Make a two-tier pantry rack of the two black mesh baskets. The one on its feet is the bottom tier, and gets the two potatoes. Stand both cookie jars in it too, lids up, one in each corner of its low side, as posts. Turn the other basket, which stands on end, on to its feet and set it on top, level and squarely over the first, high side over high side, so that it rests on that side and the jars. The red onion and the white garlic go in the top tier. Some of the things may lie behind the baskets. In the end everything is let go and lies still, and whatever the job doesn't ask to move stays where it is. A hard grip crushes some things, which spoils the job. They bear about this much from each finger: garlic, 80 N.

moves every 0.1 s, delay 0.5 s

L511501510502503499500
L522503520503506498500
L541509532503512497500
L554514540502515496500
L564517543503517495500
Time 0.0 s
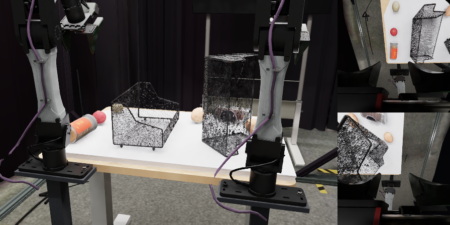C518 R583536490509589545597502477087 L427533525510587549597503475087

L569516543504518494500
L572513543507518494500
L574512542508517493500
L575512541509517493500
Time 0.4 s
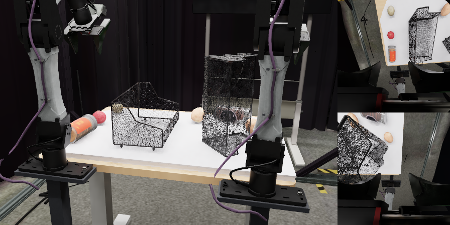C518 R583536490509589545597502477087 L434536530515587548594502467087

L575513541510517493500
L576513540511517492500
L577514538512517492500
L577516535512516492500
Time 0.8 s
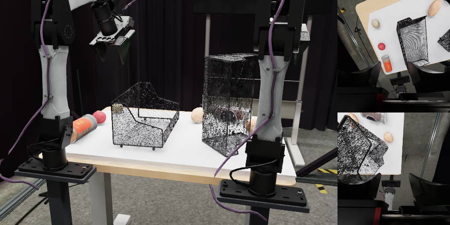C518 R583536490509589545597502477087 L455545541525587542586501449087

L577518532512516493500
L577523528510515492500
L576527524509514492500
L573532519507512492500
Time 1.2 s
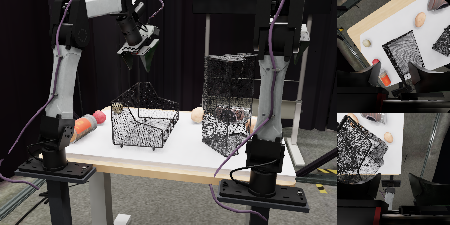C518 R583536490509589545597502477087 L477554552534584542577501436087

L571536514506511493500
L564535510504510493500
L557534506503509494500
L544527503502507495500
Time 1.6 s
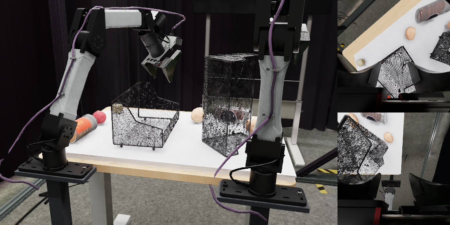C518 R583536490509589545597502477087 L499565559543580541567502426087

L535521502501505495500
L525508502501504495500
L518498503502503495500
L514493503502502495500
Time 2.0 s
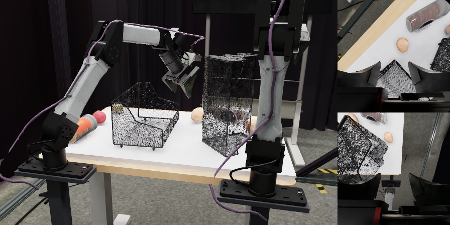C518 R583536490509589545597502477087 L518581561549579538559502419087

L512493503502502495500
L512493502501502496500
L511494502501502496500
L510495501501502497500
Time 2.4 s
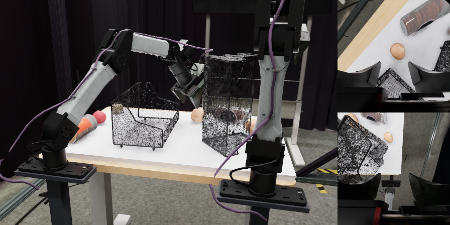C518 R583536490509589545597502477087 L525590561550579535556502417087

L506501498
L503503498
L502503499
hold
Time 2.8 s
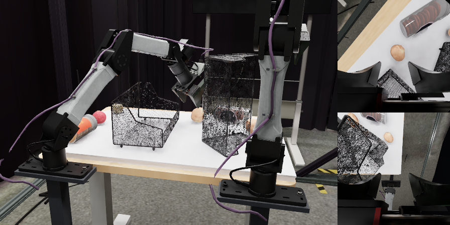C518 R583536490509589545597502477087 L526589562552578536555502417087

hold
hold
hold
L504505498500507499500
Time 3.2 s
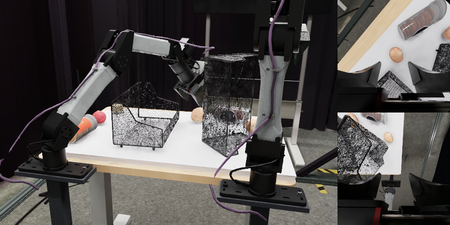C518 R583536490509589545597502477087 L528588561554577535554501416087

L508510496500513498500
L509516499501513499500
L506519504502511500500
L504519507502507501500
L505517508503505500500
L505515507503503500500
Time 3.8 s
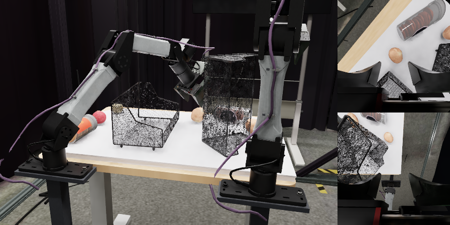C518 R583536490509589545597502477087 L529589561555576534552500415087

L504515506
L503517505501502501500
L501519502
L500514501
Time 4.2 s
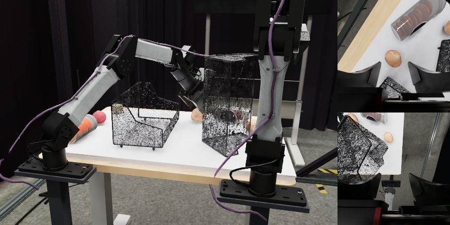C518 R583536490509589545597502477087 L532596561558576528544499410087

L499506500
L499503500
L498503499
L498504499
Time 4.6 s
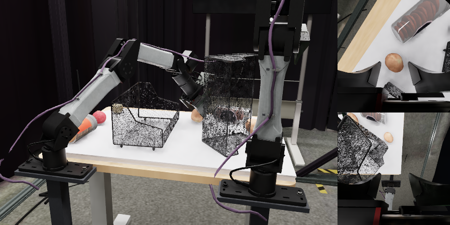C518 R583536490509589545597502477087 L533601562559576528543500410087

L498504498
L498504498
L498504498
L498504498
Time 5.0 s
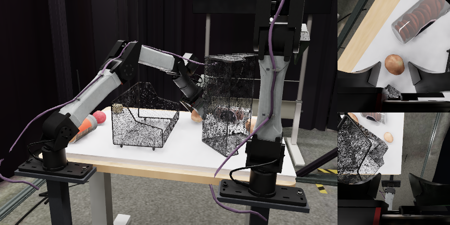C518 R583536490509589545597502477087 L534602563559576529543500410087

L498504498
L498503498
L498502498
hold
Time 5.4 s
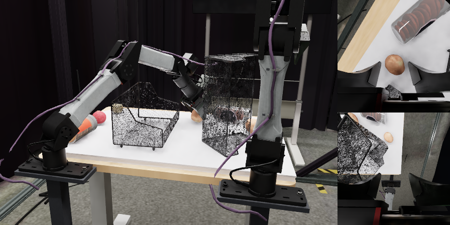C518 R583536490509589545597502477087 L534602563559576529542501409087

hold
L501497501
L501497501
L501497501
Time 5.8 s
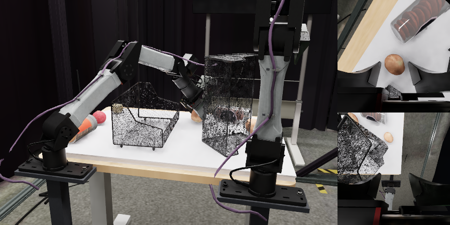C518 R583536490509589545597502477087 L534603563559576528542501409087

L501497501
L501497501
L501497501
L501497501
L501497501500500500460
L501497501500500500460
L500498501499499500460
L499502499499499501460
L498505498498500501460
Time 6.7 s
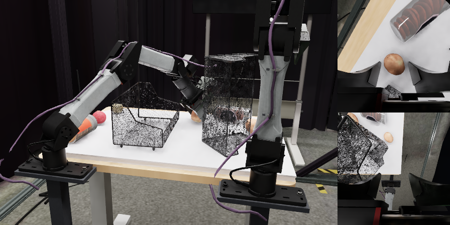C518 R583536490509589545597502477087 L533604562558577528542501409087

L498505498498500501460
L498504498
L491496492496500503490
L484487487495500504490
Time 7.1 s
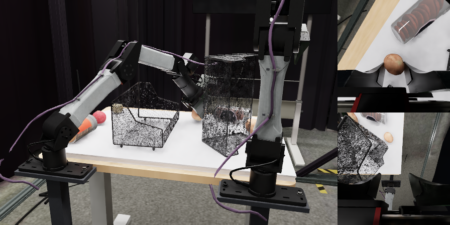C518 R583536490509589545597502477087 L534602563559575529542502409056

L480468487496500503490
L476450486497500502490
L484430490503499498490
L494413499510498492490
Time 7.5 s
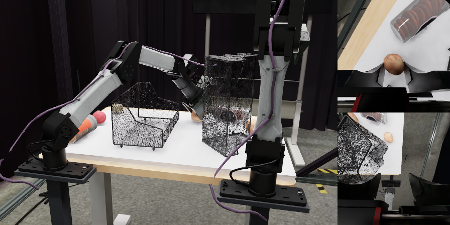C518 R583536490509589545597502477087 L533603562558577527542501409055

L501416491511500490490
L504429479508501492490
L489450473505501495490
L479464469503502497490
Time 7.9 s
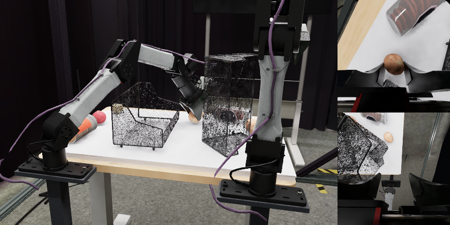C518 R583536490509589545597502477087 L530602558554581522541497409055

L462473465502500499490
L455470466504500497490
L450468464506500495490
L448467465508500493490
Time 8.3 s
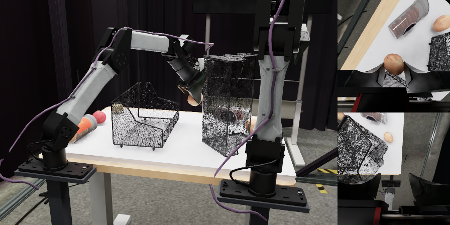C518 R583536490509589545597502477087 L529583555559576527541500409055

L446473467508499493490
L447480466508499493490
L460485477511499492490
L471487487514499490490
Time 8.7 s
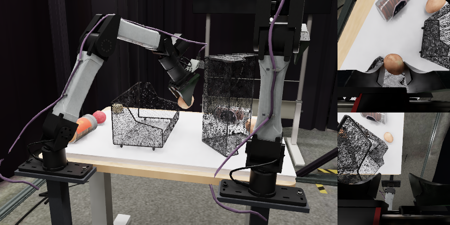C518 R583536490509589545597502477087 L517583540555581521540497408055

L490500501514500490490
L500513509512500491490
L506528509508500494490
L506537506504500497490
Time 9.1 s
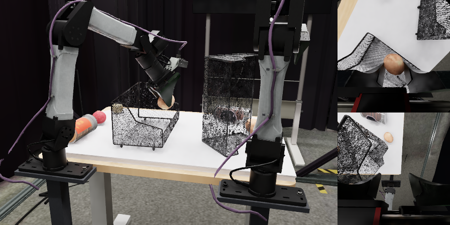C518 R583536490509589545597502477087 L498580527556580523541497409055

L505537504502500499490
L503532502501500500490
L501520502502500499490
L501514501502500499490
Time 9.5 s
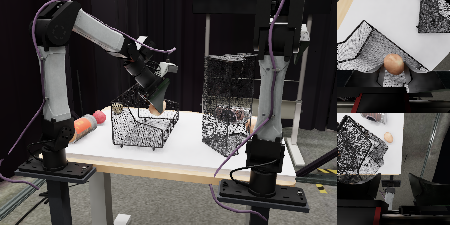C518 R583536490509589545597502478087 L493585523559576527542500409055

L500508500
L500505499
L500502499
L499502499
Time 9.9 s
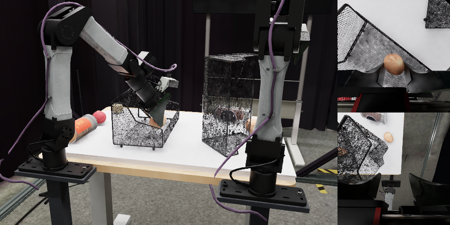C518 R583536490509589545597502478087 L493597523557578526542499409055

L499502498
L499502498
L499501499
L498501498
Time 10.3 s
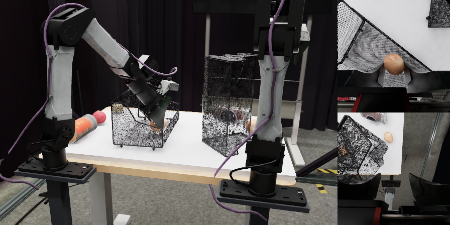C518 R583536490509589545597502478087 L493600523557578525542499409055

L498501498
L498501498
L498501498
L498501498
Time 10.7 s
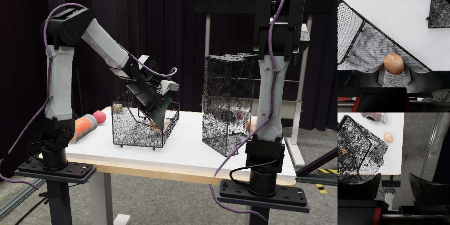C518 R583536490509589545597502477087 L494600524558577526542499409055

L498501498
L498501498
L498501498500500501516
L498501498500500501516
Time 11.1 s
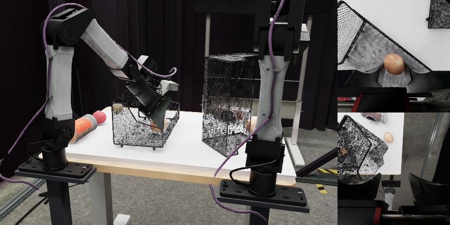C518 R583536490509589545597502477087 L494600524559576527542500409055

L498501498499500501514
L500497503
L500495505
L501494505
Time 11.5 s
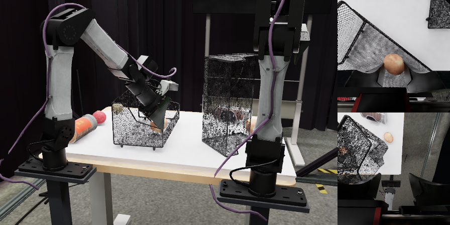C518 R583536490509589545597502477087 L494600524559576527542500409055

L501494505
L493490496497500502500
L484486486493500506500
L477473479492500508500
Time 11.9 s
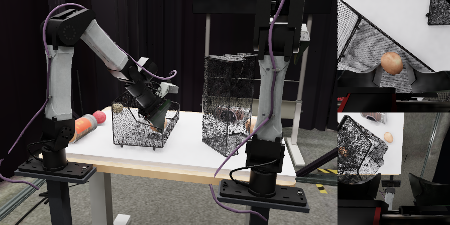C518 R583536490509589545597502477087 L493601522558578525541499409070

L471462476492500509500
L465446483495496510500
L458438488497491512500
L453434492498487512500
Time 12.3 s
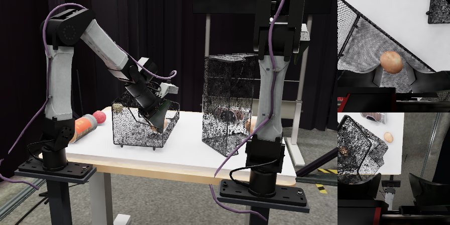C518 R583536490509589545597502477087 L492601521556579524541498409070

L450435493497484511500
L444449493493480510500
L439462493489478510500
L430481498486474510506
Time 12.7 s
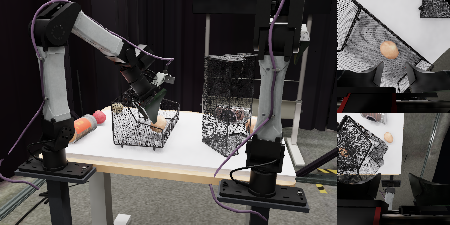C518 R583536490509589545597502477087 L486588516550584521543496410070

L426491505485472510506
L427506512485472511508
L431518518485473512500
L439540516481475513506
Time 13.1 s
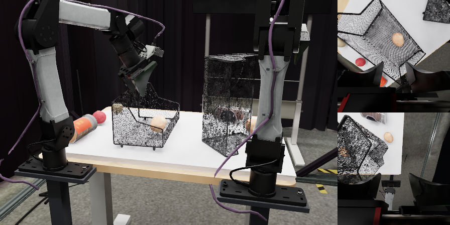C518 R583536490509589545597502477087 L473566518541586529557500418070

L444554514479477514500
L453556508479481512507
L459556503479483511505
L468548499482487508500
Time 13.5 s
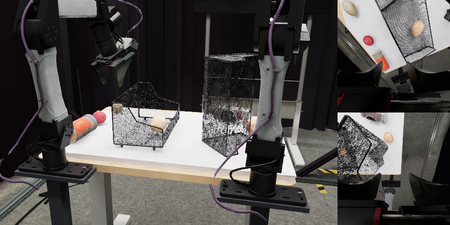C518 R583536490509589545597502477087 L451562523525592530579498438078

L475541496484489506500
L485527495489493503500
L492518495493496502500
L496511495496498501500
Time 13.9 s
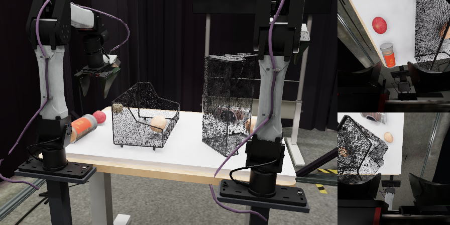C518 R583536490509589545597502477087 L434575530508598516591499459085

L497510495496498501500
L496510494496498501500
L496510494496498501500
L497510495496499501500
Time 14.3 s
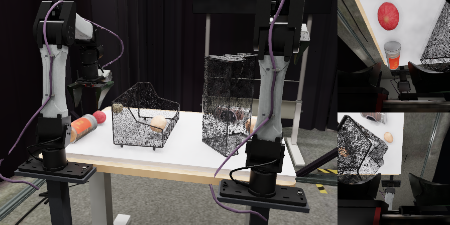C518 R583536490509589545597502477087 L427585530502600504595499468086

L498507497497499501500
L499505499
L499502499
hold
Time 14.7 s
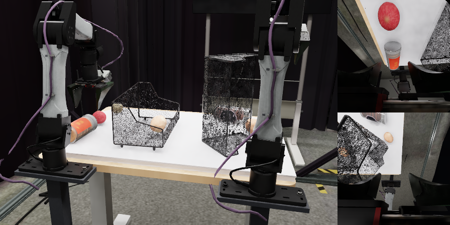C518 R583536490509589545597502478087 L427585530502600503595499468087

hold
hold
hold
L499508505502500500500
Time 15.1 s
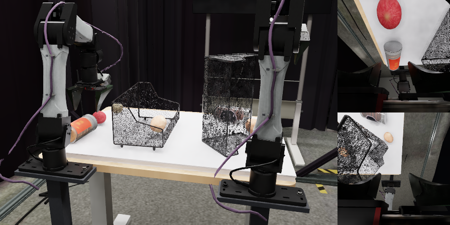C518 R583536490509589545597502478087 L426587529501600501595499469087

L499516510505500500500
L497523508505500500500
L496525507504500500500
L497525507504500500500
L499524508504501500500
L500523505502501500500
L500522503
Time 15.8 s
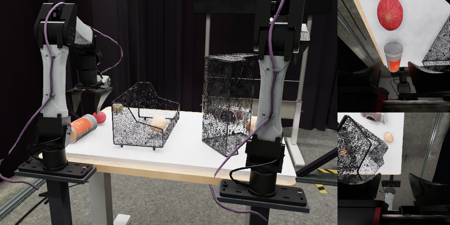C518 R583536490509589545597502478087 L426591529501600502595500470087

L500519500499501500500
L500515497498501500500
L500509499
L500504500
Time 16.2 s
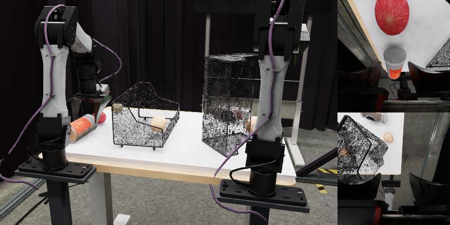C518 R583536490509589545597502478087 L425599529501600502596500471087

hold
L500500502
hold
hold
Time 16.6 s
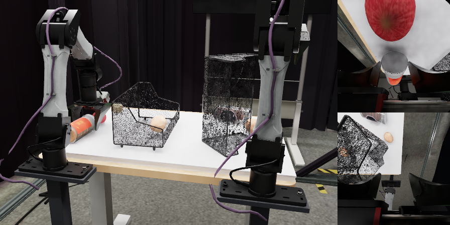C518 R583536490509589545597502478087 L425605528500600500596500471087

L500500501500501500460
L500500501500501500460
L500500501500501500460
L500499501500501500460
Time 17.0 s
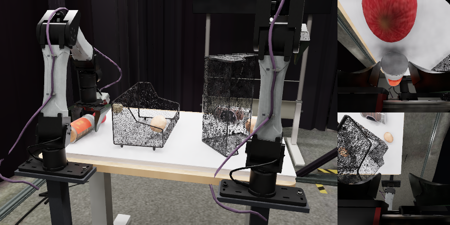C518 R583536490509589545597502478087 L425606528500600500596500471087

L500499501501501500460
L500499501500501500460
L499485485493501500490
L498470469486501501490
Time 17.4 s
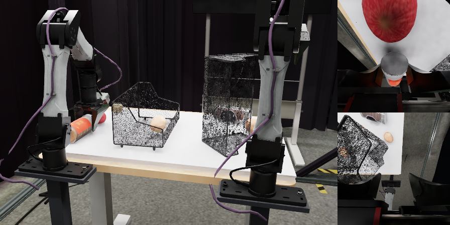C518 R583536490509589545597502478087 L425606528500600500596500471063

L497450478491500502490
L496433493498499504490
L504422510512498507490
L511416518521498509490
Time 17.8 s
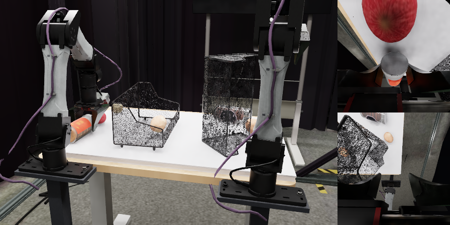C518 R583536490509589545597502478087 L425606528500600500596500471064

L522416514526498511490
L530419512528498511490
L533422511531497510490
L532421514533496509490
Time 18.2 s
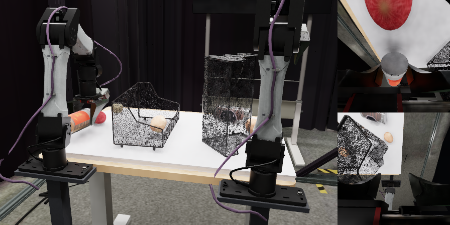C518 R583536490509589545597502478087 L424597527498600495595500470064

L532418518537495507490
L532414521540495505490
L534411523544494502490
L536407526548493499490
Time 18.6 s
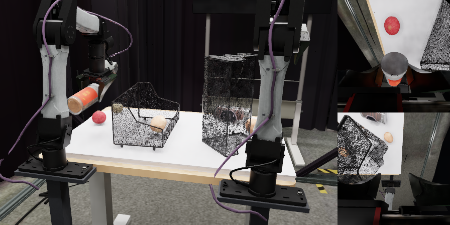C518 R583536490509589545597502478087 L432576535490597521593516468064

L541404528552491494490
L545402528554490489490
L547408524554488483490
L547412521554487478490
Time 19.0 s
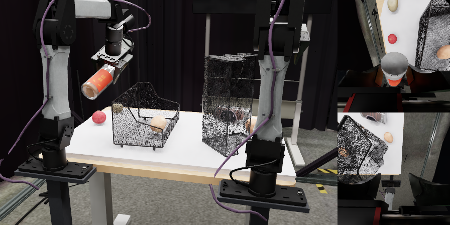C518 R583536490509589545597502478087 L446558540484587547590533472064

L543428514550486474490
L537444507545486473490
L529457501539487472490
L525459499536488470490
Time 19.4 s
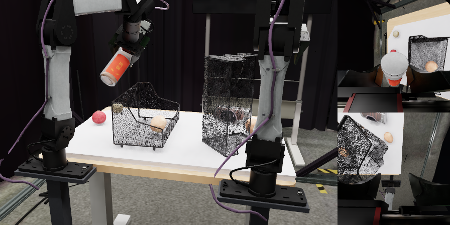C518 R583536490509589545597502478087 L462542546483563575589542484064

L519460497534489469490
L516462496532490469490
L511467494530491470490
L509470493527492471490
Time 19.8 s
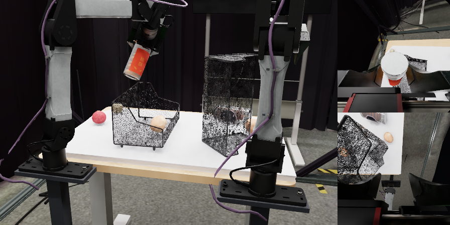C518 R583536490509589545597502478087 L478535550485535592594535502064

L507477492524492473490
L507484492522493474490
L509505494516496481490
L512525495511498487490
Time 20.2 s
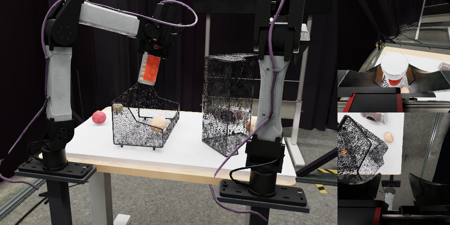C518 R583536490509589545597502478087 L486538550483517597597520513064

L513531497507499492490
L515527499505500493490
L513515499505500492490
L511506499505500492490
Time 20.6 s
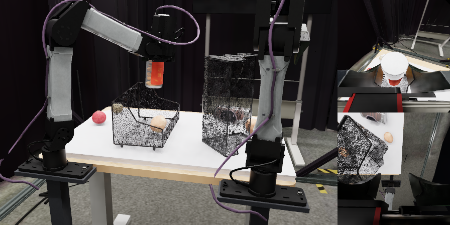C518 R583536490509589545597502478087 L488541548479504598598504521064

L508496497506500491490
L506489497506500491490
L505485496506501491490
L505483496506501490490
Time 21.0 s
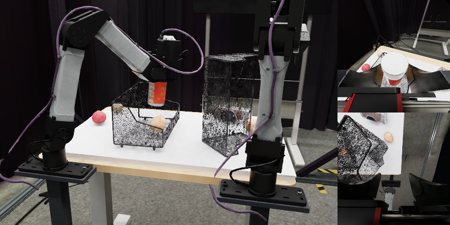C518 R583536490509589545597502478087 L491558548478503597597508522064

L505484496505501491490
L505484496505501491490
L504485497505500492490
L502485498504500492490
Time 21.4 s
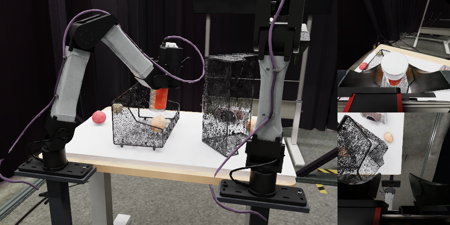C518 R583536490509589545597502478087 L492562549478503597597509522064

L500488499503500494490
L499491500502500496490
L499491500502500497490
L499492500
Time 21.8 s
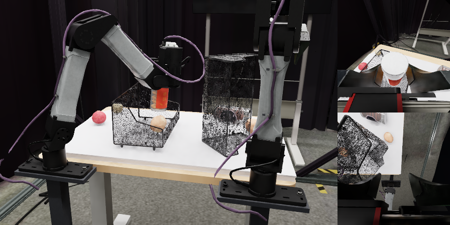C518 R583536490509589545597502478087 L493562548478502598597507521064

L499493500
L499495500
L500498500
hold
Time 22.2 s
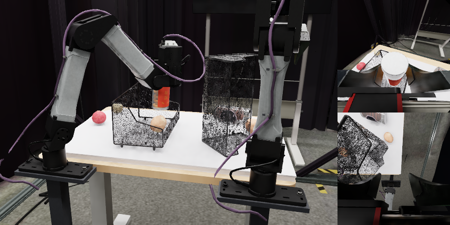C518 R583536490509589545597502478087 L493560548478501598598503522064

hold
hold
L502506501500500498490
L505511503501500496490
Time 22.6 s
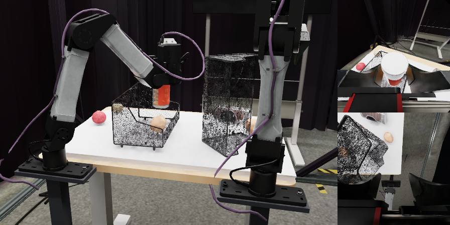C518 R583536490509589545597502478087 L493558548478500598598500522064

L506519504501500497490
L507527505
L509538505
L509546505498500504490
L508545504497500505490
L507541503497500505490
L506535502497500504490
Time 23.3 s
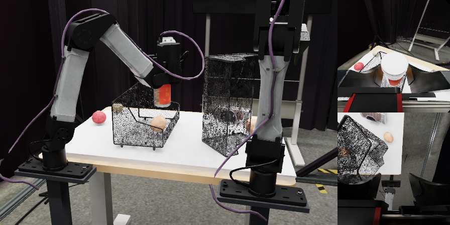C518 R583536490509589545597502478087 L494557548478499598597495522064

L506532501497500504490
L505527501497501504490
L504522501497501504490
L504519500498501503490
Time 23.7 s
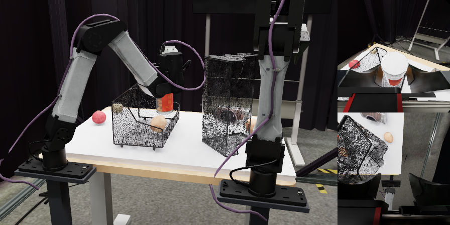C518 R583536490509589545597502478087 L496566549478499598597495522064

L504519500498501504490
L504519500498501504490
L504520500498501504490
L503518500497501504490
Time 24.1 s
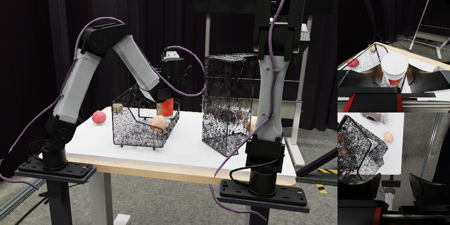C518 R583536490509589545597502478087 L496570550478499597597497522064

L502511500498500503490
L501504500
L501503500
L500502500
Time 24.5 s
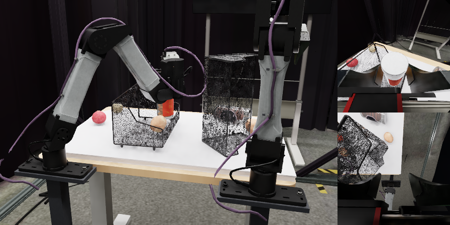C518 R583536490509589545597502478087 L497571550478499597597497522064

hold
hold
hold
hold
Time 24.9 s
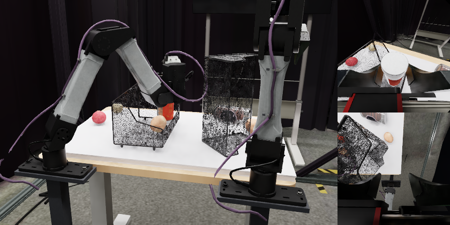C518 R583536490509589545597502478087 L497574550478500598598499522064

hold
hold
hold
hold
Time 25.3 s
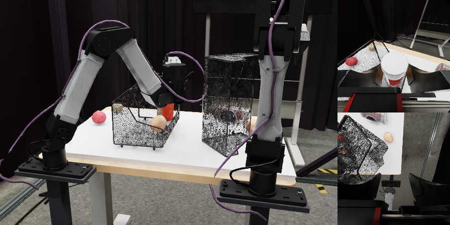C518 R583536490509589545597502478087 L497574550478501598598500522064

L501499501500500499522
L500499501500500499522
L501498501501500499519
hold
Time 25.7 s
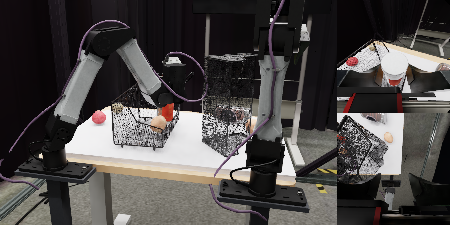C518 R583536490509589545597502478087 L497575549478501598598501522064

hold
hold
hold
R498495521513494502495 L497497489499498503500
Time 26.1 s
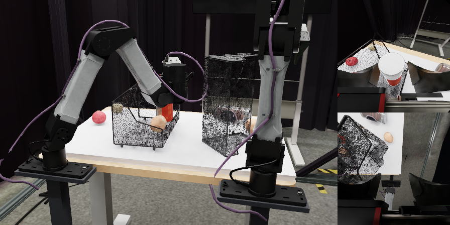C518 R583536490509589545597502478087 L497575550478501598598500522084

R496490542526487505495 L494495479497495505500
R496493548534482506491 L498488465497496506500
R499493545539479506493 L499481457497497507500
R500497536539479504490 L502474457496503506500
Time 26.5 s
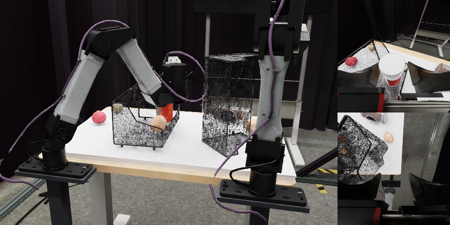C518 R583536490509589545597502478087 L497574550478501598598499522084

R501499532540480502494 L501476460495507508500
R500502528538481500491 L488485471491512510500
R500502526537482498494 L478495480488515512500
R498499524536483496490 L464498488485517510500
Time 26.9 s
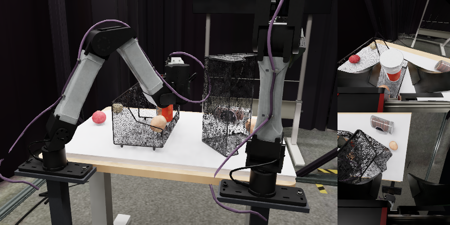C518 R583539497499581559598511486078 L499573544477501597597502523084

R497497521535484495494 L458497492482518506500
R495494519533486494491 L452497494479519502500
R495493517532487493494 L452498492476520500500
R494492514530488493490 L452499488475521497500
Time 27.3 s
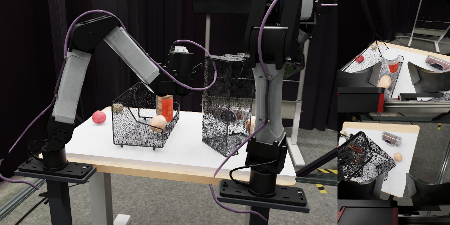C518 R584549503485561578598520503067 L502563532485503599599505515084

R494492511528489493493 L453500486474521496500
R493490509527490493492 L454499484475519494500
R493491508525490493495 L458495483476519493500
R493494506523491493500 L464487482478518490500
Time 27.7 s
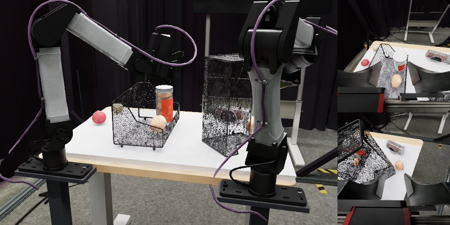C518 R583557507475541588597519518056 L489555532501515599600506498084

R494497505521492493500 L467481480481517488500
R494500503519493494500 L470481478482517488500
R493500502518493494500 L471481476483517488500
R493502501516494495500 L473481475484517488500
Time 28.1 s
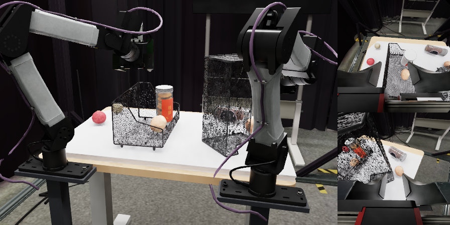C518 R581562509469523592595511529046 L471548533515532594599497485084

R492505500514494496500 L474480473486517488500
R491509498511495498500 L474479475488516487500
R490511497507496500500 L473479480489515487500
R490512497504496501500 L472482486492511489500
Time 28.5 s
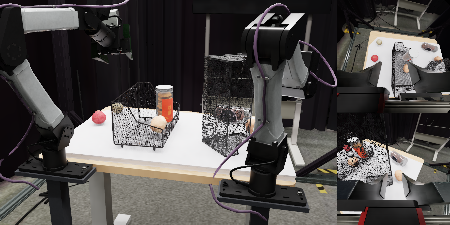C518 R579566510464510593593502536044 L456539533525543587596482481084

R492512497501497502500 L472483490494509490500
R493508497500497502500 L476485493498506493500
R493504497 L477485497500503496500
R494500497 L491492495500504497500
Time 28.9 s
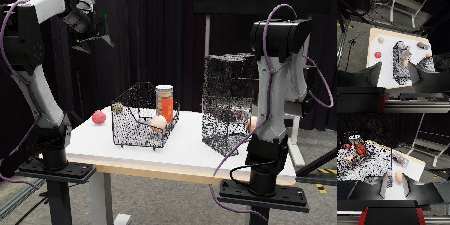C518 R577572510461503592592499539044 L440529532534547581593469479084

R494501498 L501497494499505497500
R494502498 L507501492499506497500
R495502498 L507501493499505497500
R495502498 L506501493499504498500
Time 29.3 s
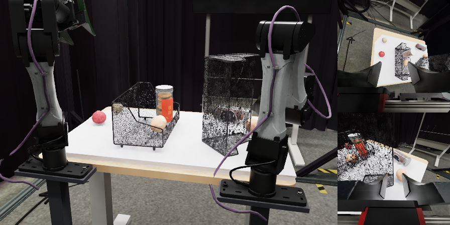C518 R577576510461502592592501539044 L426522533536547580591462482084

R497502498 L505501494499503498500
R498501499 L504501495499502498500
L503500496
L502500497
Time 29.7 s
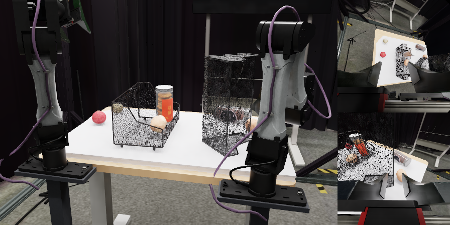C518 R576575510460501592592500540044 L424521533537546580590462480084

L501500498
hold
hold
hold
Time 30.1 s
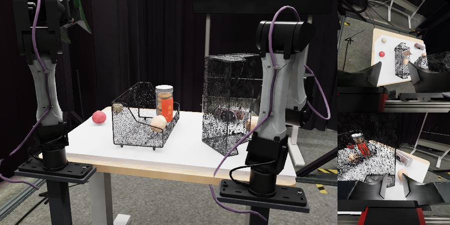C518 R575576509458501591591501542044 L425521532540547579589461478084

R500499508500502500500
R499498516500503500500
R498497522501504499500
R501493527502505499500
R503490529503505498500
R502488529503504498500
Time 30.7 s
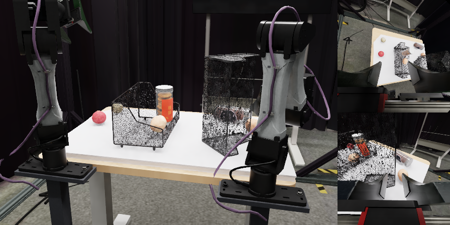C518 R575576509458501591591501542044 L425521532541546579589460478084

R502489525503503498500
R502491521503502498500
R505493515502503499500
R507493512502504499500
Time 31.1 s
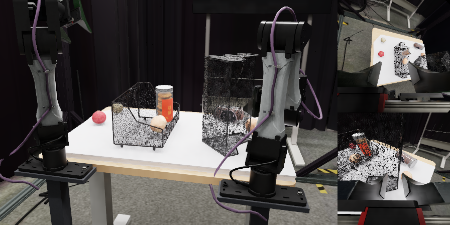C518 R570577513456502590590503544044 L425521532541546579589460478084

R509491510502504499500
R509491509502504499500
R509491509502504499500
R509491509502504499500
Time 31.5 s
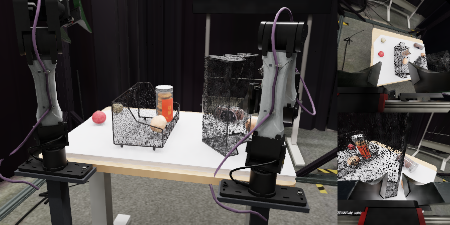C518 R567576519454501589589501546044 L425521532540546579589460478084

R507493507502503499500
R504496504
R502499501
hold
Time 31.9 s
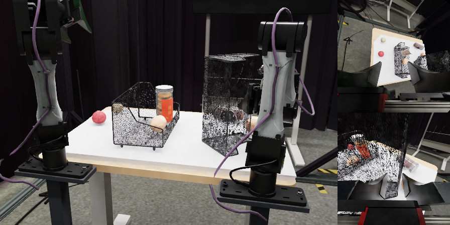C518 R567577519455501589589501545044 L425521532540546579589460478084

hold
hold
hold
R500499500500500500460
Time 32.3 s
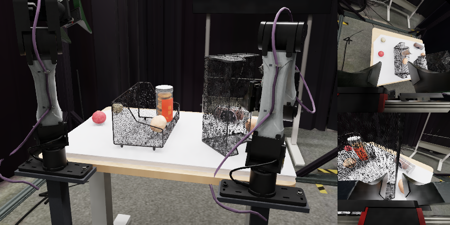C518 R569575521457500590590499543044 L425521532541546579589460478084

R500499500500500500460
R500499500500500500474
hold
hold
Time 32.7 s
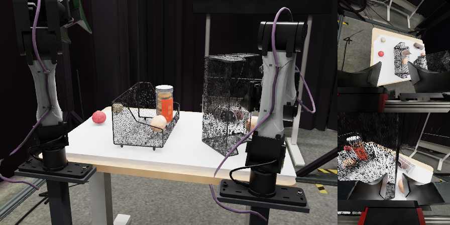C518 R569575521457500590590500543044 L425521532541546579589460478084

hold
R499498499498499501497
R498497498495499502497
R499491498495500502497
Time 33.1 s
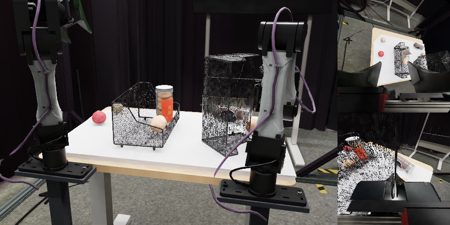C518 R570575521458500591591500542004 L425521532541546579589460478084

R499485497496500502497
R499478498498500502497
R499472500
R500470501500500503497
R500470501498500503497
R500472498495501503497
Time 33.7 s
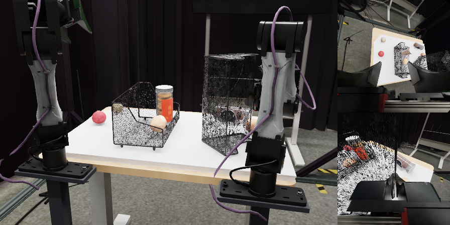C518 R570575521458504591591502542004 L425521532540546579589460478084

R500472496492502503497
R500475494490503501497
R500480493489503499497
R499489490486503496497
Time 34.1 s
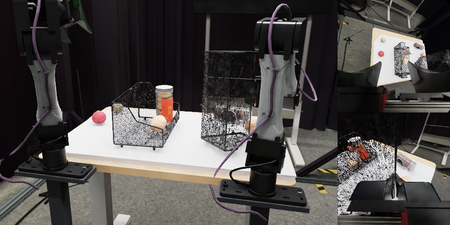C518 R569572520458509590591507542004 L425521532540546579589460478084

R497497487483503495497
R497501483480503493497
R497502481479503492497
R497501478478503491497
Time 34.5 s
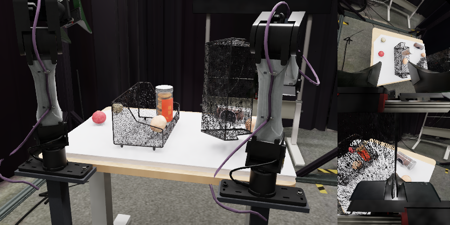C518 R570568519460517590592512538004 L425521532540546579589460478084

R496500476476502490497
R496498475475501489497
R496496477475499489497
R497499478474499490497
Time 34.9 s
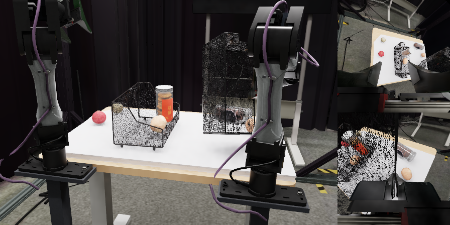C518 R570570515466538586594514531004 L425521532540546579589460478084

R498505478472499491497
R498509478470499491497
R498509478470499491497
R498508479470499491497
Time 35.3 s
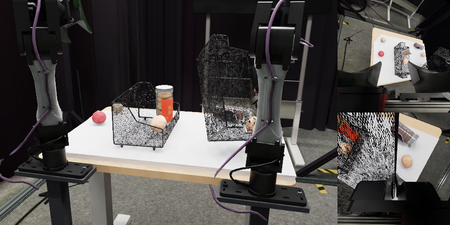C518 R570572508475564573596509526004 L425521532540546579589460478084

R498508479471499491497
R498510481471499491497
R497511482471500492497
R495517496478500493497
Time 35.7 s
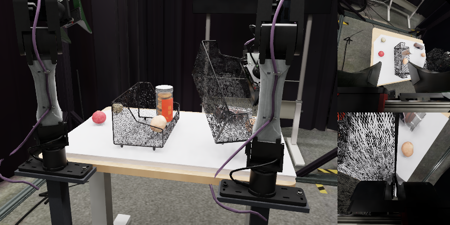C518 R570573503484585551597503525004 L425521532540546579589460478084

R494522507484501495497
R493530504488501498497
R492535499489501500497
R493531490490501502497
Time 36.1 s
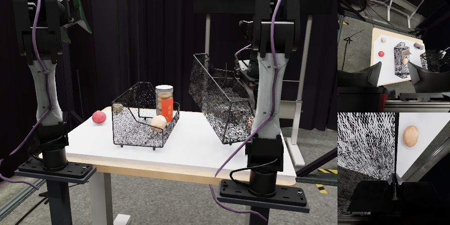C518 R571575501495597525596497528004 L425521532540546579589460478084

R493529483490501503497
R493522482491501503497
R493515486493501503497
R493510490494501503497
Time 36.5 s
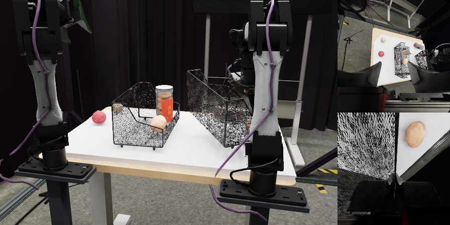C518 R570583503503599510595495530004 L425521532540546579589460478084

R493509490494501504497
R493509489494500504497
R493509489494500504497
R493508489494500504497
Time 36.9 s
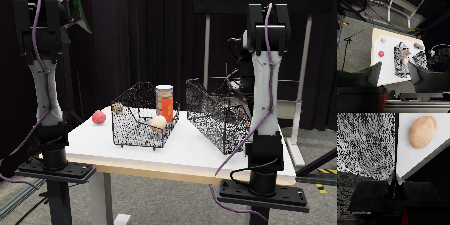C518 R570589502503600505595495529004 L425521532540546579589460478084

R493506491495500504497
R494503493497500503497
R495500494497500503497
R496499494
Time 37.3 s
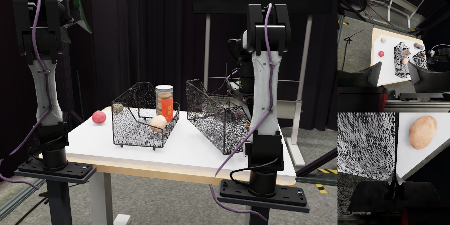C518 R570589502504600505596495529004 L425521532540546579589460478084

R498498496
R499499498
hold
hold
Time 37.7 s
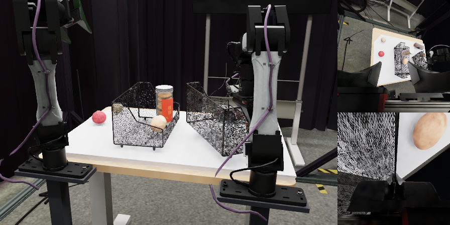C518 R569592500502600502596498529004 L425521532540546579589460478084

hold
hold
hold
hold
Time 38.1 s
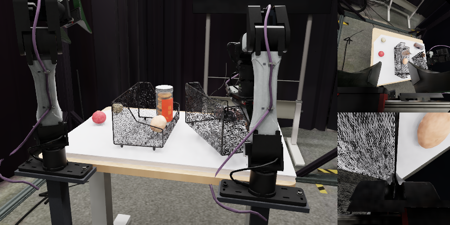C518 R568591499500600500596500529004 L425521532540546579589460478084

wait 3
R500504505502500500497
R500510509504500500497
R500515510504500500497
R501519510504500500497
R500521506
R500521503501500501497
R500518501
R500516500500500501497
R500512501
R500509502
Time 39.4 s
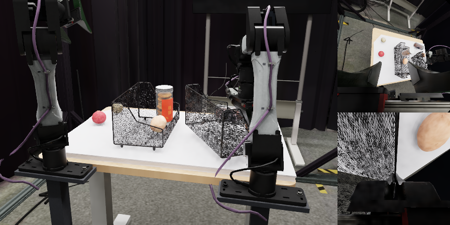C518 R568594500500600501596500529004 L425521532540546579589460478084

R501507502
R501506502
R501506501
R500504501
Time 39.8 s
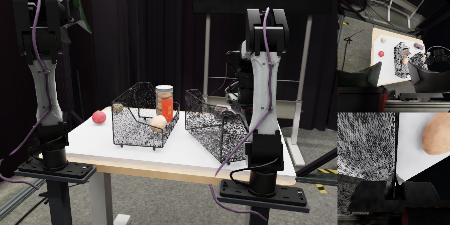C518 R568598499499600499596501529004 L425521532540546579589460478084

R500502502
hold
hold
hold
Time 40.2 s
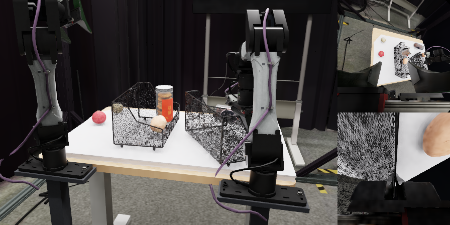C518 R568600499499600499596501529004 L425521532540546579589460478084

R501501501501500499535
R501501501501500499535
R502501500500500499526
R504500500
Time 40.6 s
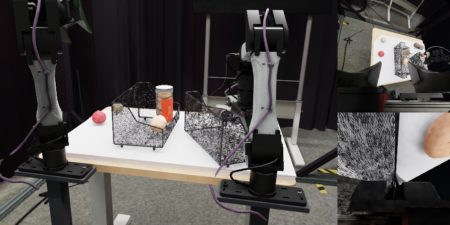C518 R568600499499600500596501529004 L425521532540546579589460478084

R504500501
R504500501
R504500501
R503485484493500498500
R500469468486500499500
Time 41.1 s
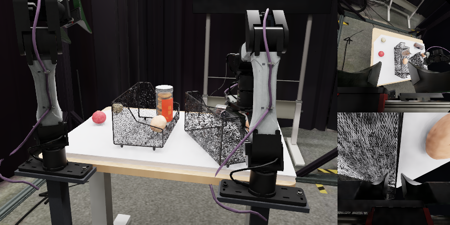C518 R567600499497600500596503529037 L425521532540546579589460478084

R499451481492499500500
R498435502502499501500
R500438525515494505500
R501447535522490509500
R503465537525483514506
R508478541528479517506
R513487544532475518517
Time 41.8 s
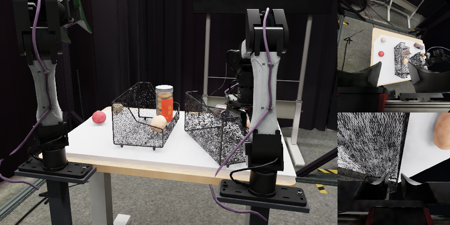C518 R567595496496600492596506529037 L425521532540546579589460478084

R515491546535473519514
R515496542536472517522
R515499539536472516514
R515503533532476513522
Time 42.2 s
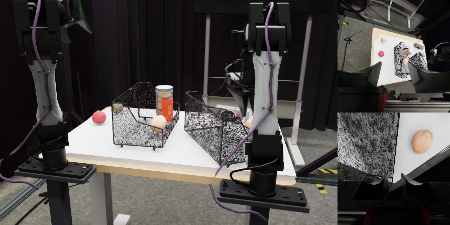C518 R568583506489599510592507538041 L425521532540546579589460478084

R515507529528479511515
R512513520519485508512
R510516513513489507500
R504510509509492505500
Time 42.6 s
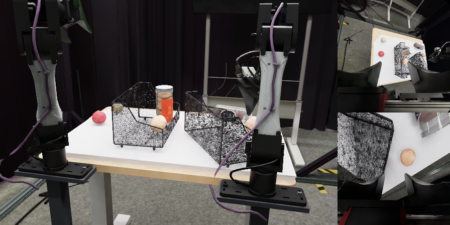C518 R576584515468590531582509557065 L425521532540546579589460478084

R500503508507495504500
R497501506505496503500
R497501505504497504500
R497501504503498504500
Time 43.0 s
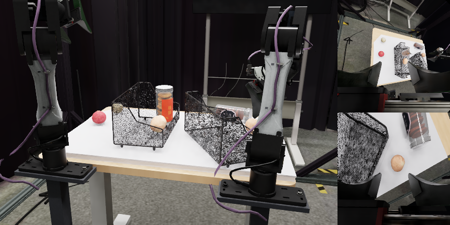C518 R582587520455578543571502570085 L425521532540546579589460478084

R497501504503498504500
R498501503502499503500
R499502501
hold
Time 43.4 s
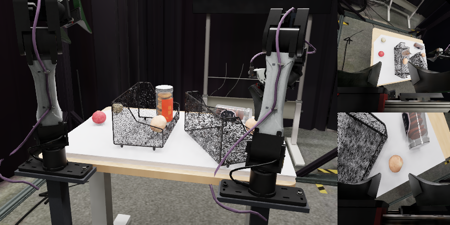C518 R583589521453576545568499573086 L425521532540546579589460478084

hold
hold
hold
hold
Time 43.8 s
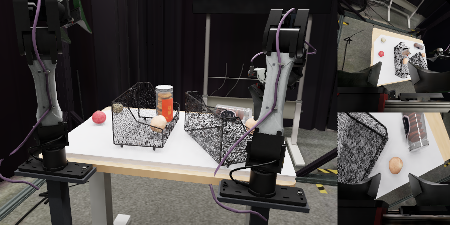C518 R583589522450574546567499574086 L425521532540546579589460478084

R501507510502501498500
R502513521505501497500
R498522523505501497500
R494526520503501498500
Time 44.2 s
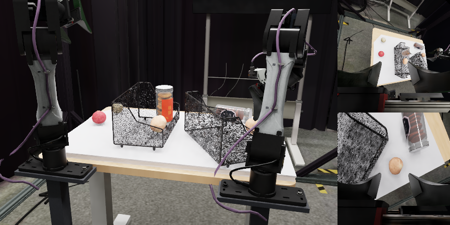C518 R582589522450573546567500574086 L425521532540546579589460478084

R488526514500501500500
R488525510499501500500
R489521505497501500500
R490518502496501500500
R493510502
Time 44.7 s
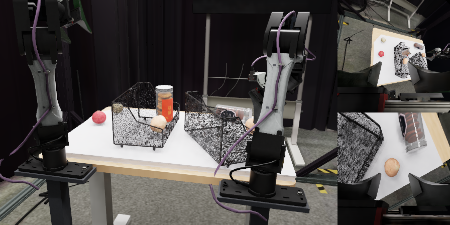C518 R583594526451572549567496574086 L425521532540546579589460478084

R496505502
R498501501
R498501501
R498501501
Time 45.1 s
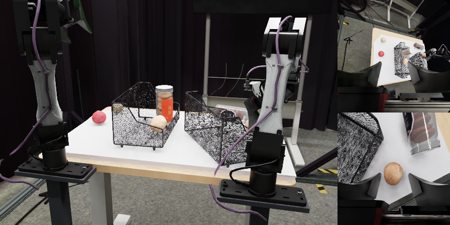C518 R580602528449572547567499574086 L425521532540546579589460478084

R498501501
hold
hold
hold
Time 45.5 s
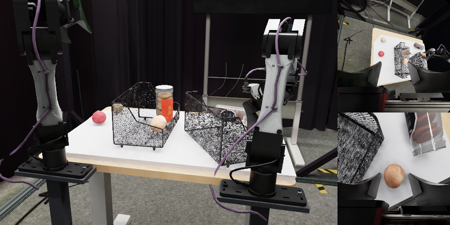C518 R579604528449572546567500574086 L425521532540546579589460478084

hold
hold
hold
hold
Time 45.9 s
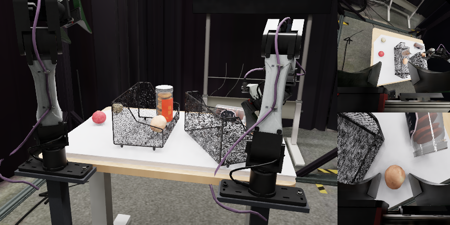C518 R578604528449573546567500574086 L425521532540546579589460478084

R500499501501500500460
R500499501501500500460
R500499501501500500460
R499499500500499500460
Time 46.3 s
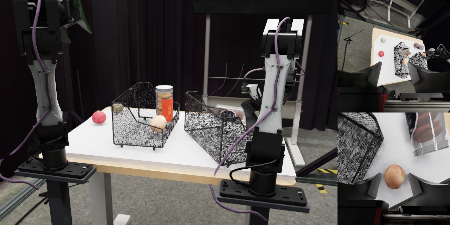C518 R578604528450574546568500573086 L425521532540546579589460478084

R499499499500499501460
R499499499500500501460
R499499499500500501460
R496491484494499503490
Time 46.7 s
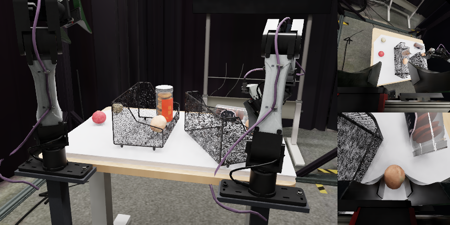C518 R579604528451574546568500573052 L425521532540546579589460478084

R493483469488498506490
R500465469491498505490
R506446474495499504490
R502434482500498502490
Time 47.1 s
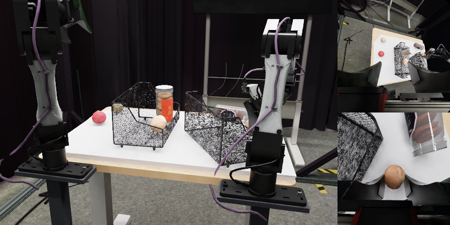C518 R579604528451574546568500573051 L425521532540546579589460478084

R493428487503495502490
R469432489503490503490
R453439489502487504490
R438443490502484505490
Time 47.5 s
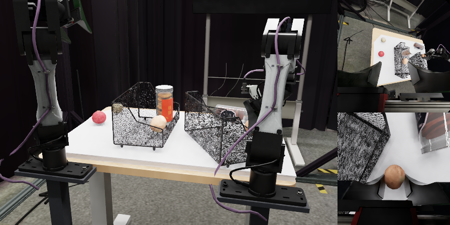C518 R577603522447576538567509574051 L425521532540546579589460478084

R433442491503484505490
R435441492505485505490
R436441493506486506490
R435443493507487506490
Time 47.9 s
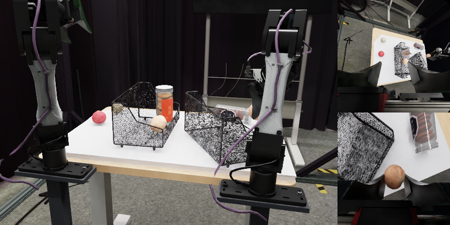C518 R576587521446576537564509576051 L425521532540546579589460478084

R434444493508488507490
R432447493509488507490
R430448494510488508490
R428454495512488509490
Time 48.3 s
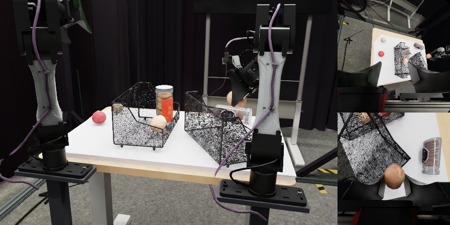C518 R556575521438574527548508587050 L425521532540546579589460478084

R426458497513487510490
R426469499513486511490
R426478501513486511490
R428492503511486511490
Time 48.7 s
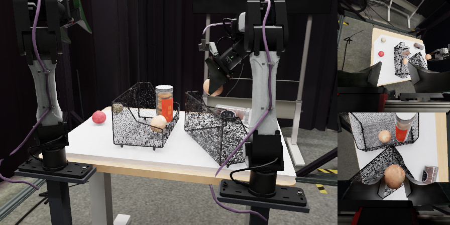C518 R534565520432570520533505594050 L425521532540546579589460478084

R431507504508486511490
R433524506506487510490
R435536507504488509490
R439541506504490508490
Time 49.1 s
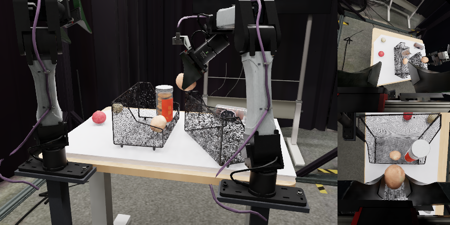C518 R510560517425565512517501599050 L425521532540546579589460478084

R442540505504491508490
R457542502502494506490
R469543500500497505490
R481538499499499503490
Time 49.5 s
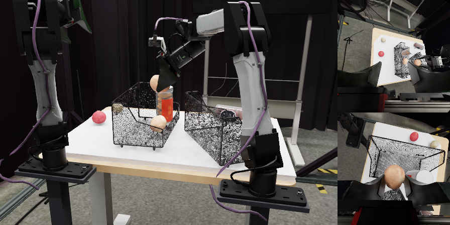C518 R488564516420559504501495600050 L425521532540546579589460478084

R485531500499500503490
R487523502
R489520501500500502490
R491517500
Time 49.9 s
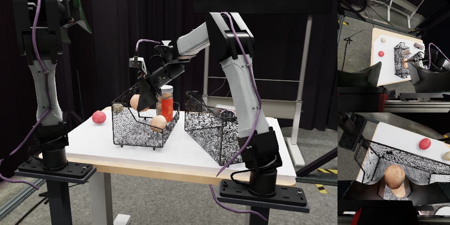C518 R472581514418557496491495600050 L425521532540546579589460478084

R494516499499500501490
R496511500
R497507501
R497503502
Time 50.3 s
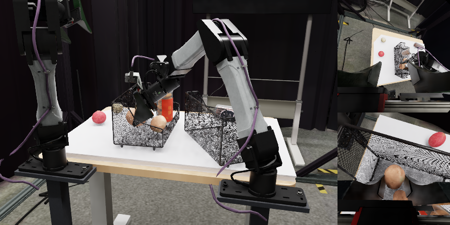C518 R469592513418557493491499600050 L425521532540546579589460478084

R497502502
R498503502
R498503501
R498503501
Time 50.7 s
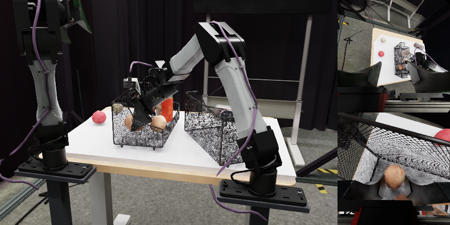C518 R468596512418557493491500600050 L425521532540546579589460478084

R499502500
hold
hold
hold
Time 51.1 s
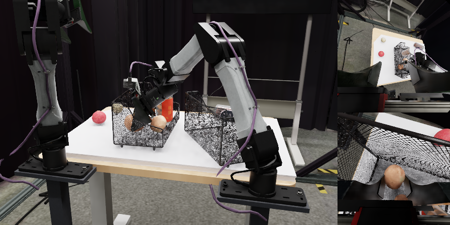C518 R468596512418557493491499600050 L425521532540546579589460478084

hold
R500500499499499500520
R499500499499499500520
R500499499500499500518
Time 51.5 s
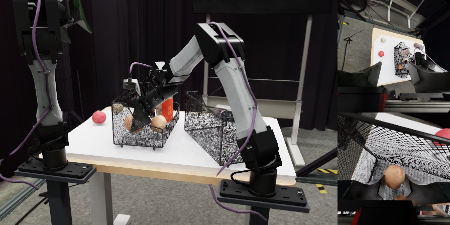C518 R467596512418557493491499600050 L425521532540546579589460478084

R499498500
R500497500
R500497500
R500498500
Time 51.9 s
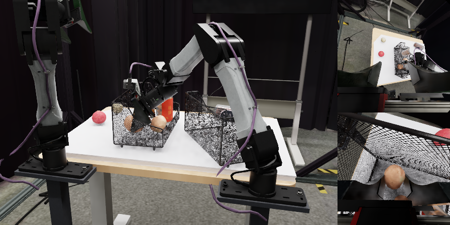C518 R467597512418557493491499600059 L425521532540546579589460478084

R510492489494499497500
R520486478488499493500
R527465483488502492500
R531443492492505493500
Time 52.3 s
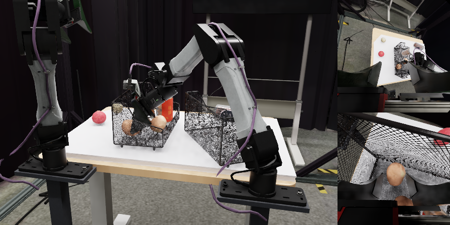C518 R467597512418557493491500600069 L425521532540546579589460478084

R534427505493513493500
R538421513492520493500
R541432512488526490500
R543448507482530488500
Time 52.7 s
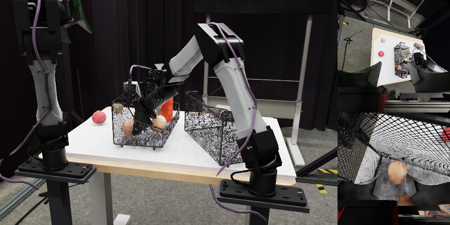C518 R469598508421559487490509599069 L425521532540546579589460478084

R545460503478532487500
R545463504477533487500
R546463507478534488500
R546466509478535489500
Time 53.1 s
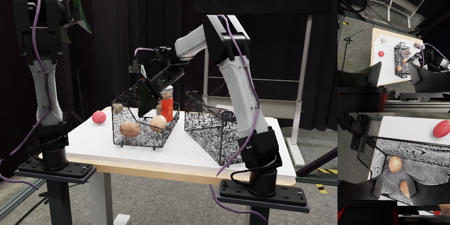C518 R476580511422562490500517599069 L425521532540546579589460478084

R547474509476536490500
R547482509475536490500
R547489511474536490500
R546495512473536491500
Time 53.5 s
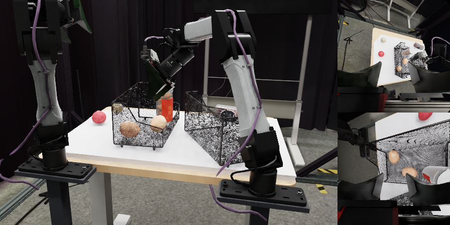C518 R486569514427568498529534589069 L425521532540546579589460478084

R546498512474536492500
R546498512475536493500
R545499513476536494500
R544501514477536494500
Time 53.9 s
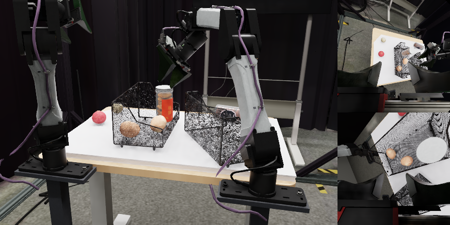C518 R498558519431572508556547568069 L425521532540546579589460478084

R544505515477537495500
R544508515478537496500
R545511517478537497505
R545513518479538498505
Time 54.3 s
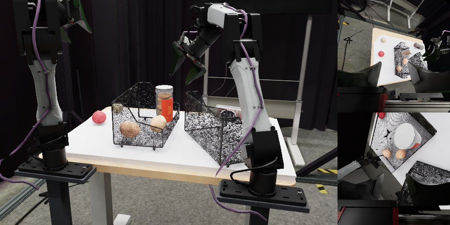C518 R510555525437576513575556535069 L425521532540546579589460478084

R545516519480538498505
R545518518479538498500
R545521519480538499500
R545524520480539499500
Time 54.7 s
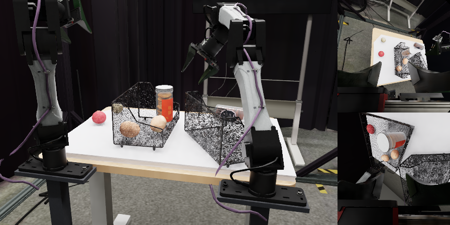C518 R522556530443580518581559497070 L425521532540546579589460478084

R546524518480539500500
R546526519480539500500
R546530520480540500506
R547531522481540500506
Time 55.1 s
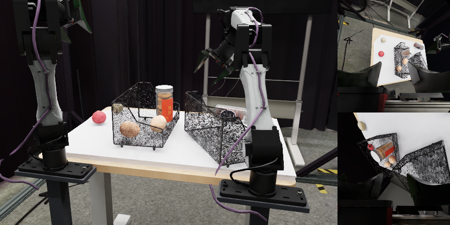C518 R534559537448583522573556460075 L425521532540546579589460478084

R547526522484540499506
R547525523485540499500
R548525523486541499500
R548526522486541499500
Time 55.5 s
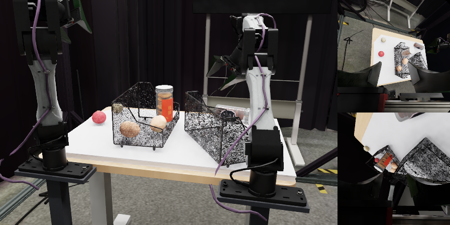C518 R545565541454586523551547428076 L425521532540546579589460478084

R548526521486542499500
R548528519486542499500
R544527516487538499500
R541525513488534499500
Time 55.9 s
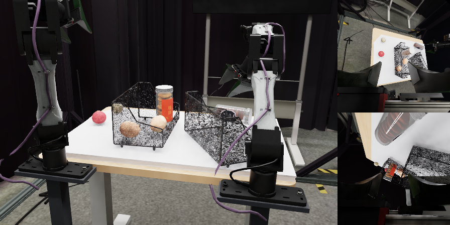C518 R557573547459588524520534408083 L425521532540546579589460478084

R534523509490527499500
R529520506492522499500
R523512504495515497500
R519509501496510497500
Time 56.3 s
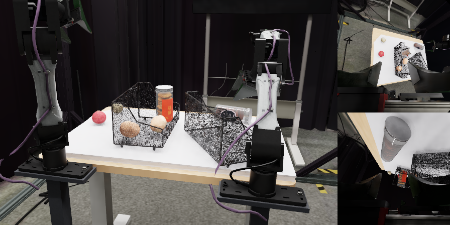C518 R567579552466590526484522404083 L425521532540546579589460478084

R516509499497507496500
R516508499497506496500
R515508498497505496500
R515506498497505496500
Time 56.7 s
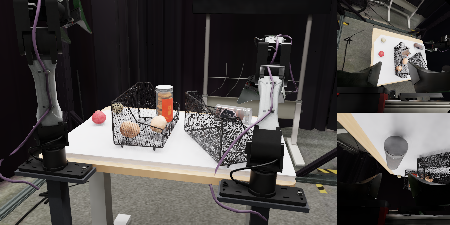C518 R573584555469592526462513408083 L425521532540546579589460478084

R513506498498504497500
R509504498498502498500
R504504499
R500503499
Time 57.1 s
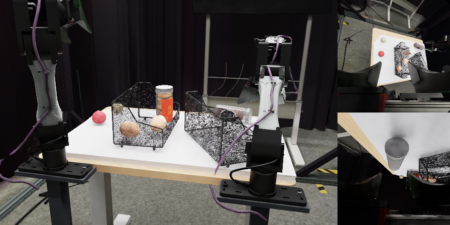C518 R574584556470592526459512410083 L425521532540546579589460478084

R498501498
R497498498
R497498498
R498498499
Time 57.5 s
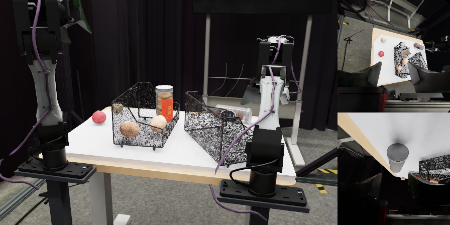C518 R578585555474593526456512411083 L425521532540546579589460478084

R498498500
R498499500
R498501499
R498502499
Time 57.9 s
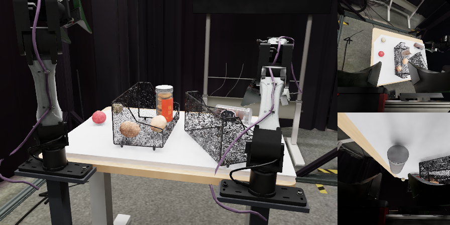C518 R578586555474593525455512411083 L425521532540546579589460478084

R498502499
R498502500
R501507509504501499500
R503513518509501497500
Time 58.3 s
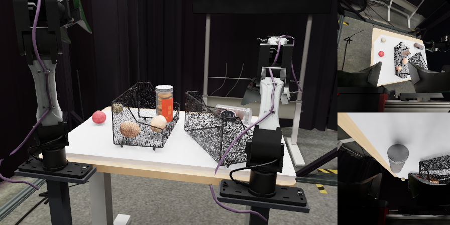C518 R578585555474593525455512411083 L425521532540546579589460478084

R502518515508502498500
R502505514510503497500
R502490516512502496500
R501484517513502496500
R500487516511501496500
R498493511509501497500
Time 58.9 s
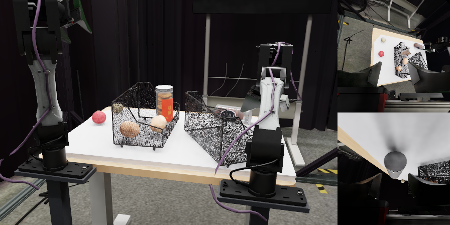C518 R578595554473594520455506411083 L425521532540546579589460478084

R498493509507501498500
R498493506505501498500
R499489507505501497500
R500489506505501497500
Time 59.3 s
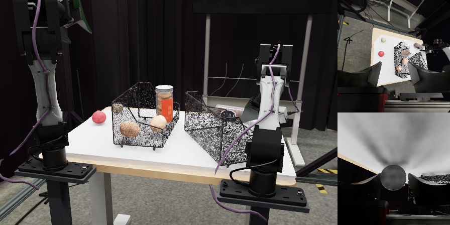C518 R578605554473594521454506411083 L425521532540546579589460478084

R500489506505501497500
R500489506505500497500
R500489507505500497500
R500489507504500497500
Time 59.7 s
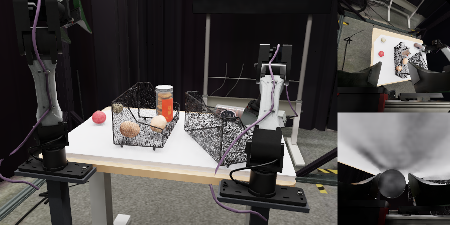C518 R577608554472594521454506412083 L425521532540546579589460478084

R500489506504500498500
R499489505503500498500
R500490504503501499500
R502491502
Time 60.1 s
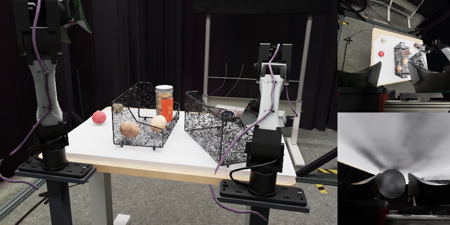C518 R577608554472594522453507412083 L425521532540546579589460478084

R503491501
R503493501
R502496500
R501498500
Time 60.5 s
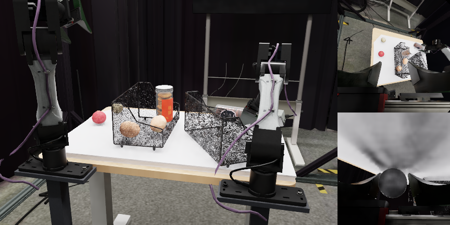C518 R576607555474594524454510412083 L425521532540546579589460478084

hold
hold
hold
hold
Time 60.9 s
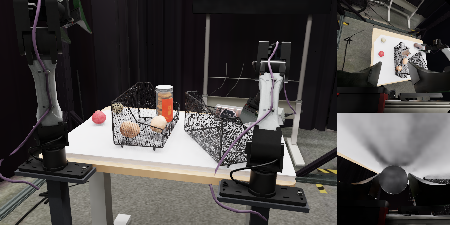C518 R576605556475593525454511412083 L425521532540546579589460478084

hold
R500499500500500500460
R500499500500500500460
R500499500500500500460
R500499500500500500460
R500499500500499500460
R500499500500499500460
R495490485492499503490
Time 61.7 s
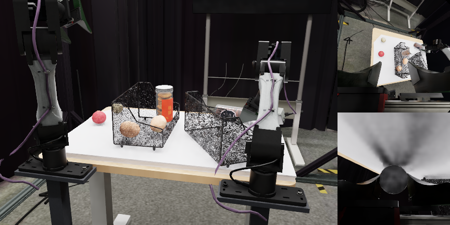C518 R576605556475593525454511412065 L425521532540546579589460478084

R490480469485500505490
R486457477491497507490
R484440489499494509490
R479428498511486511490
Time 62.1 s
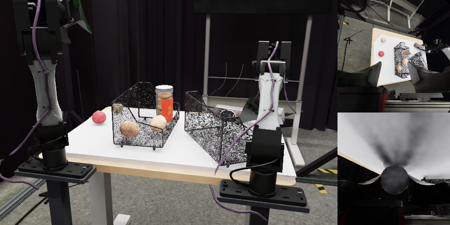C518 R576605556475593525454511412063 L425521532540546579589460478084

R473429499518479514490
R466448488516473515490
R465453483517471515490
R466454483519470514490
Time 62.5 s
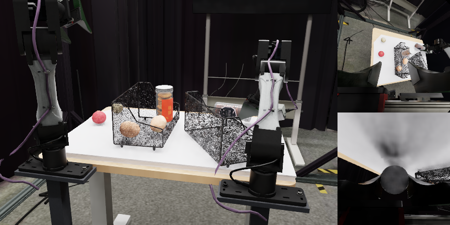C518 R575598551473595518454503411063 L425521532540546579589460478084

R465453482521469513490
R464451483524469511490
R462451482525469509490
R459454481526469508490
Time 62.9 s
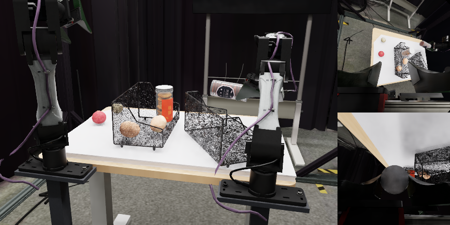C518 R570579552462589526469514406063 L425521532540546579589460478084

R456458480525468507490
R453466480524467506490
R454472481523467505490
R456475481523468505490
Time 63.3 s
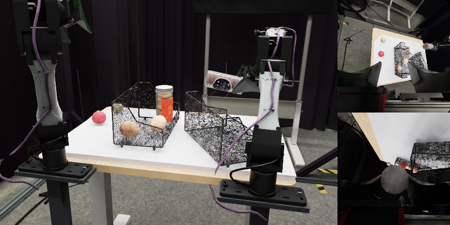C518 R563570548449581528493529405063 L425521532540546579589460478084

R458472481524469504490
R459471480526470504490
R459470480527470504490
R458472480527470504490
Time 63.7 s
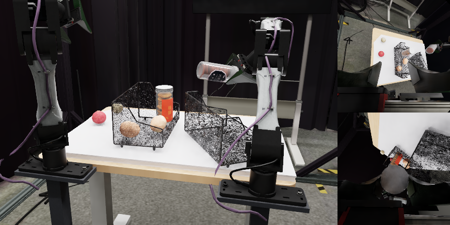C518 R553559544440574530519549415063 L425521532540546579589460478084

R459477482527470504490
R460484484525470504490
R461487485525471504490
R461487486526471505490
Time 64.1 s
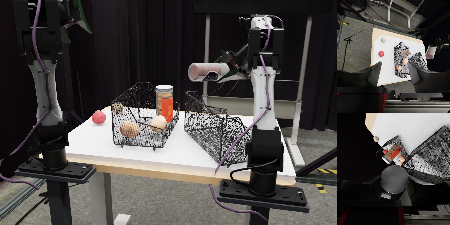C518 R542555539433570525543564436063 L425521532540546579589460478084

R461484485527472505490
R461483485528472506490
R461484486529472506490
R461485487529472507490
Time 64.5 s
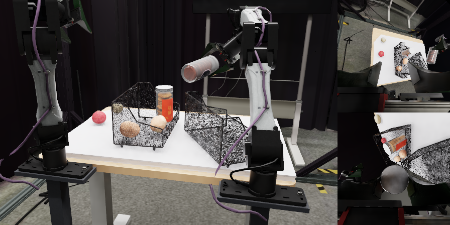C518 R531550534428566522558574467063 L425521532540546579589460478084

R461487488529472507490
R461488488529472508490
R462489487529472508490
R463488487530473509490
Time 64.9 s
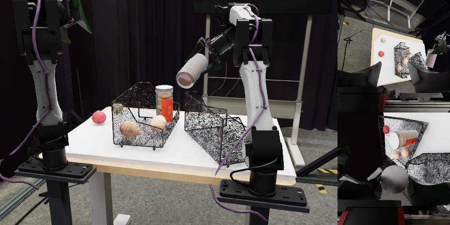C518 R520547529424563516564577501063 L425521532540546579589460478084

R463488487531473510490
R463488487532473511490
R463488489532473511490
R463489490533474512490
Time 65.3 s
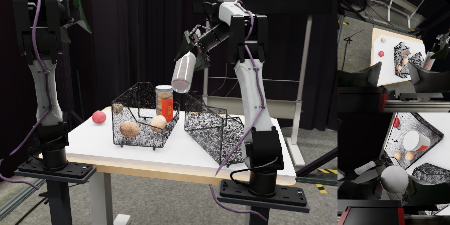C518 R510545525420559511558573536063 L425521532540546579589460478084

R463490490533474513490
R464490490534475514490
R464488491536475515490
R464488491537476516490
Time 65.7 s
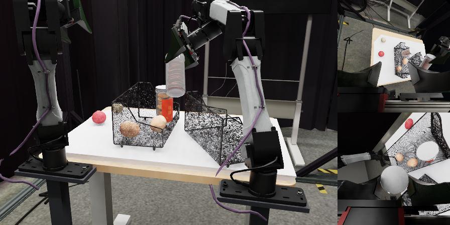C518 R500544519416554505544561566063 L425521532540546579589460478084

R464487492538476517490
R466490490537477517490
R467494489537478517490
R476508486528482515490
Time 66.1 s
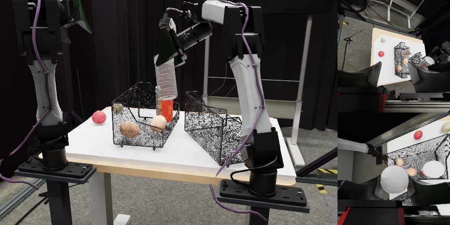C518 R491544515413549499523542588063 L425521532540546579589460478084

R484518485521486512490
R493526487513490509490
R498530490508493507490
R498523491505494507490
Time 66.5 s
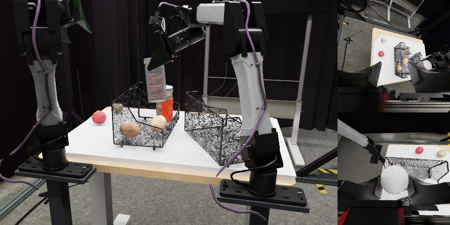C518 R483545510409542495501515599063 L425521532540546579589460478084

R499517492504495506490
R496504496505495507490
R494494498506495508490
R493490500507495508490
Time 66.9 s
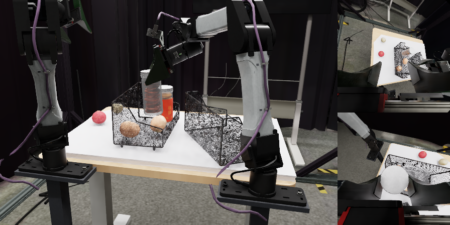C518 R482555504409540490491504600063 L425521532540546579589460478084

R493490500506495508490
R494492499505495507490
R494493499504495507490
R495494499503496506490
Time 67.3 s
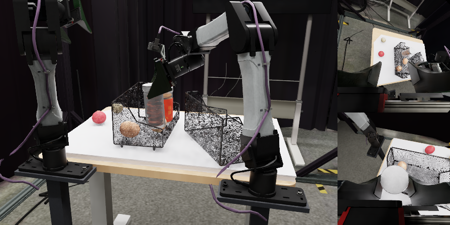C518 R483564501409541489491507599063 L425521532540546579589460478084

R496496499502497504490
R498497500501498502490
R499499500
hold
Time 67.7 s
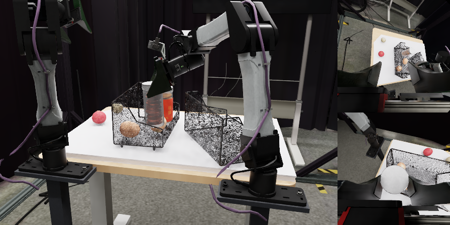C518 R482562501408539489489503599063 L425521532540546579589460478084

hold
hold
R500506502502501500490
R499511504504501501490
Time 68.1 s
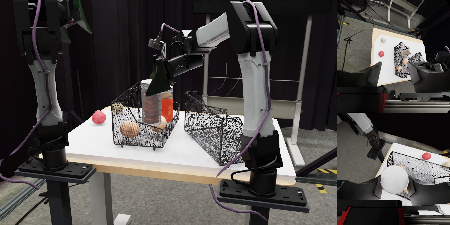C518 R481561501407535487486500599063 L425521532540546579589460478084

R500519503504501501490
R501522501
R503522499502501500490
R504522498501501499490
R505520498
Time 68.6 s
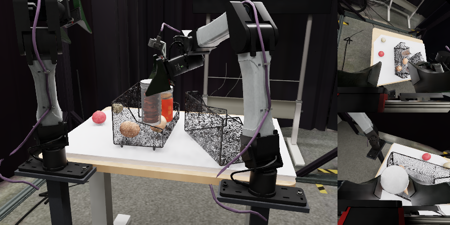C518 R481561501407534487485499599063 L425521532540546579589460478084

R505518498500501499490
R505516499
R505514499499501499490
R505510500
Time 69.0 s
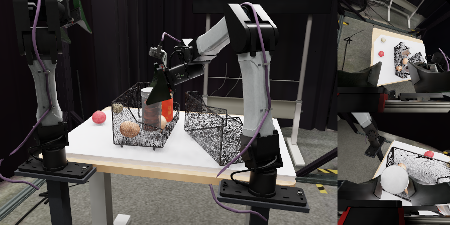C518 R482568500407534487485499599063 L425521532540546579589460478084

R504507501
R504506502
R503506501
R503506501
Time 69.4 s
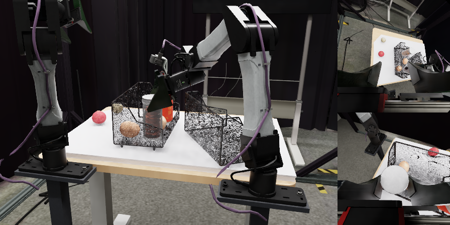C518 R482573498407535486485500599063 L425521532540546579589460478084

R503506501
R503505501
R502504501
R501503501
R500503500
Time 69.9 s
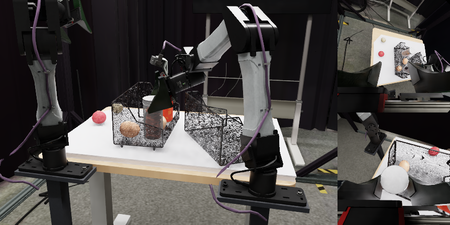C518 R483574498407535486485500599063 L425521532540546579589460478084

R500502500
R500502500
hold
hold
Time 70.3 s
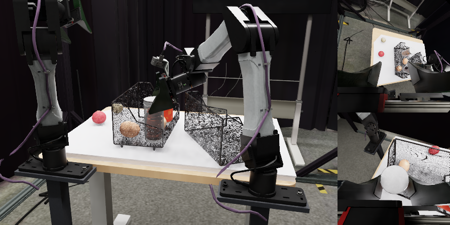C518 R484575498407535487486500599063 L425521532540546579589460478084

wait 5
R500502500500500499521
R500502500500500499521
R500502500500500499520
hold
hold
hold
hold
R508499494495500498500
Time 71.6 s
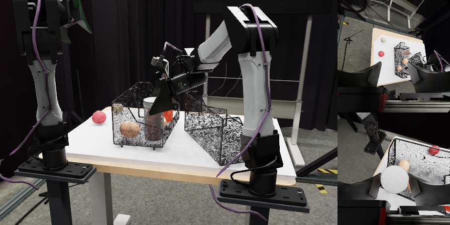C518 R484575498407535487486500599082 L425521532540546579589460478084

R515496487491499497500
R521490488491499497500
R522481491493499498500
R523475490493499499500
R524473485492498499500
R527471489495499499500
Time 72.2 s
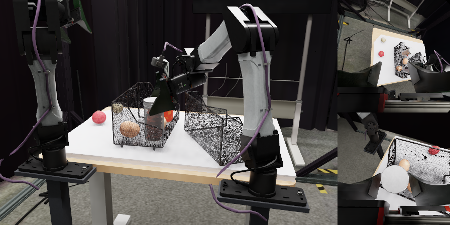C518 R484575498408536486485501599083 L425521532540546579589460478084

R530468496499499499500
R536468512504506495500
R541471524508513491500
R547486516500521486500
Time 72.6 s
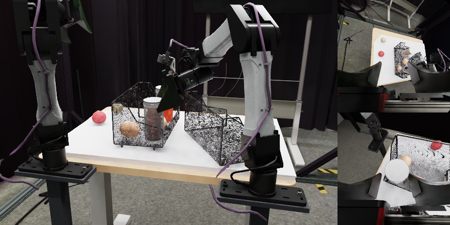C518 R491572497409538485486506599083 L425521532540546579589460478084

R551493506494526483500
R556496500490531482492
R560504499488534482492
R563511504488536483488
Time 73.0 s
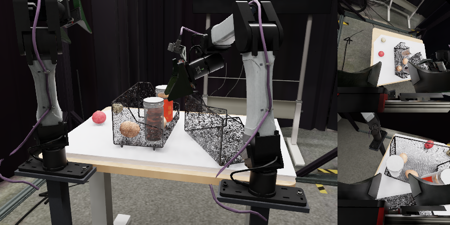C518 R500564501409539489490503599083 L425521532540546579589460478084

R565514508490538484493
R566518509493539484489
R567520508496539485492
R568524507499540485488
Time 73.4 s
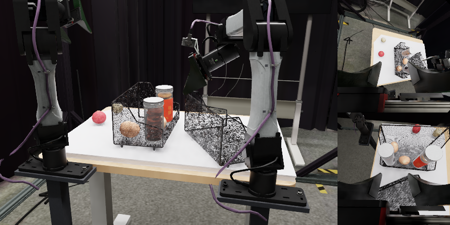C518 R515561505415552510514505599079 L425521532540546579589460478084

R569527507501541486492
R567528505503541487489
R565527505505541489493
R555526500505537491491
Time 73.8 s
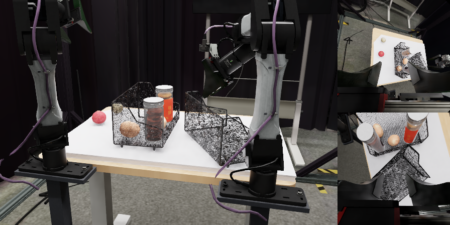C518 R534566507431566531549510587065 L425521532540546579589460478084

R547524496505533493494
R533520492503526495500
R523516490501520497500
R515506496502514498500
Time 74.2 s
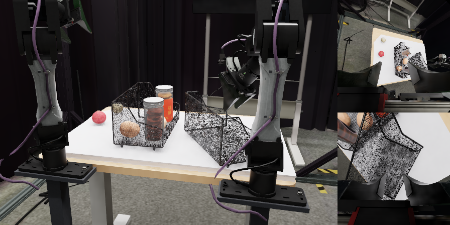C518 R553578505455575549578506563052 L425521532540546579589460478084

R512499500503510498500
R510494503504507497500
R509493503504506497500
R509494502503505497500
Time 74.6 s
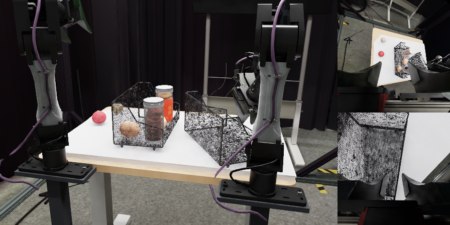C518 R564589500473578557592503539044 L425521532540546579589460478084

R508495501503505497500
R507496501502504498500
R505498501501503498500
R503500501
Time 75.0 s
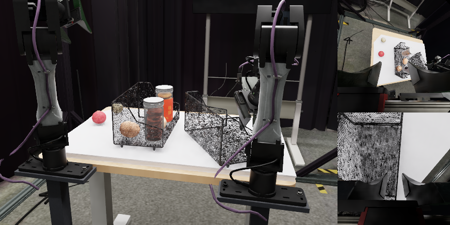C518 R565591499476578558594504534044 L425521532540546579589460478084

hold
hold
hold
hold
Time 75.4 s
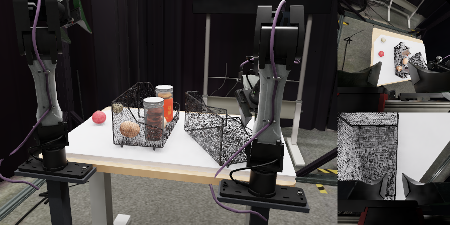C518 R567590499480577560595501531044 L425521532540546579589460478084

hold
hold
R500503511504500500500
R502506523509500499500
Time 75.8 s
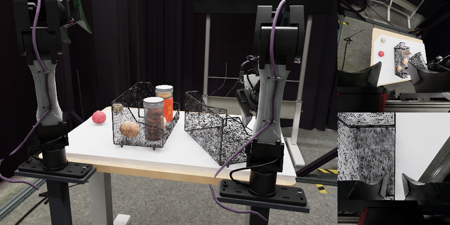C518 R568590500482577561596500529044 L425521532540546579589460478084

R499516522506500499500
R497525517502500500500
R494528508497499501500
R493527502495499502500
R495517502497499501500
R497511502
R497507502
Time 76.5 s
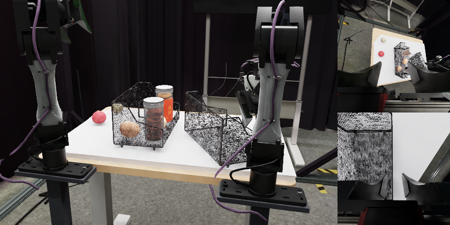C518 R569592503483574565596497528044 L425521532540546579589460478084

R497507502
R497507500
R497508500
R497507499
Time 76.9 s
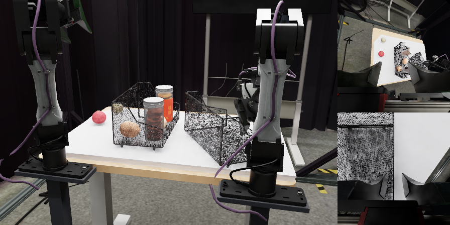C518 R567598504482576563596499529044 L425521532540546579589460478084

R498505499
hold
hold
hold
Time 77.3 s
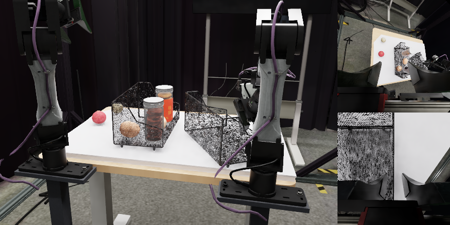C518 R567598505482575563596499529044 L425521532540546579589460478084

R500500500499500500460
R500500500500500500460
R500500500500500500474
hold
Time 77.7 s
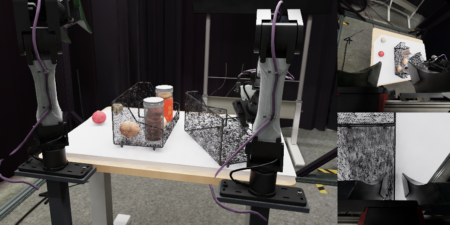C518 R567600504481576562596500529044 L425521532540546579589460478084

hold
hold
R497495485492500502497
R493490469484500504497
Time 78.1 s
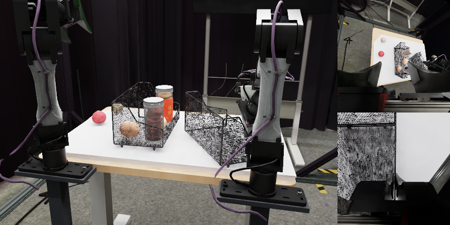C518 R566600504481576562596500529004 L425521532540546579589460478084

R495471464482502503497
R498453463482504501497
R491435468484505499497
R484422477487506499497
R471414485492505500497
R464413485494507502497
R461419484496509502497
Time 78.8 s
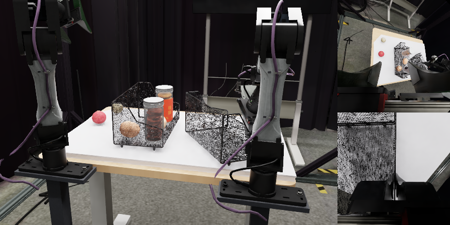C518 R567598500482582554596503528004 L425521532540546579589460478084

R462423484496512501497
R460429493500517501497
R458436502502521501497
R451449514505525501497
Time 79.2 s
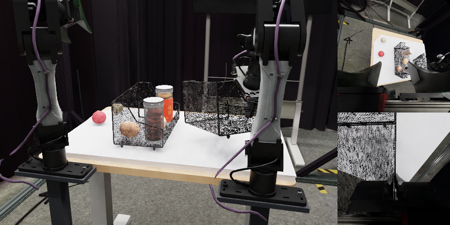C518 R563578497490590543596499526004 L425521532540546579589460478084

R446456522508527502497
R441465529512528504497
R440469535516528506497
R439474539520528508497
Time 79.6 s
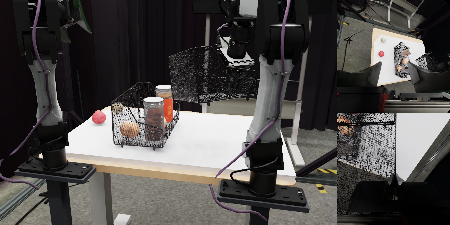C518 R550555498496590543597494522004 L425521532540546579589460478084

R438475543523527510497
R439481542524522514497
R441484541524517518497
R463493527518513515497
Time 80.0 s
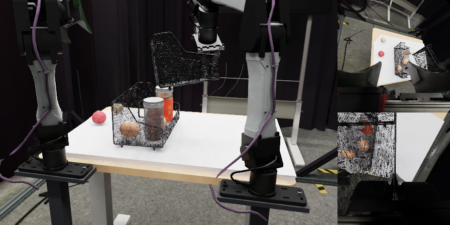C518 R530547506506588547599489506004 L425521532540546579589460478084

R479498520514510512497
R493500511510508508497
R501501505508507505497
R501486506510506507497
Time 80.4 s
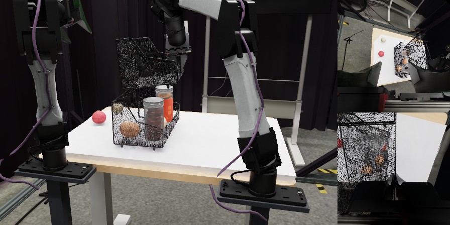C518 R509549516514582555599491490004 L425521532540546579589460478084

R503478504509505507497
R504474503508504506497
R504474503508504505497
R503474502508504505497
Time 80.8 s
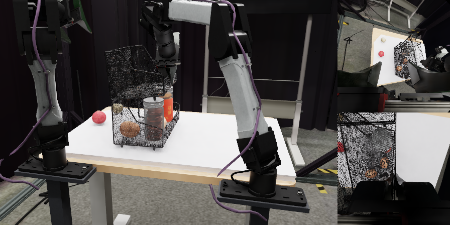C518 R502558518515581556599492485004 L425521532540546579589460478084

R503474502508504505497
R504474503508504505497
R503475502508503505497
R500478502507502505497
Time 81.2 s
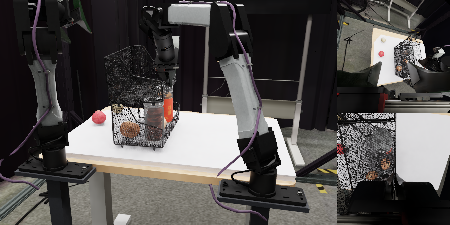C518 R502560519515581557598494483004 L425521532540546579589460478084

R498485503505501504497
R497495504503501503497
R495501505
R495502505
R495502505
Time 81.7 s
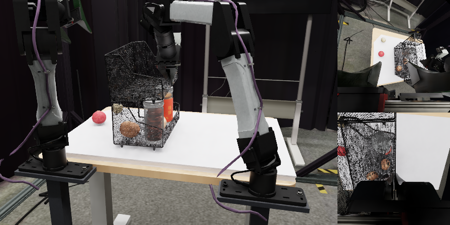C518 R503557519515579560598496481004 L425521532540546579589460478084

R496502504
R496502503
R497502502
R498503502
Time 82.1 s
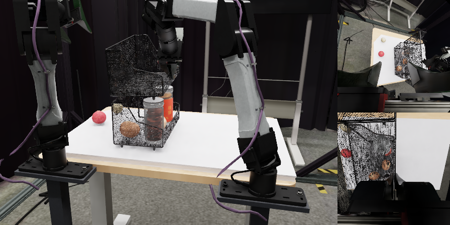C518 R504554518514578561598498479004 L425521532540546579589460478084

R499503501
R499503501
R499503501
R499503501
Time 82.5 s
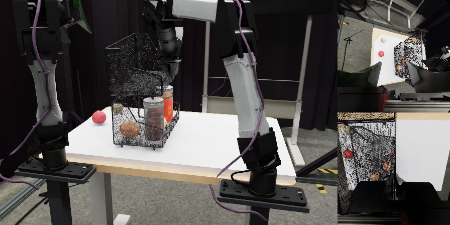C518 R503553519513577563598500479004 L425521532540546579589460478084

R499503500
R499503500
R499503500
R499503501
R499503501
R498509498495499501497
R497513496492498502497
R495512501493498504497
R496508507495500505497
R499507508498501505497
R500507506499501504497
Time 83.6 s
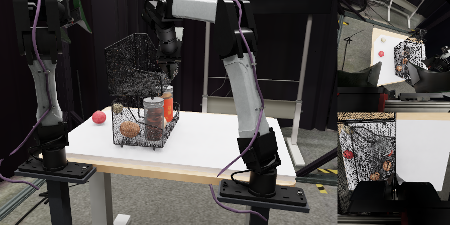C518 R503554519514577562598500479004 L425521532540546579589460478084

R501510501
R502517497497500501497
R505519493496500499497
R507515491496500499497
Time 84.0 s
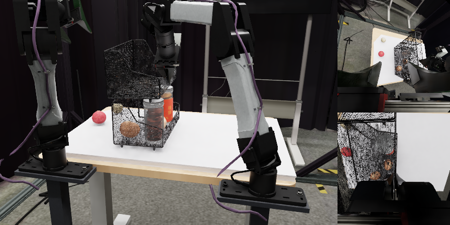C518 R501558520511580558598501480004 L425521532540546579589460478084

R508510492497499498497
R509507491497499497497
R510506491496499497497
R510506490496499497497
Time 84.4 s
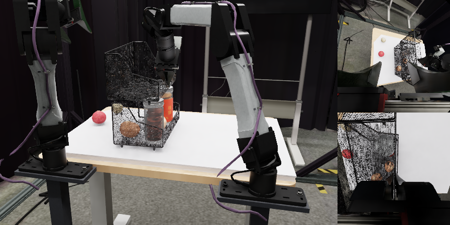C518 R500561522510580558598503479004 L425521532540546579589460478084

R510506491496499497497
R510506490496499497497
R510506491496499497497
R510505491496499496497
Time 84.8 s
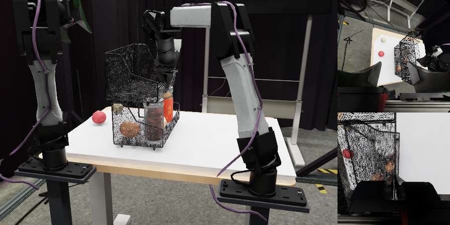C518 R500563522509581558598504479004 L425521532540546579589460478084

R509505491495499496497
R509505491495499496497
R508505491496499496497
R508505492496499496497
R506505493496499497497
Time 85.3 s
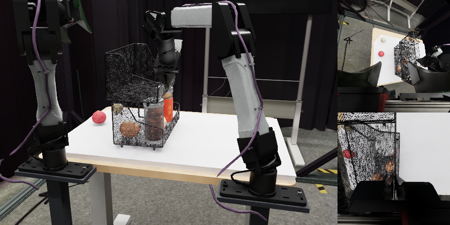C518 R500563522508580559598506479004 L425521532540546579589460478084

R504504494497500497497
R504504494497500497497
R504504495497500497497
R504504495497500497497
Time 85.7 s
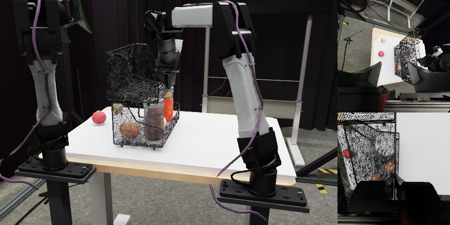C518 R501563522508580559598505479004 L425521532540546579589460478084

R503504495497499498497
R503504495497500498497
R503504496497500498497
R502504496498499498497
R501504497
R501504497
R501504497
R501504497
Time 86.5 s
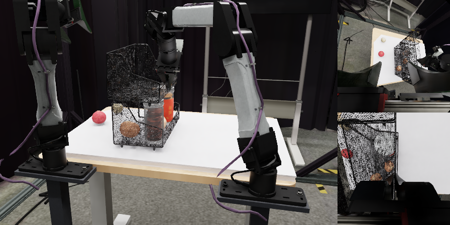C518 R501563522509581558598505479004 L425521532540546579589460478084

R501504497
R501504498
R501504498
R501504498
R501504498
R501504498
R501504498498500499535
R501504498498500499535
R498501502500500501525
R490495511505501505500
R489495513506502505500
R489495513506502505500
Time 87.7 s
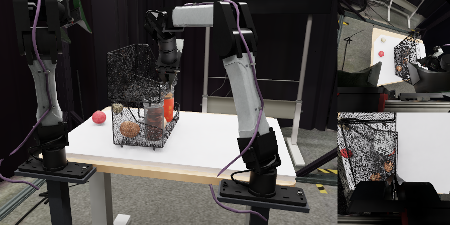C518 R502563521510581557598503479008 L425521532540546579589460478084

R489495513505502505500
R500490495500503500500 L494500518505497505500
R510484476493503495500 L488501536511494511500
R501464475497502499500 L491517551512494513500
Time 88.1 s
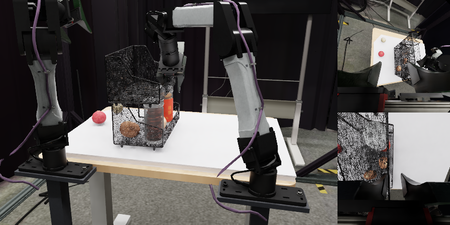C518 R505565518513584553598497481037 L425521532540546579589460478084

R493447476501501503500 L498533560510495513500
R491441486507499510500 L503545564507495512500
R493443495509498515500 L506548566508494512500
R517452494509498517500 L507547566510493512500
R538444492511498520500 L508545565512492511500
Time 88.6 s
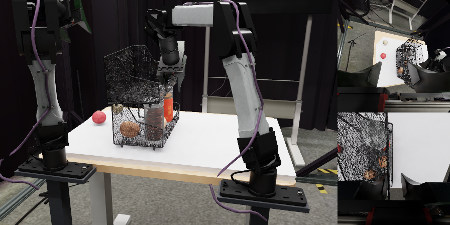C518 R505563515514585551598496480037 L424521536537544582591466477084

R559438490515498521506 L508544565513491511500
R562437492519497522506 L509544564514490511500
R559445493522494521515 L510547561514490511500
R556452495523493519511 L512551557513490510500
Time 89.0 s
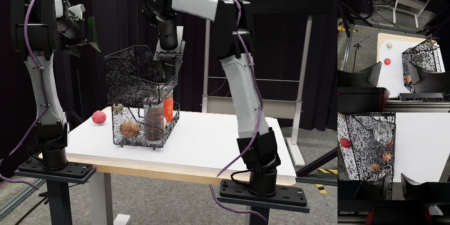C518 R502551511508585552598501483037 L429539552533547582594476476084

R556454496526493517518 L512554548510492509500
R555452496530494515512 L513556539507494509500
R555452495532496511518 L510549527504496508500
R554452495533497507512 L509543518501497507500
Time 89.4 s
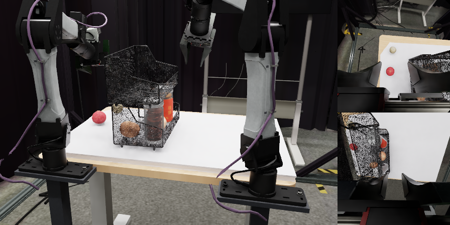C518 R524538505497582557596518479045 L435559568526547584597486478084

R550457495530499503518 L504524511502498505500
R548462495527501500512 L501511507503498504500
R539469496522502498507 L498502506504498503500
R532474496519503496500 L498501505503498503500
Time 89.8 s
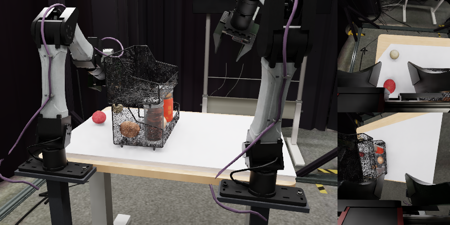C518 R549531501489572568590536476067 L441581580519548586598494481084

R515475499516500495500 L499503503502499503500
R504475502514497494500 L499504503502499503500
R497473504513495493500 L499505502502499503500
R497474504513496493500 L500506501
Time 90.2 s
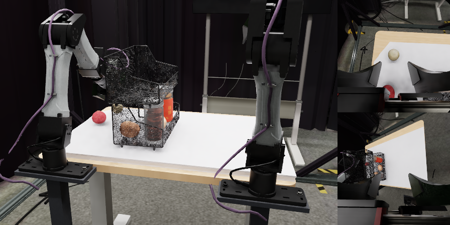C518 R571526496494559580584546473086 L443589582517549585598497482084

R498475504513497494500 L499505499
R499475504512497494500 L499502500
R499478503511498494500 L500500500
R501484504508499496500
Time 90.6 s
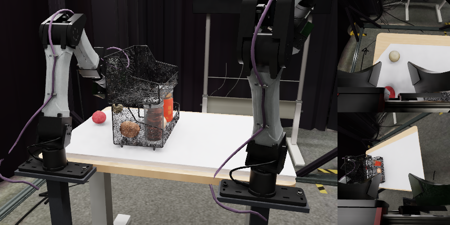C518 R577526495496556583582549471086 L443588583516547587598499483084

R502490504505500497500
R502496503
R502499501
hold
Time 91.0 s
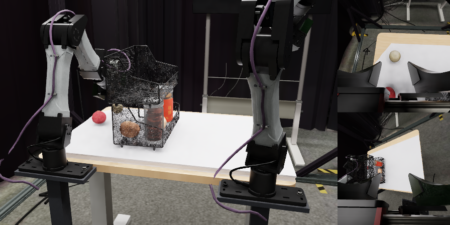C518 R576523495496551586584548476086 L443589583515547587599500483084

hold
hold
L502510504495500500500
L503520509490500501500
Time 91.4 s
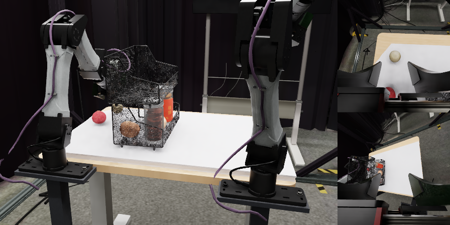C518 R576520496497546589586546479086 L443589583514547587599501483084

L505522519492500500500
L506516526497500500500
L505516523499500499500
L504519519499500499500
L503515516499500499500
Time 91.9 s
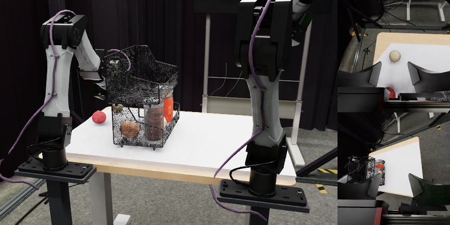C518 R576520496497546589586546479086 L443591583514548586599501483084

L503509515
L502497514
L502495510
L501496507
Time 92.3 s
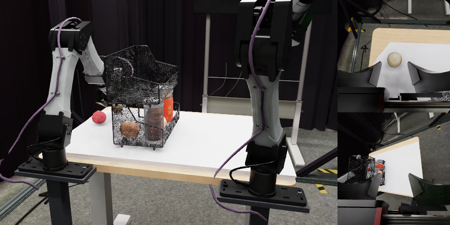C518 R576520496497546589586546479086 L444601589514554583599501483084

L501495507
L501496507
L501496506
L501496505
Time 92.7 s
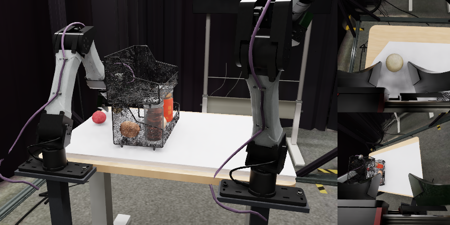C518 R576520496497546589586546479086 L445606591514555582599500483084

L501496503
L500496502
L500498501
hold
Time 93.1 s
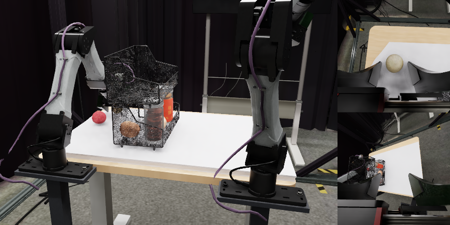C518 R576520496497546589586546479086 L445606591514555582599500483084

hold
hold
hold
L499501499499499500460
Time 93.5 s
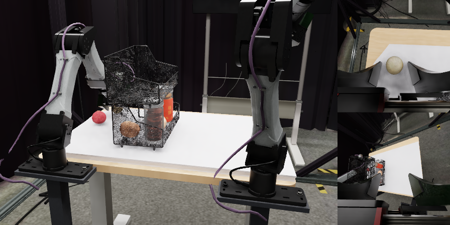C518 R577520496497546589586546479086 L445605593514554583599500483084

L499501499499499500460
L499501499499500500460
L499501499499500500460
L500501499499500500460
L500501499499500500461
L500500499499500500461
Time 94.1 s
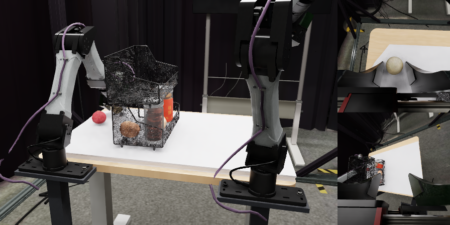C518 R577520496497546589586546479086 L445605593514554583599500483058

L499500499500500500461
L498497487495500501490
L496494474491500502490
L492481457487499503490
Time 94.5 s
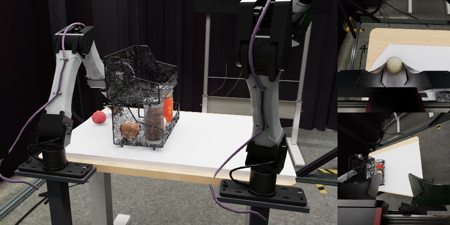C518 R577520496497546589586546479086 L445605593514554583599500483040

L488467441484499503490
L488451437484498503490
L490439442486496504490
L493431450488495504490
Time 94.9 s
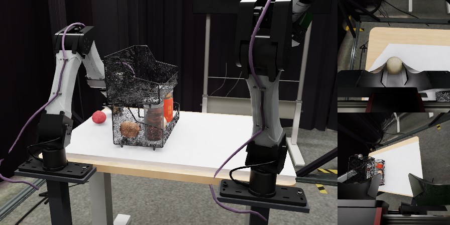C518 R577520496497546589586546479086 L445605592514556582599500483040

L496426457490495504490
L501419464494496504490
L501416464497495503490
L503418465500496502490
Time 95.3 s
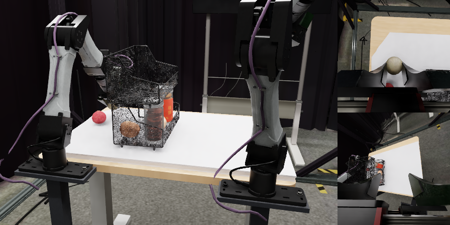C518 R577520496497546589586546479086 L442595579512567573599500484040

L504420466503496502490
L503428464504496502490
L502434462504495502490
L505435460505495501490
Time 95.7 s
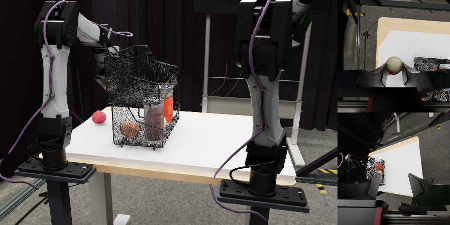C518 R577520496497546589586546479086 L443572570508572569599501487040

L509432460508495499490
L522433461511497496490
L532434461514498494490
L540449465514498493490
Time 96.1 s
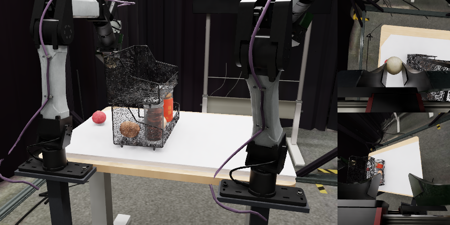C518 R577520496497546589586546479086 L446548564506569572599502489040

L542461470513497492490
L541485475511494493490
L540500480510492494490
L541519483510491494490
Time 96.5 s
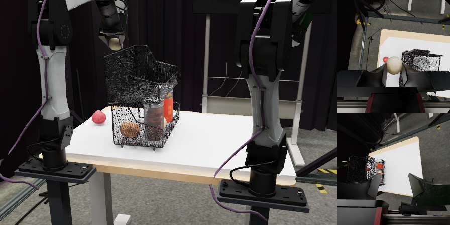C518 R577520496497546589586546479086 L454529555508564577599501490041

L542530487510491493490
L533540494509494493490
L526543500508497493490
L509540508507496495490
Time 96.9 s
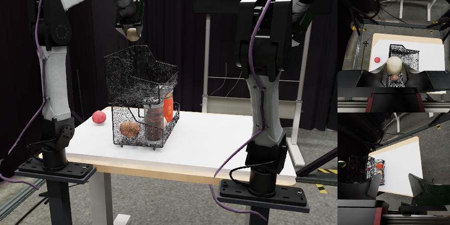C518 R577520496497546589586546479086 L472523545514557581599496486041

L499534511506496496490
L495521513507496497490
L494515511506497497490
L493508510505497498490
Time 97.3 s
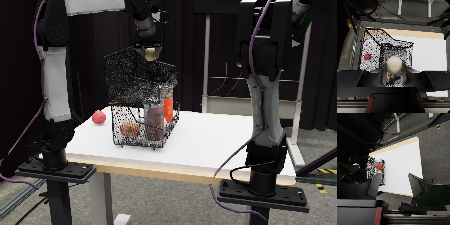C518 R577520496497546589586546479086 L486542538512558581599499486041

L491507508504497499490
L493503506504498500490
L494501505504498500490
L495498504504498500490
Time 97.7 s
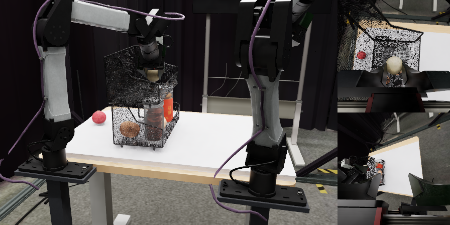C518 R577520496497546589586546479086 L487558538510560580599500487041

L495498504503498500490
L494498504503498500490
L494498503503498500490
L494499503503498501490
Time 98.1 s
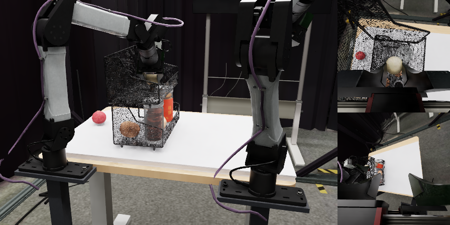C518 R577520496497546589586546479086 L487561540509559580599500489041

L495497502
L497494502
L498494501
L498495500
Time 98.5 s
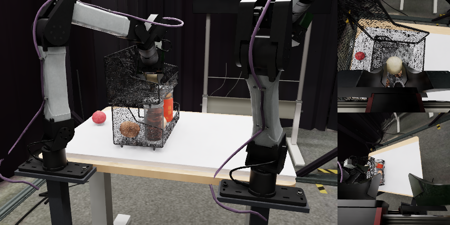C518 R577520496497546589586546479086 L487561540509559581599499489041

L499496499
L499497499
L500498499
L500499499
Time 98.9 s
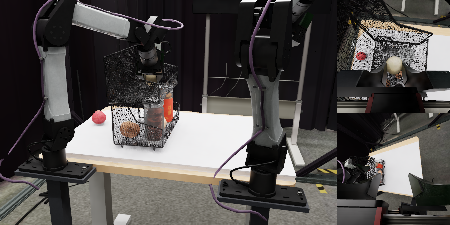C518 R577520496497546589586546479086 L486562541508557582600500490041

hold
hold
L500501499500500500524
L500501499500500500524
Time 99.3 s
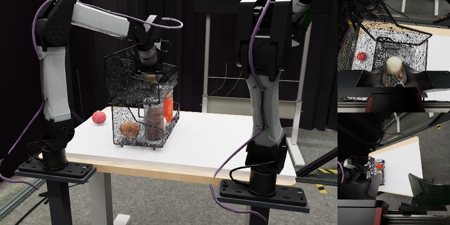C518 R577520496497546589586546479086 L485561541508556582600500490041

L500500499500500500522
hold
hold
hold
hold
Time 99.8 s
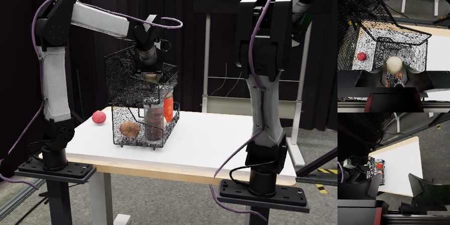C518 R577520496497546589586546479086 L485561541508556582600500490052

L490499488495500505500
L480497477490499511500
L482477472491500510500
L490454472493501506500
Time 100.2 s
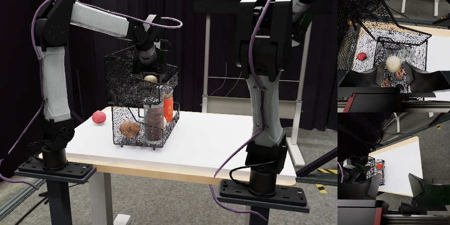C518 R577520496497546589586546479086 L485560541508556582600500491064

L500432478498506498500
L503423483501510494500
L495434490500513493500
L490448493498516494500
L475466500495516495500
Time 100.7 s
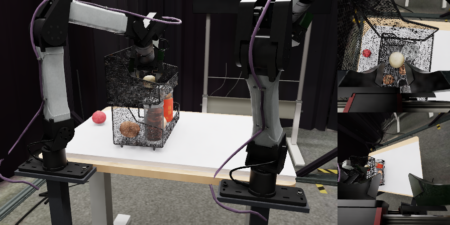C518 R577520496497546589586546479086 L482558537504561579599507490064

L465476504494516494500
L453485509496513494500
L447489512498512494500
L448502514499510496505
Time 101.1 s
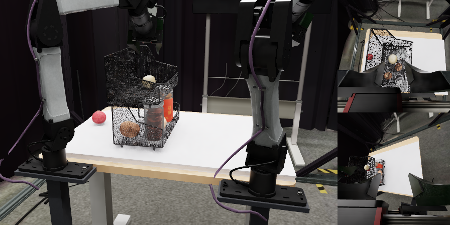C518 R577520496497546589586546479086 L483532535515555582599497484064

L453516518499509498505
L467535520498511501507
L475545522499512503505
L484554520499514504507
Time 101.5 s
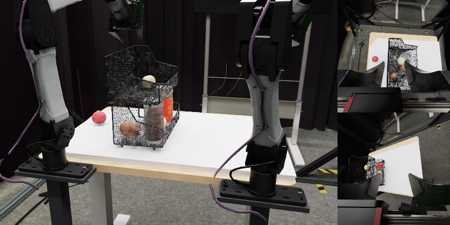C518 R577520496497546589586546479086 L465523541521554581598491481064

L489556519501514504505
L493556519502514504507
L495556519503514504500
L495559517503514504506
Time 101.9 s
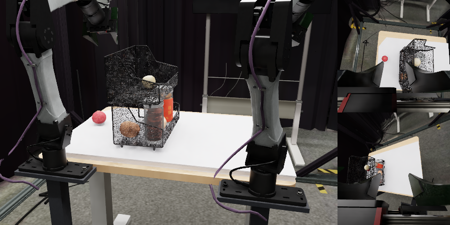C518 R577520496497546589586546479086 L444530546518558580598491484071

L494566516501513504500
L495569511497512504506
L496568508495511503500
L498556502494509501500
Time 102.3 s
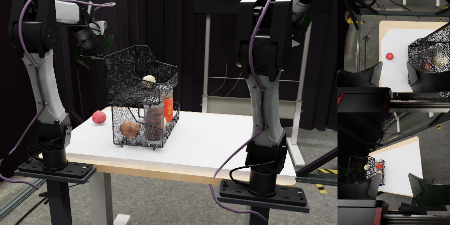C518 R577520496497546589586546479086 L436553549519565574597497478079

L500547498493508499500
L503529499496506498500
L506518501497506497500
L508511502498505496500
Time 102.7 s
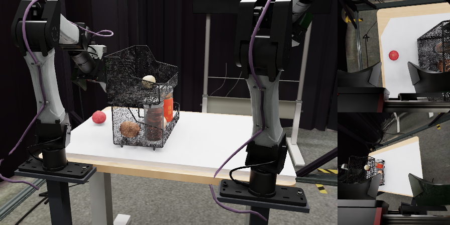C518 R577520496497546589586546479086 L431575550520569570596502471086

L508509502498505496500
L507510501497504496500
L507511500497504496500
L506509500497503497500
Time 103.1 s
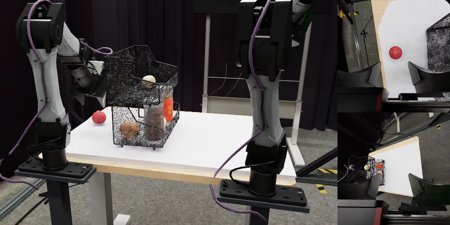C518 R577520496497546589586546479086 L429587549520573565595504468086

L505504500499503498500
L503501500
hold
hold
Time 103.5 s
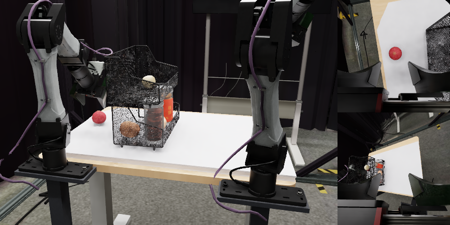C518 R577520496497546589586546479086 L430588549521573565594503466086

hold
hold
L496505506497491501500
L493511512495482502500
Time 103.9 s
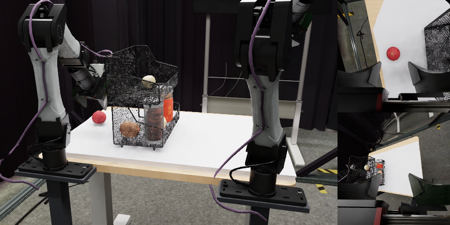C518 R577520496497546589586546479086 L431590549525574563593500463086

L497515521497483501500
L503512530501488501500
L506513527503493501500
L505517521502495501500
L502517512500495501500
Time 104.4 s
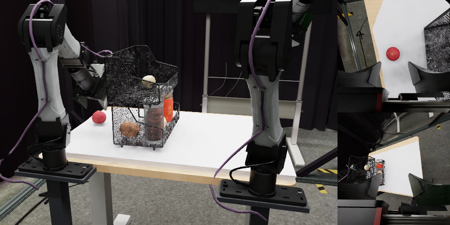C518 R577520496497546589586546479086 L431591549524575562594499465086

L501516506499496501500
L501509504499496501500
L501504503500497502500
L501501502500497502500
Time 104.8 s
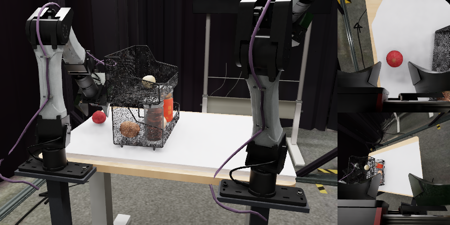C518 R577520496497546589586546479086 L431600554518578560596498473086

L501500501500497502500
L501500501500497502500
L501501500500497502500
hold
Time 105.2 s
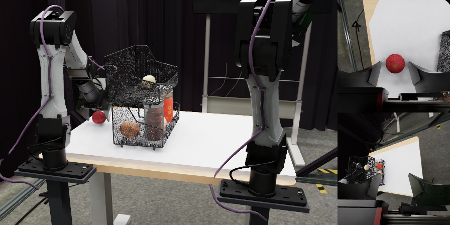C518 R577520496497546589586546479086 L431605555518579559597497475086

hold
hold
hold
hold
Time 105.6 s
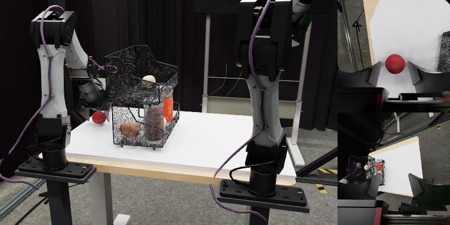C518 R577520496497546589586546479086 L432605556517579559597498475086

hold
hold
L500501499499501499460
L500501499499501499460
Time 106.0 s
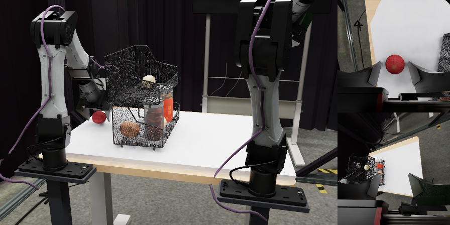C518 R577520496497546589586546479086 L432605556514579560597499477086

L500501499499501500460
L499500500499500500460
L499500500499500500460
L499500500499500500460
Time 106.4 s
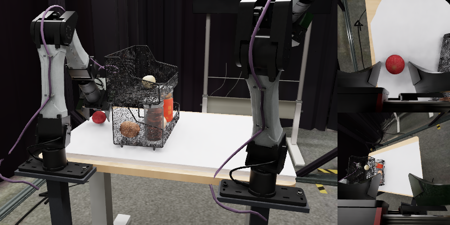C518 R577520496497546589586546479086 L432605556514579560597499478079

L498497481492500500490
L497493463485501500490
L497473455485501500490
L498452453487502499490
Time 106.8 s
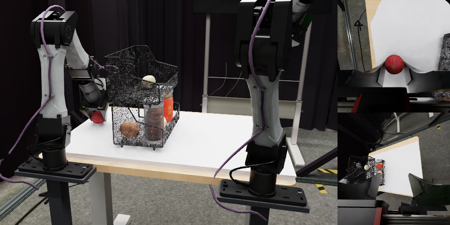C518 R577520496497546589586546479086 L432605556514579560597499478055

L502431463494504499490
L506416474501506498490
L511415475503508497490
L515420471502509497490
L517423469501510497490
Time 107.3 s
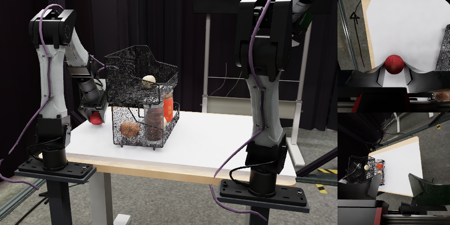C518 R577520496497546589586546479086 L431603548514585551597498478055

L521424468501512497490
L521423467503512497490
L520423466504512497490
L520424464505512497490
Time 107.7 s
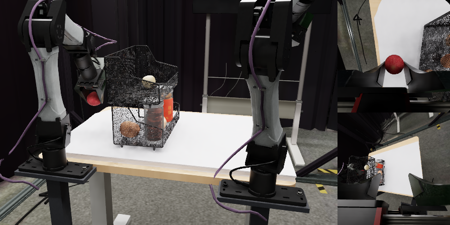C518 R577520496497546589586546479086 L432580544516583553597497475055

L520424464506511498490
L526427465508512498490
L532430466509512498490
L542444468509513497490
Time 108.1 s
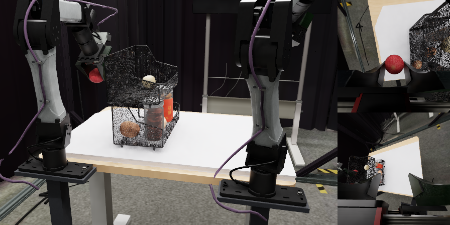C518 R577520496497546589586546479086 L437557540522581555594497467055

L548457471507513497490
L552481474503513498490
L553495477502512499490
L551515476499512501490
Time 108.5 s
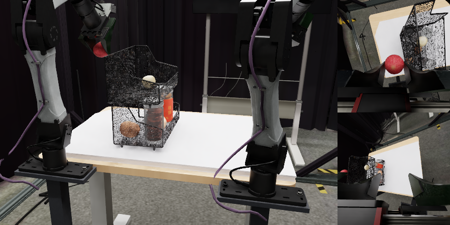C518 R577520496497546589586546479086 L444532535530574560590499457055

L550528477498511502490
L547540484498510501490
L546539490501509499490
L535543498503505497490
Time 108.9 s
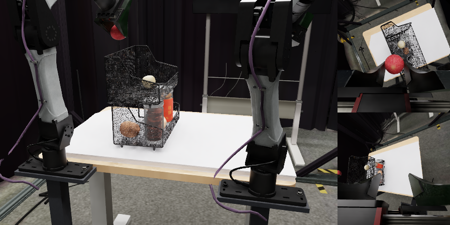C518 R577520496497546589586546479086 L463520526544568559580500440055

L527545502504503497490
L514542504503500497490
L507533504504499497490
L505518504505499496490
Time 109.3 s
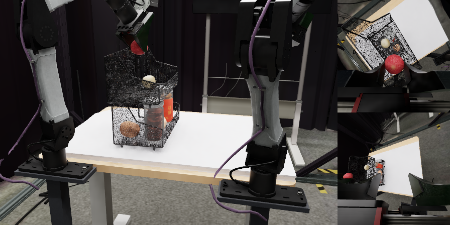C518 R577520496497546589586546479086 L480533517549575544568499427055

L504510503505499496490
L503502501505499496490
L501501500504499496490
L499498499504499497490
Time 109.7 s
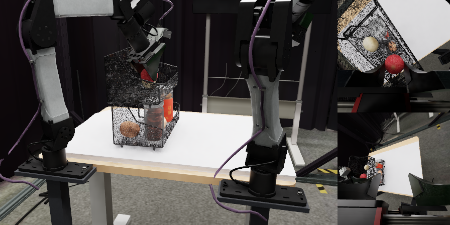C518 R577520496497546589586546479086 L486556515546581536565498424055

L498498498503499498490
L498498498
L498498497
L498498497
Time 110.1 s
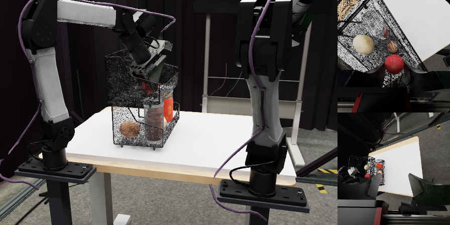C518 R577520496497546589586546479086 L486564515545581536565498424055

L498498497
L498498497
L498498497
L498498498
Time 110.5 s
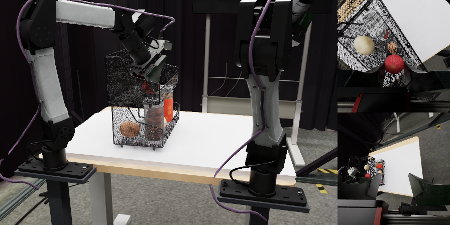C518 R577520496497546589586546479086 L487564515547580538565498424055

L499498498
L499498499
L499498499
L499498499
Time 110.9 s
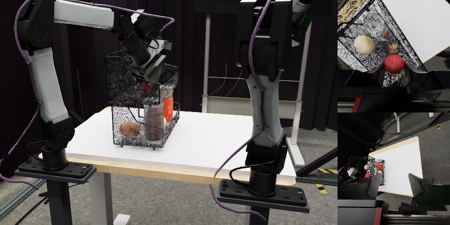C518 R577520496497546589586546479086 L487564515547579539565499424055

L499498499
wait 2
L501498501
L501498501
L501498501
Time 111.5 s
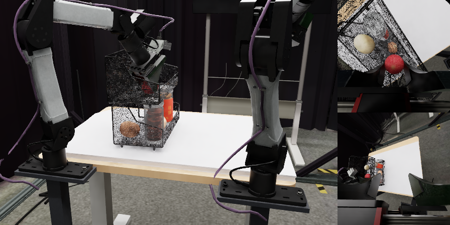C518 R577520496497546589586546479086 L486564515546579539566499424055

L501498501500500499517
L501498501500500499517
L501498501500500499515
L501498501
L501498501
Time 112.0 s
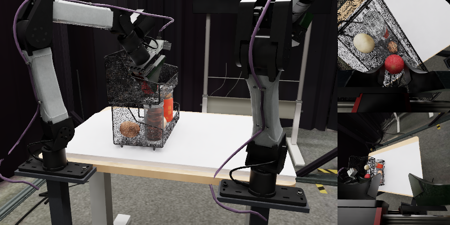C518 R577520496497546589586546479086 L486564514546580539566499424055

L500498502
L500498502
L489495490496500505500
L478492477491501509500
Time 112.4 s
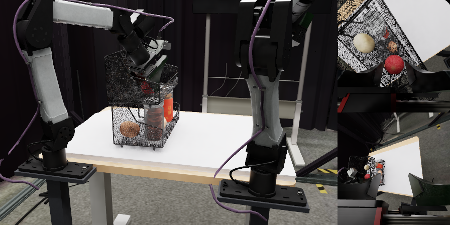C518 R577520496497546589586546479086 L486564514546580539566499424070

L474473474491501510500
L472459474492500509500
L477448481494500505500
L479447487494499504500
L481457494491499503500
L483468501487498503500
L485472520490496496500
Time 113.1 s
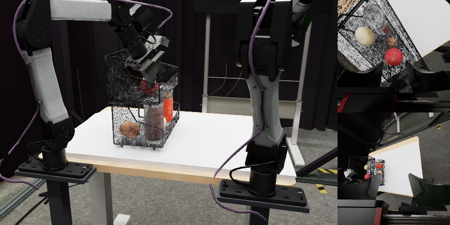C518 R577520496497546589586546479086 L482557511542583535566499425070

L488467534496495487500
L471471537501491481506
L458476534504488479506
L447485529506486478507
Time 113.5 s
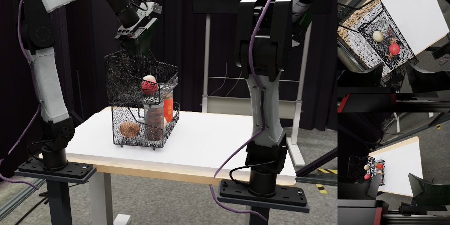C518 R577520496497546589586546479086 L478533510545580539568497426070

L445484526511485477500
L444488522514484478506
L445490523515484480505
L451497520513485482507
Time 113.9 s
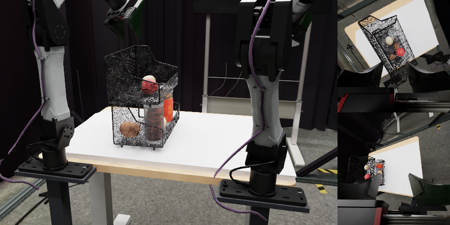C518 R577520496497546589586546479086 L468520521549574545577487437074

L455501518511486484500
L467507512507489487500
L474508508504491490500
L488504507503496493500
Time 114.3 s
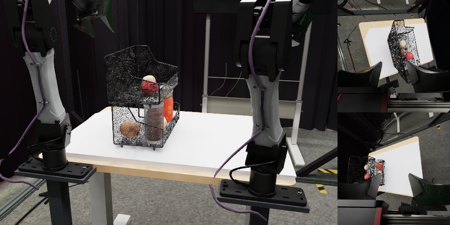C518 R577520496497546589586546479086 L444518527547561564588474459082

L496501507503500495500
L501500507503502497500
L501502506502502497500
L501503506502502498500
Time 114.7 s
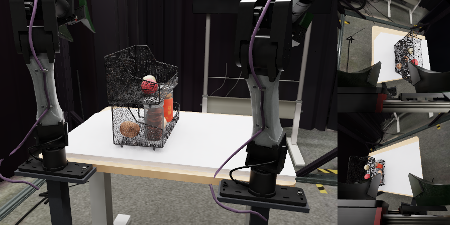C518 R577520496497546589586546479086 L427520530539551577591464477086

L501503505502502498500
L501502504
L500500503
L500499502
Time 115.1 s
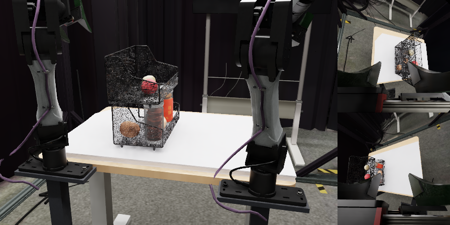C518 R577520496497546589586546479086 L425520530538549579590462480086

hold
hold
hold
hold
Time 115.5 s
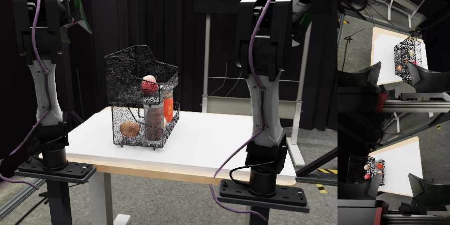C518 R577520496497546589586546479086 L425521531540547579589460479086

hold
hold
hold
hold
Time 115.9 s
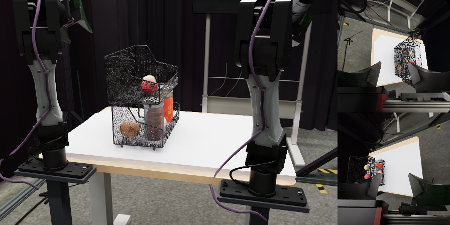C518 R577520496497546589586546479086 L425521532540546579589460478086

hold
hold
hold
hold
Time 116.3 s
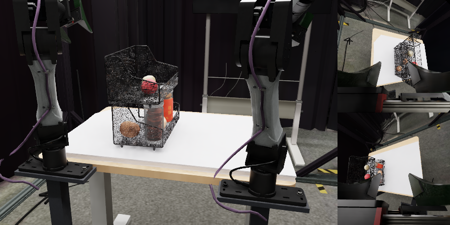C518 R577520496497546589586546479086 L425521532540546579589460478086

hold
hold
hold
hold
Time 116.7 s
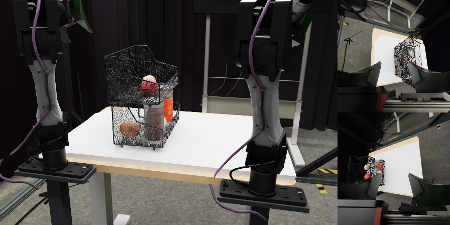C518 R577520496497546589586546479086 L425521532540546579589460478086

done
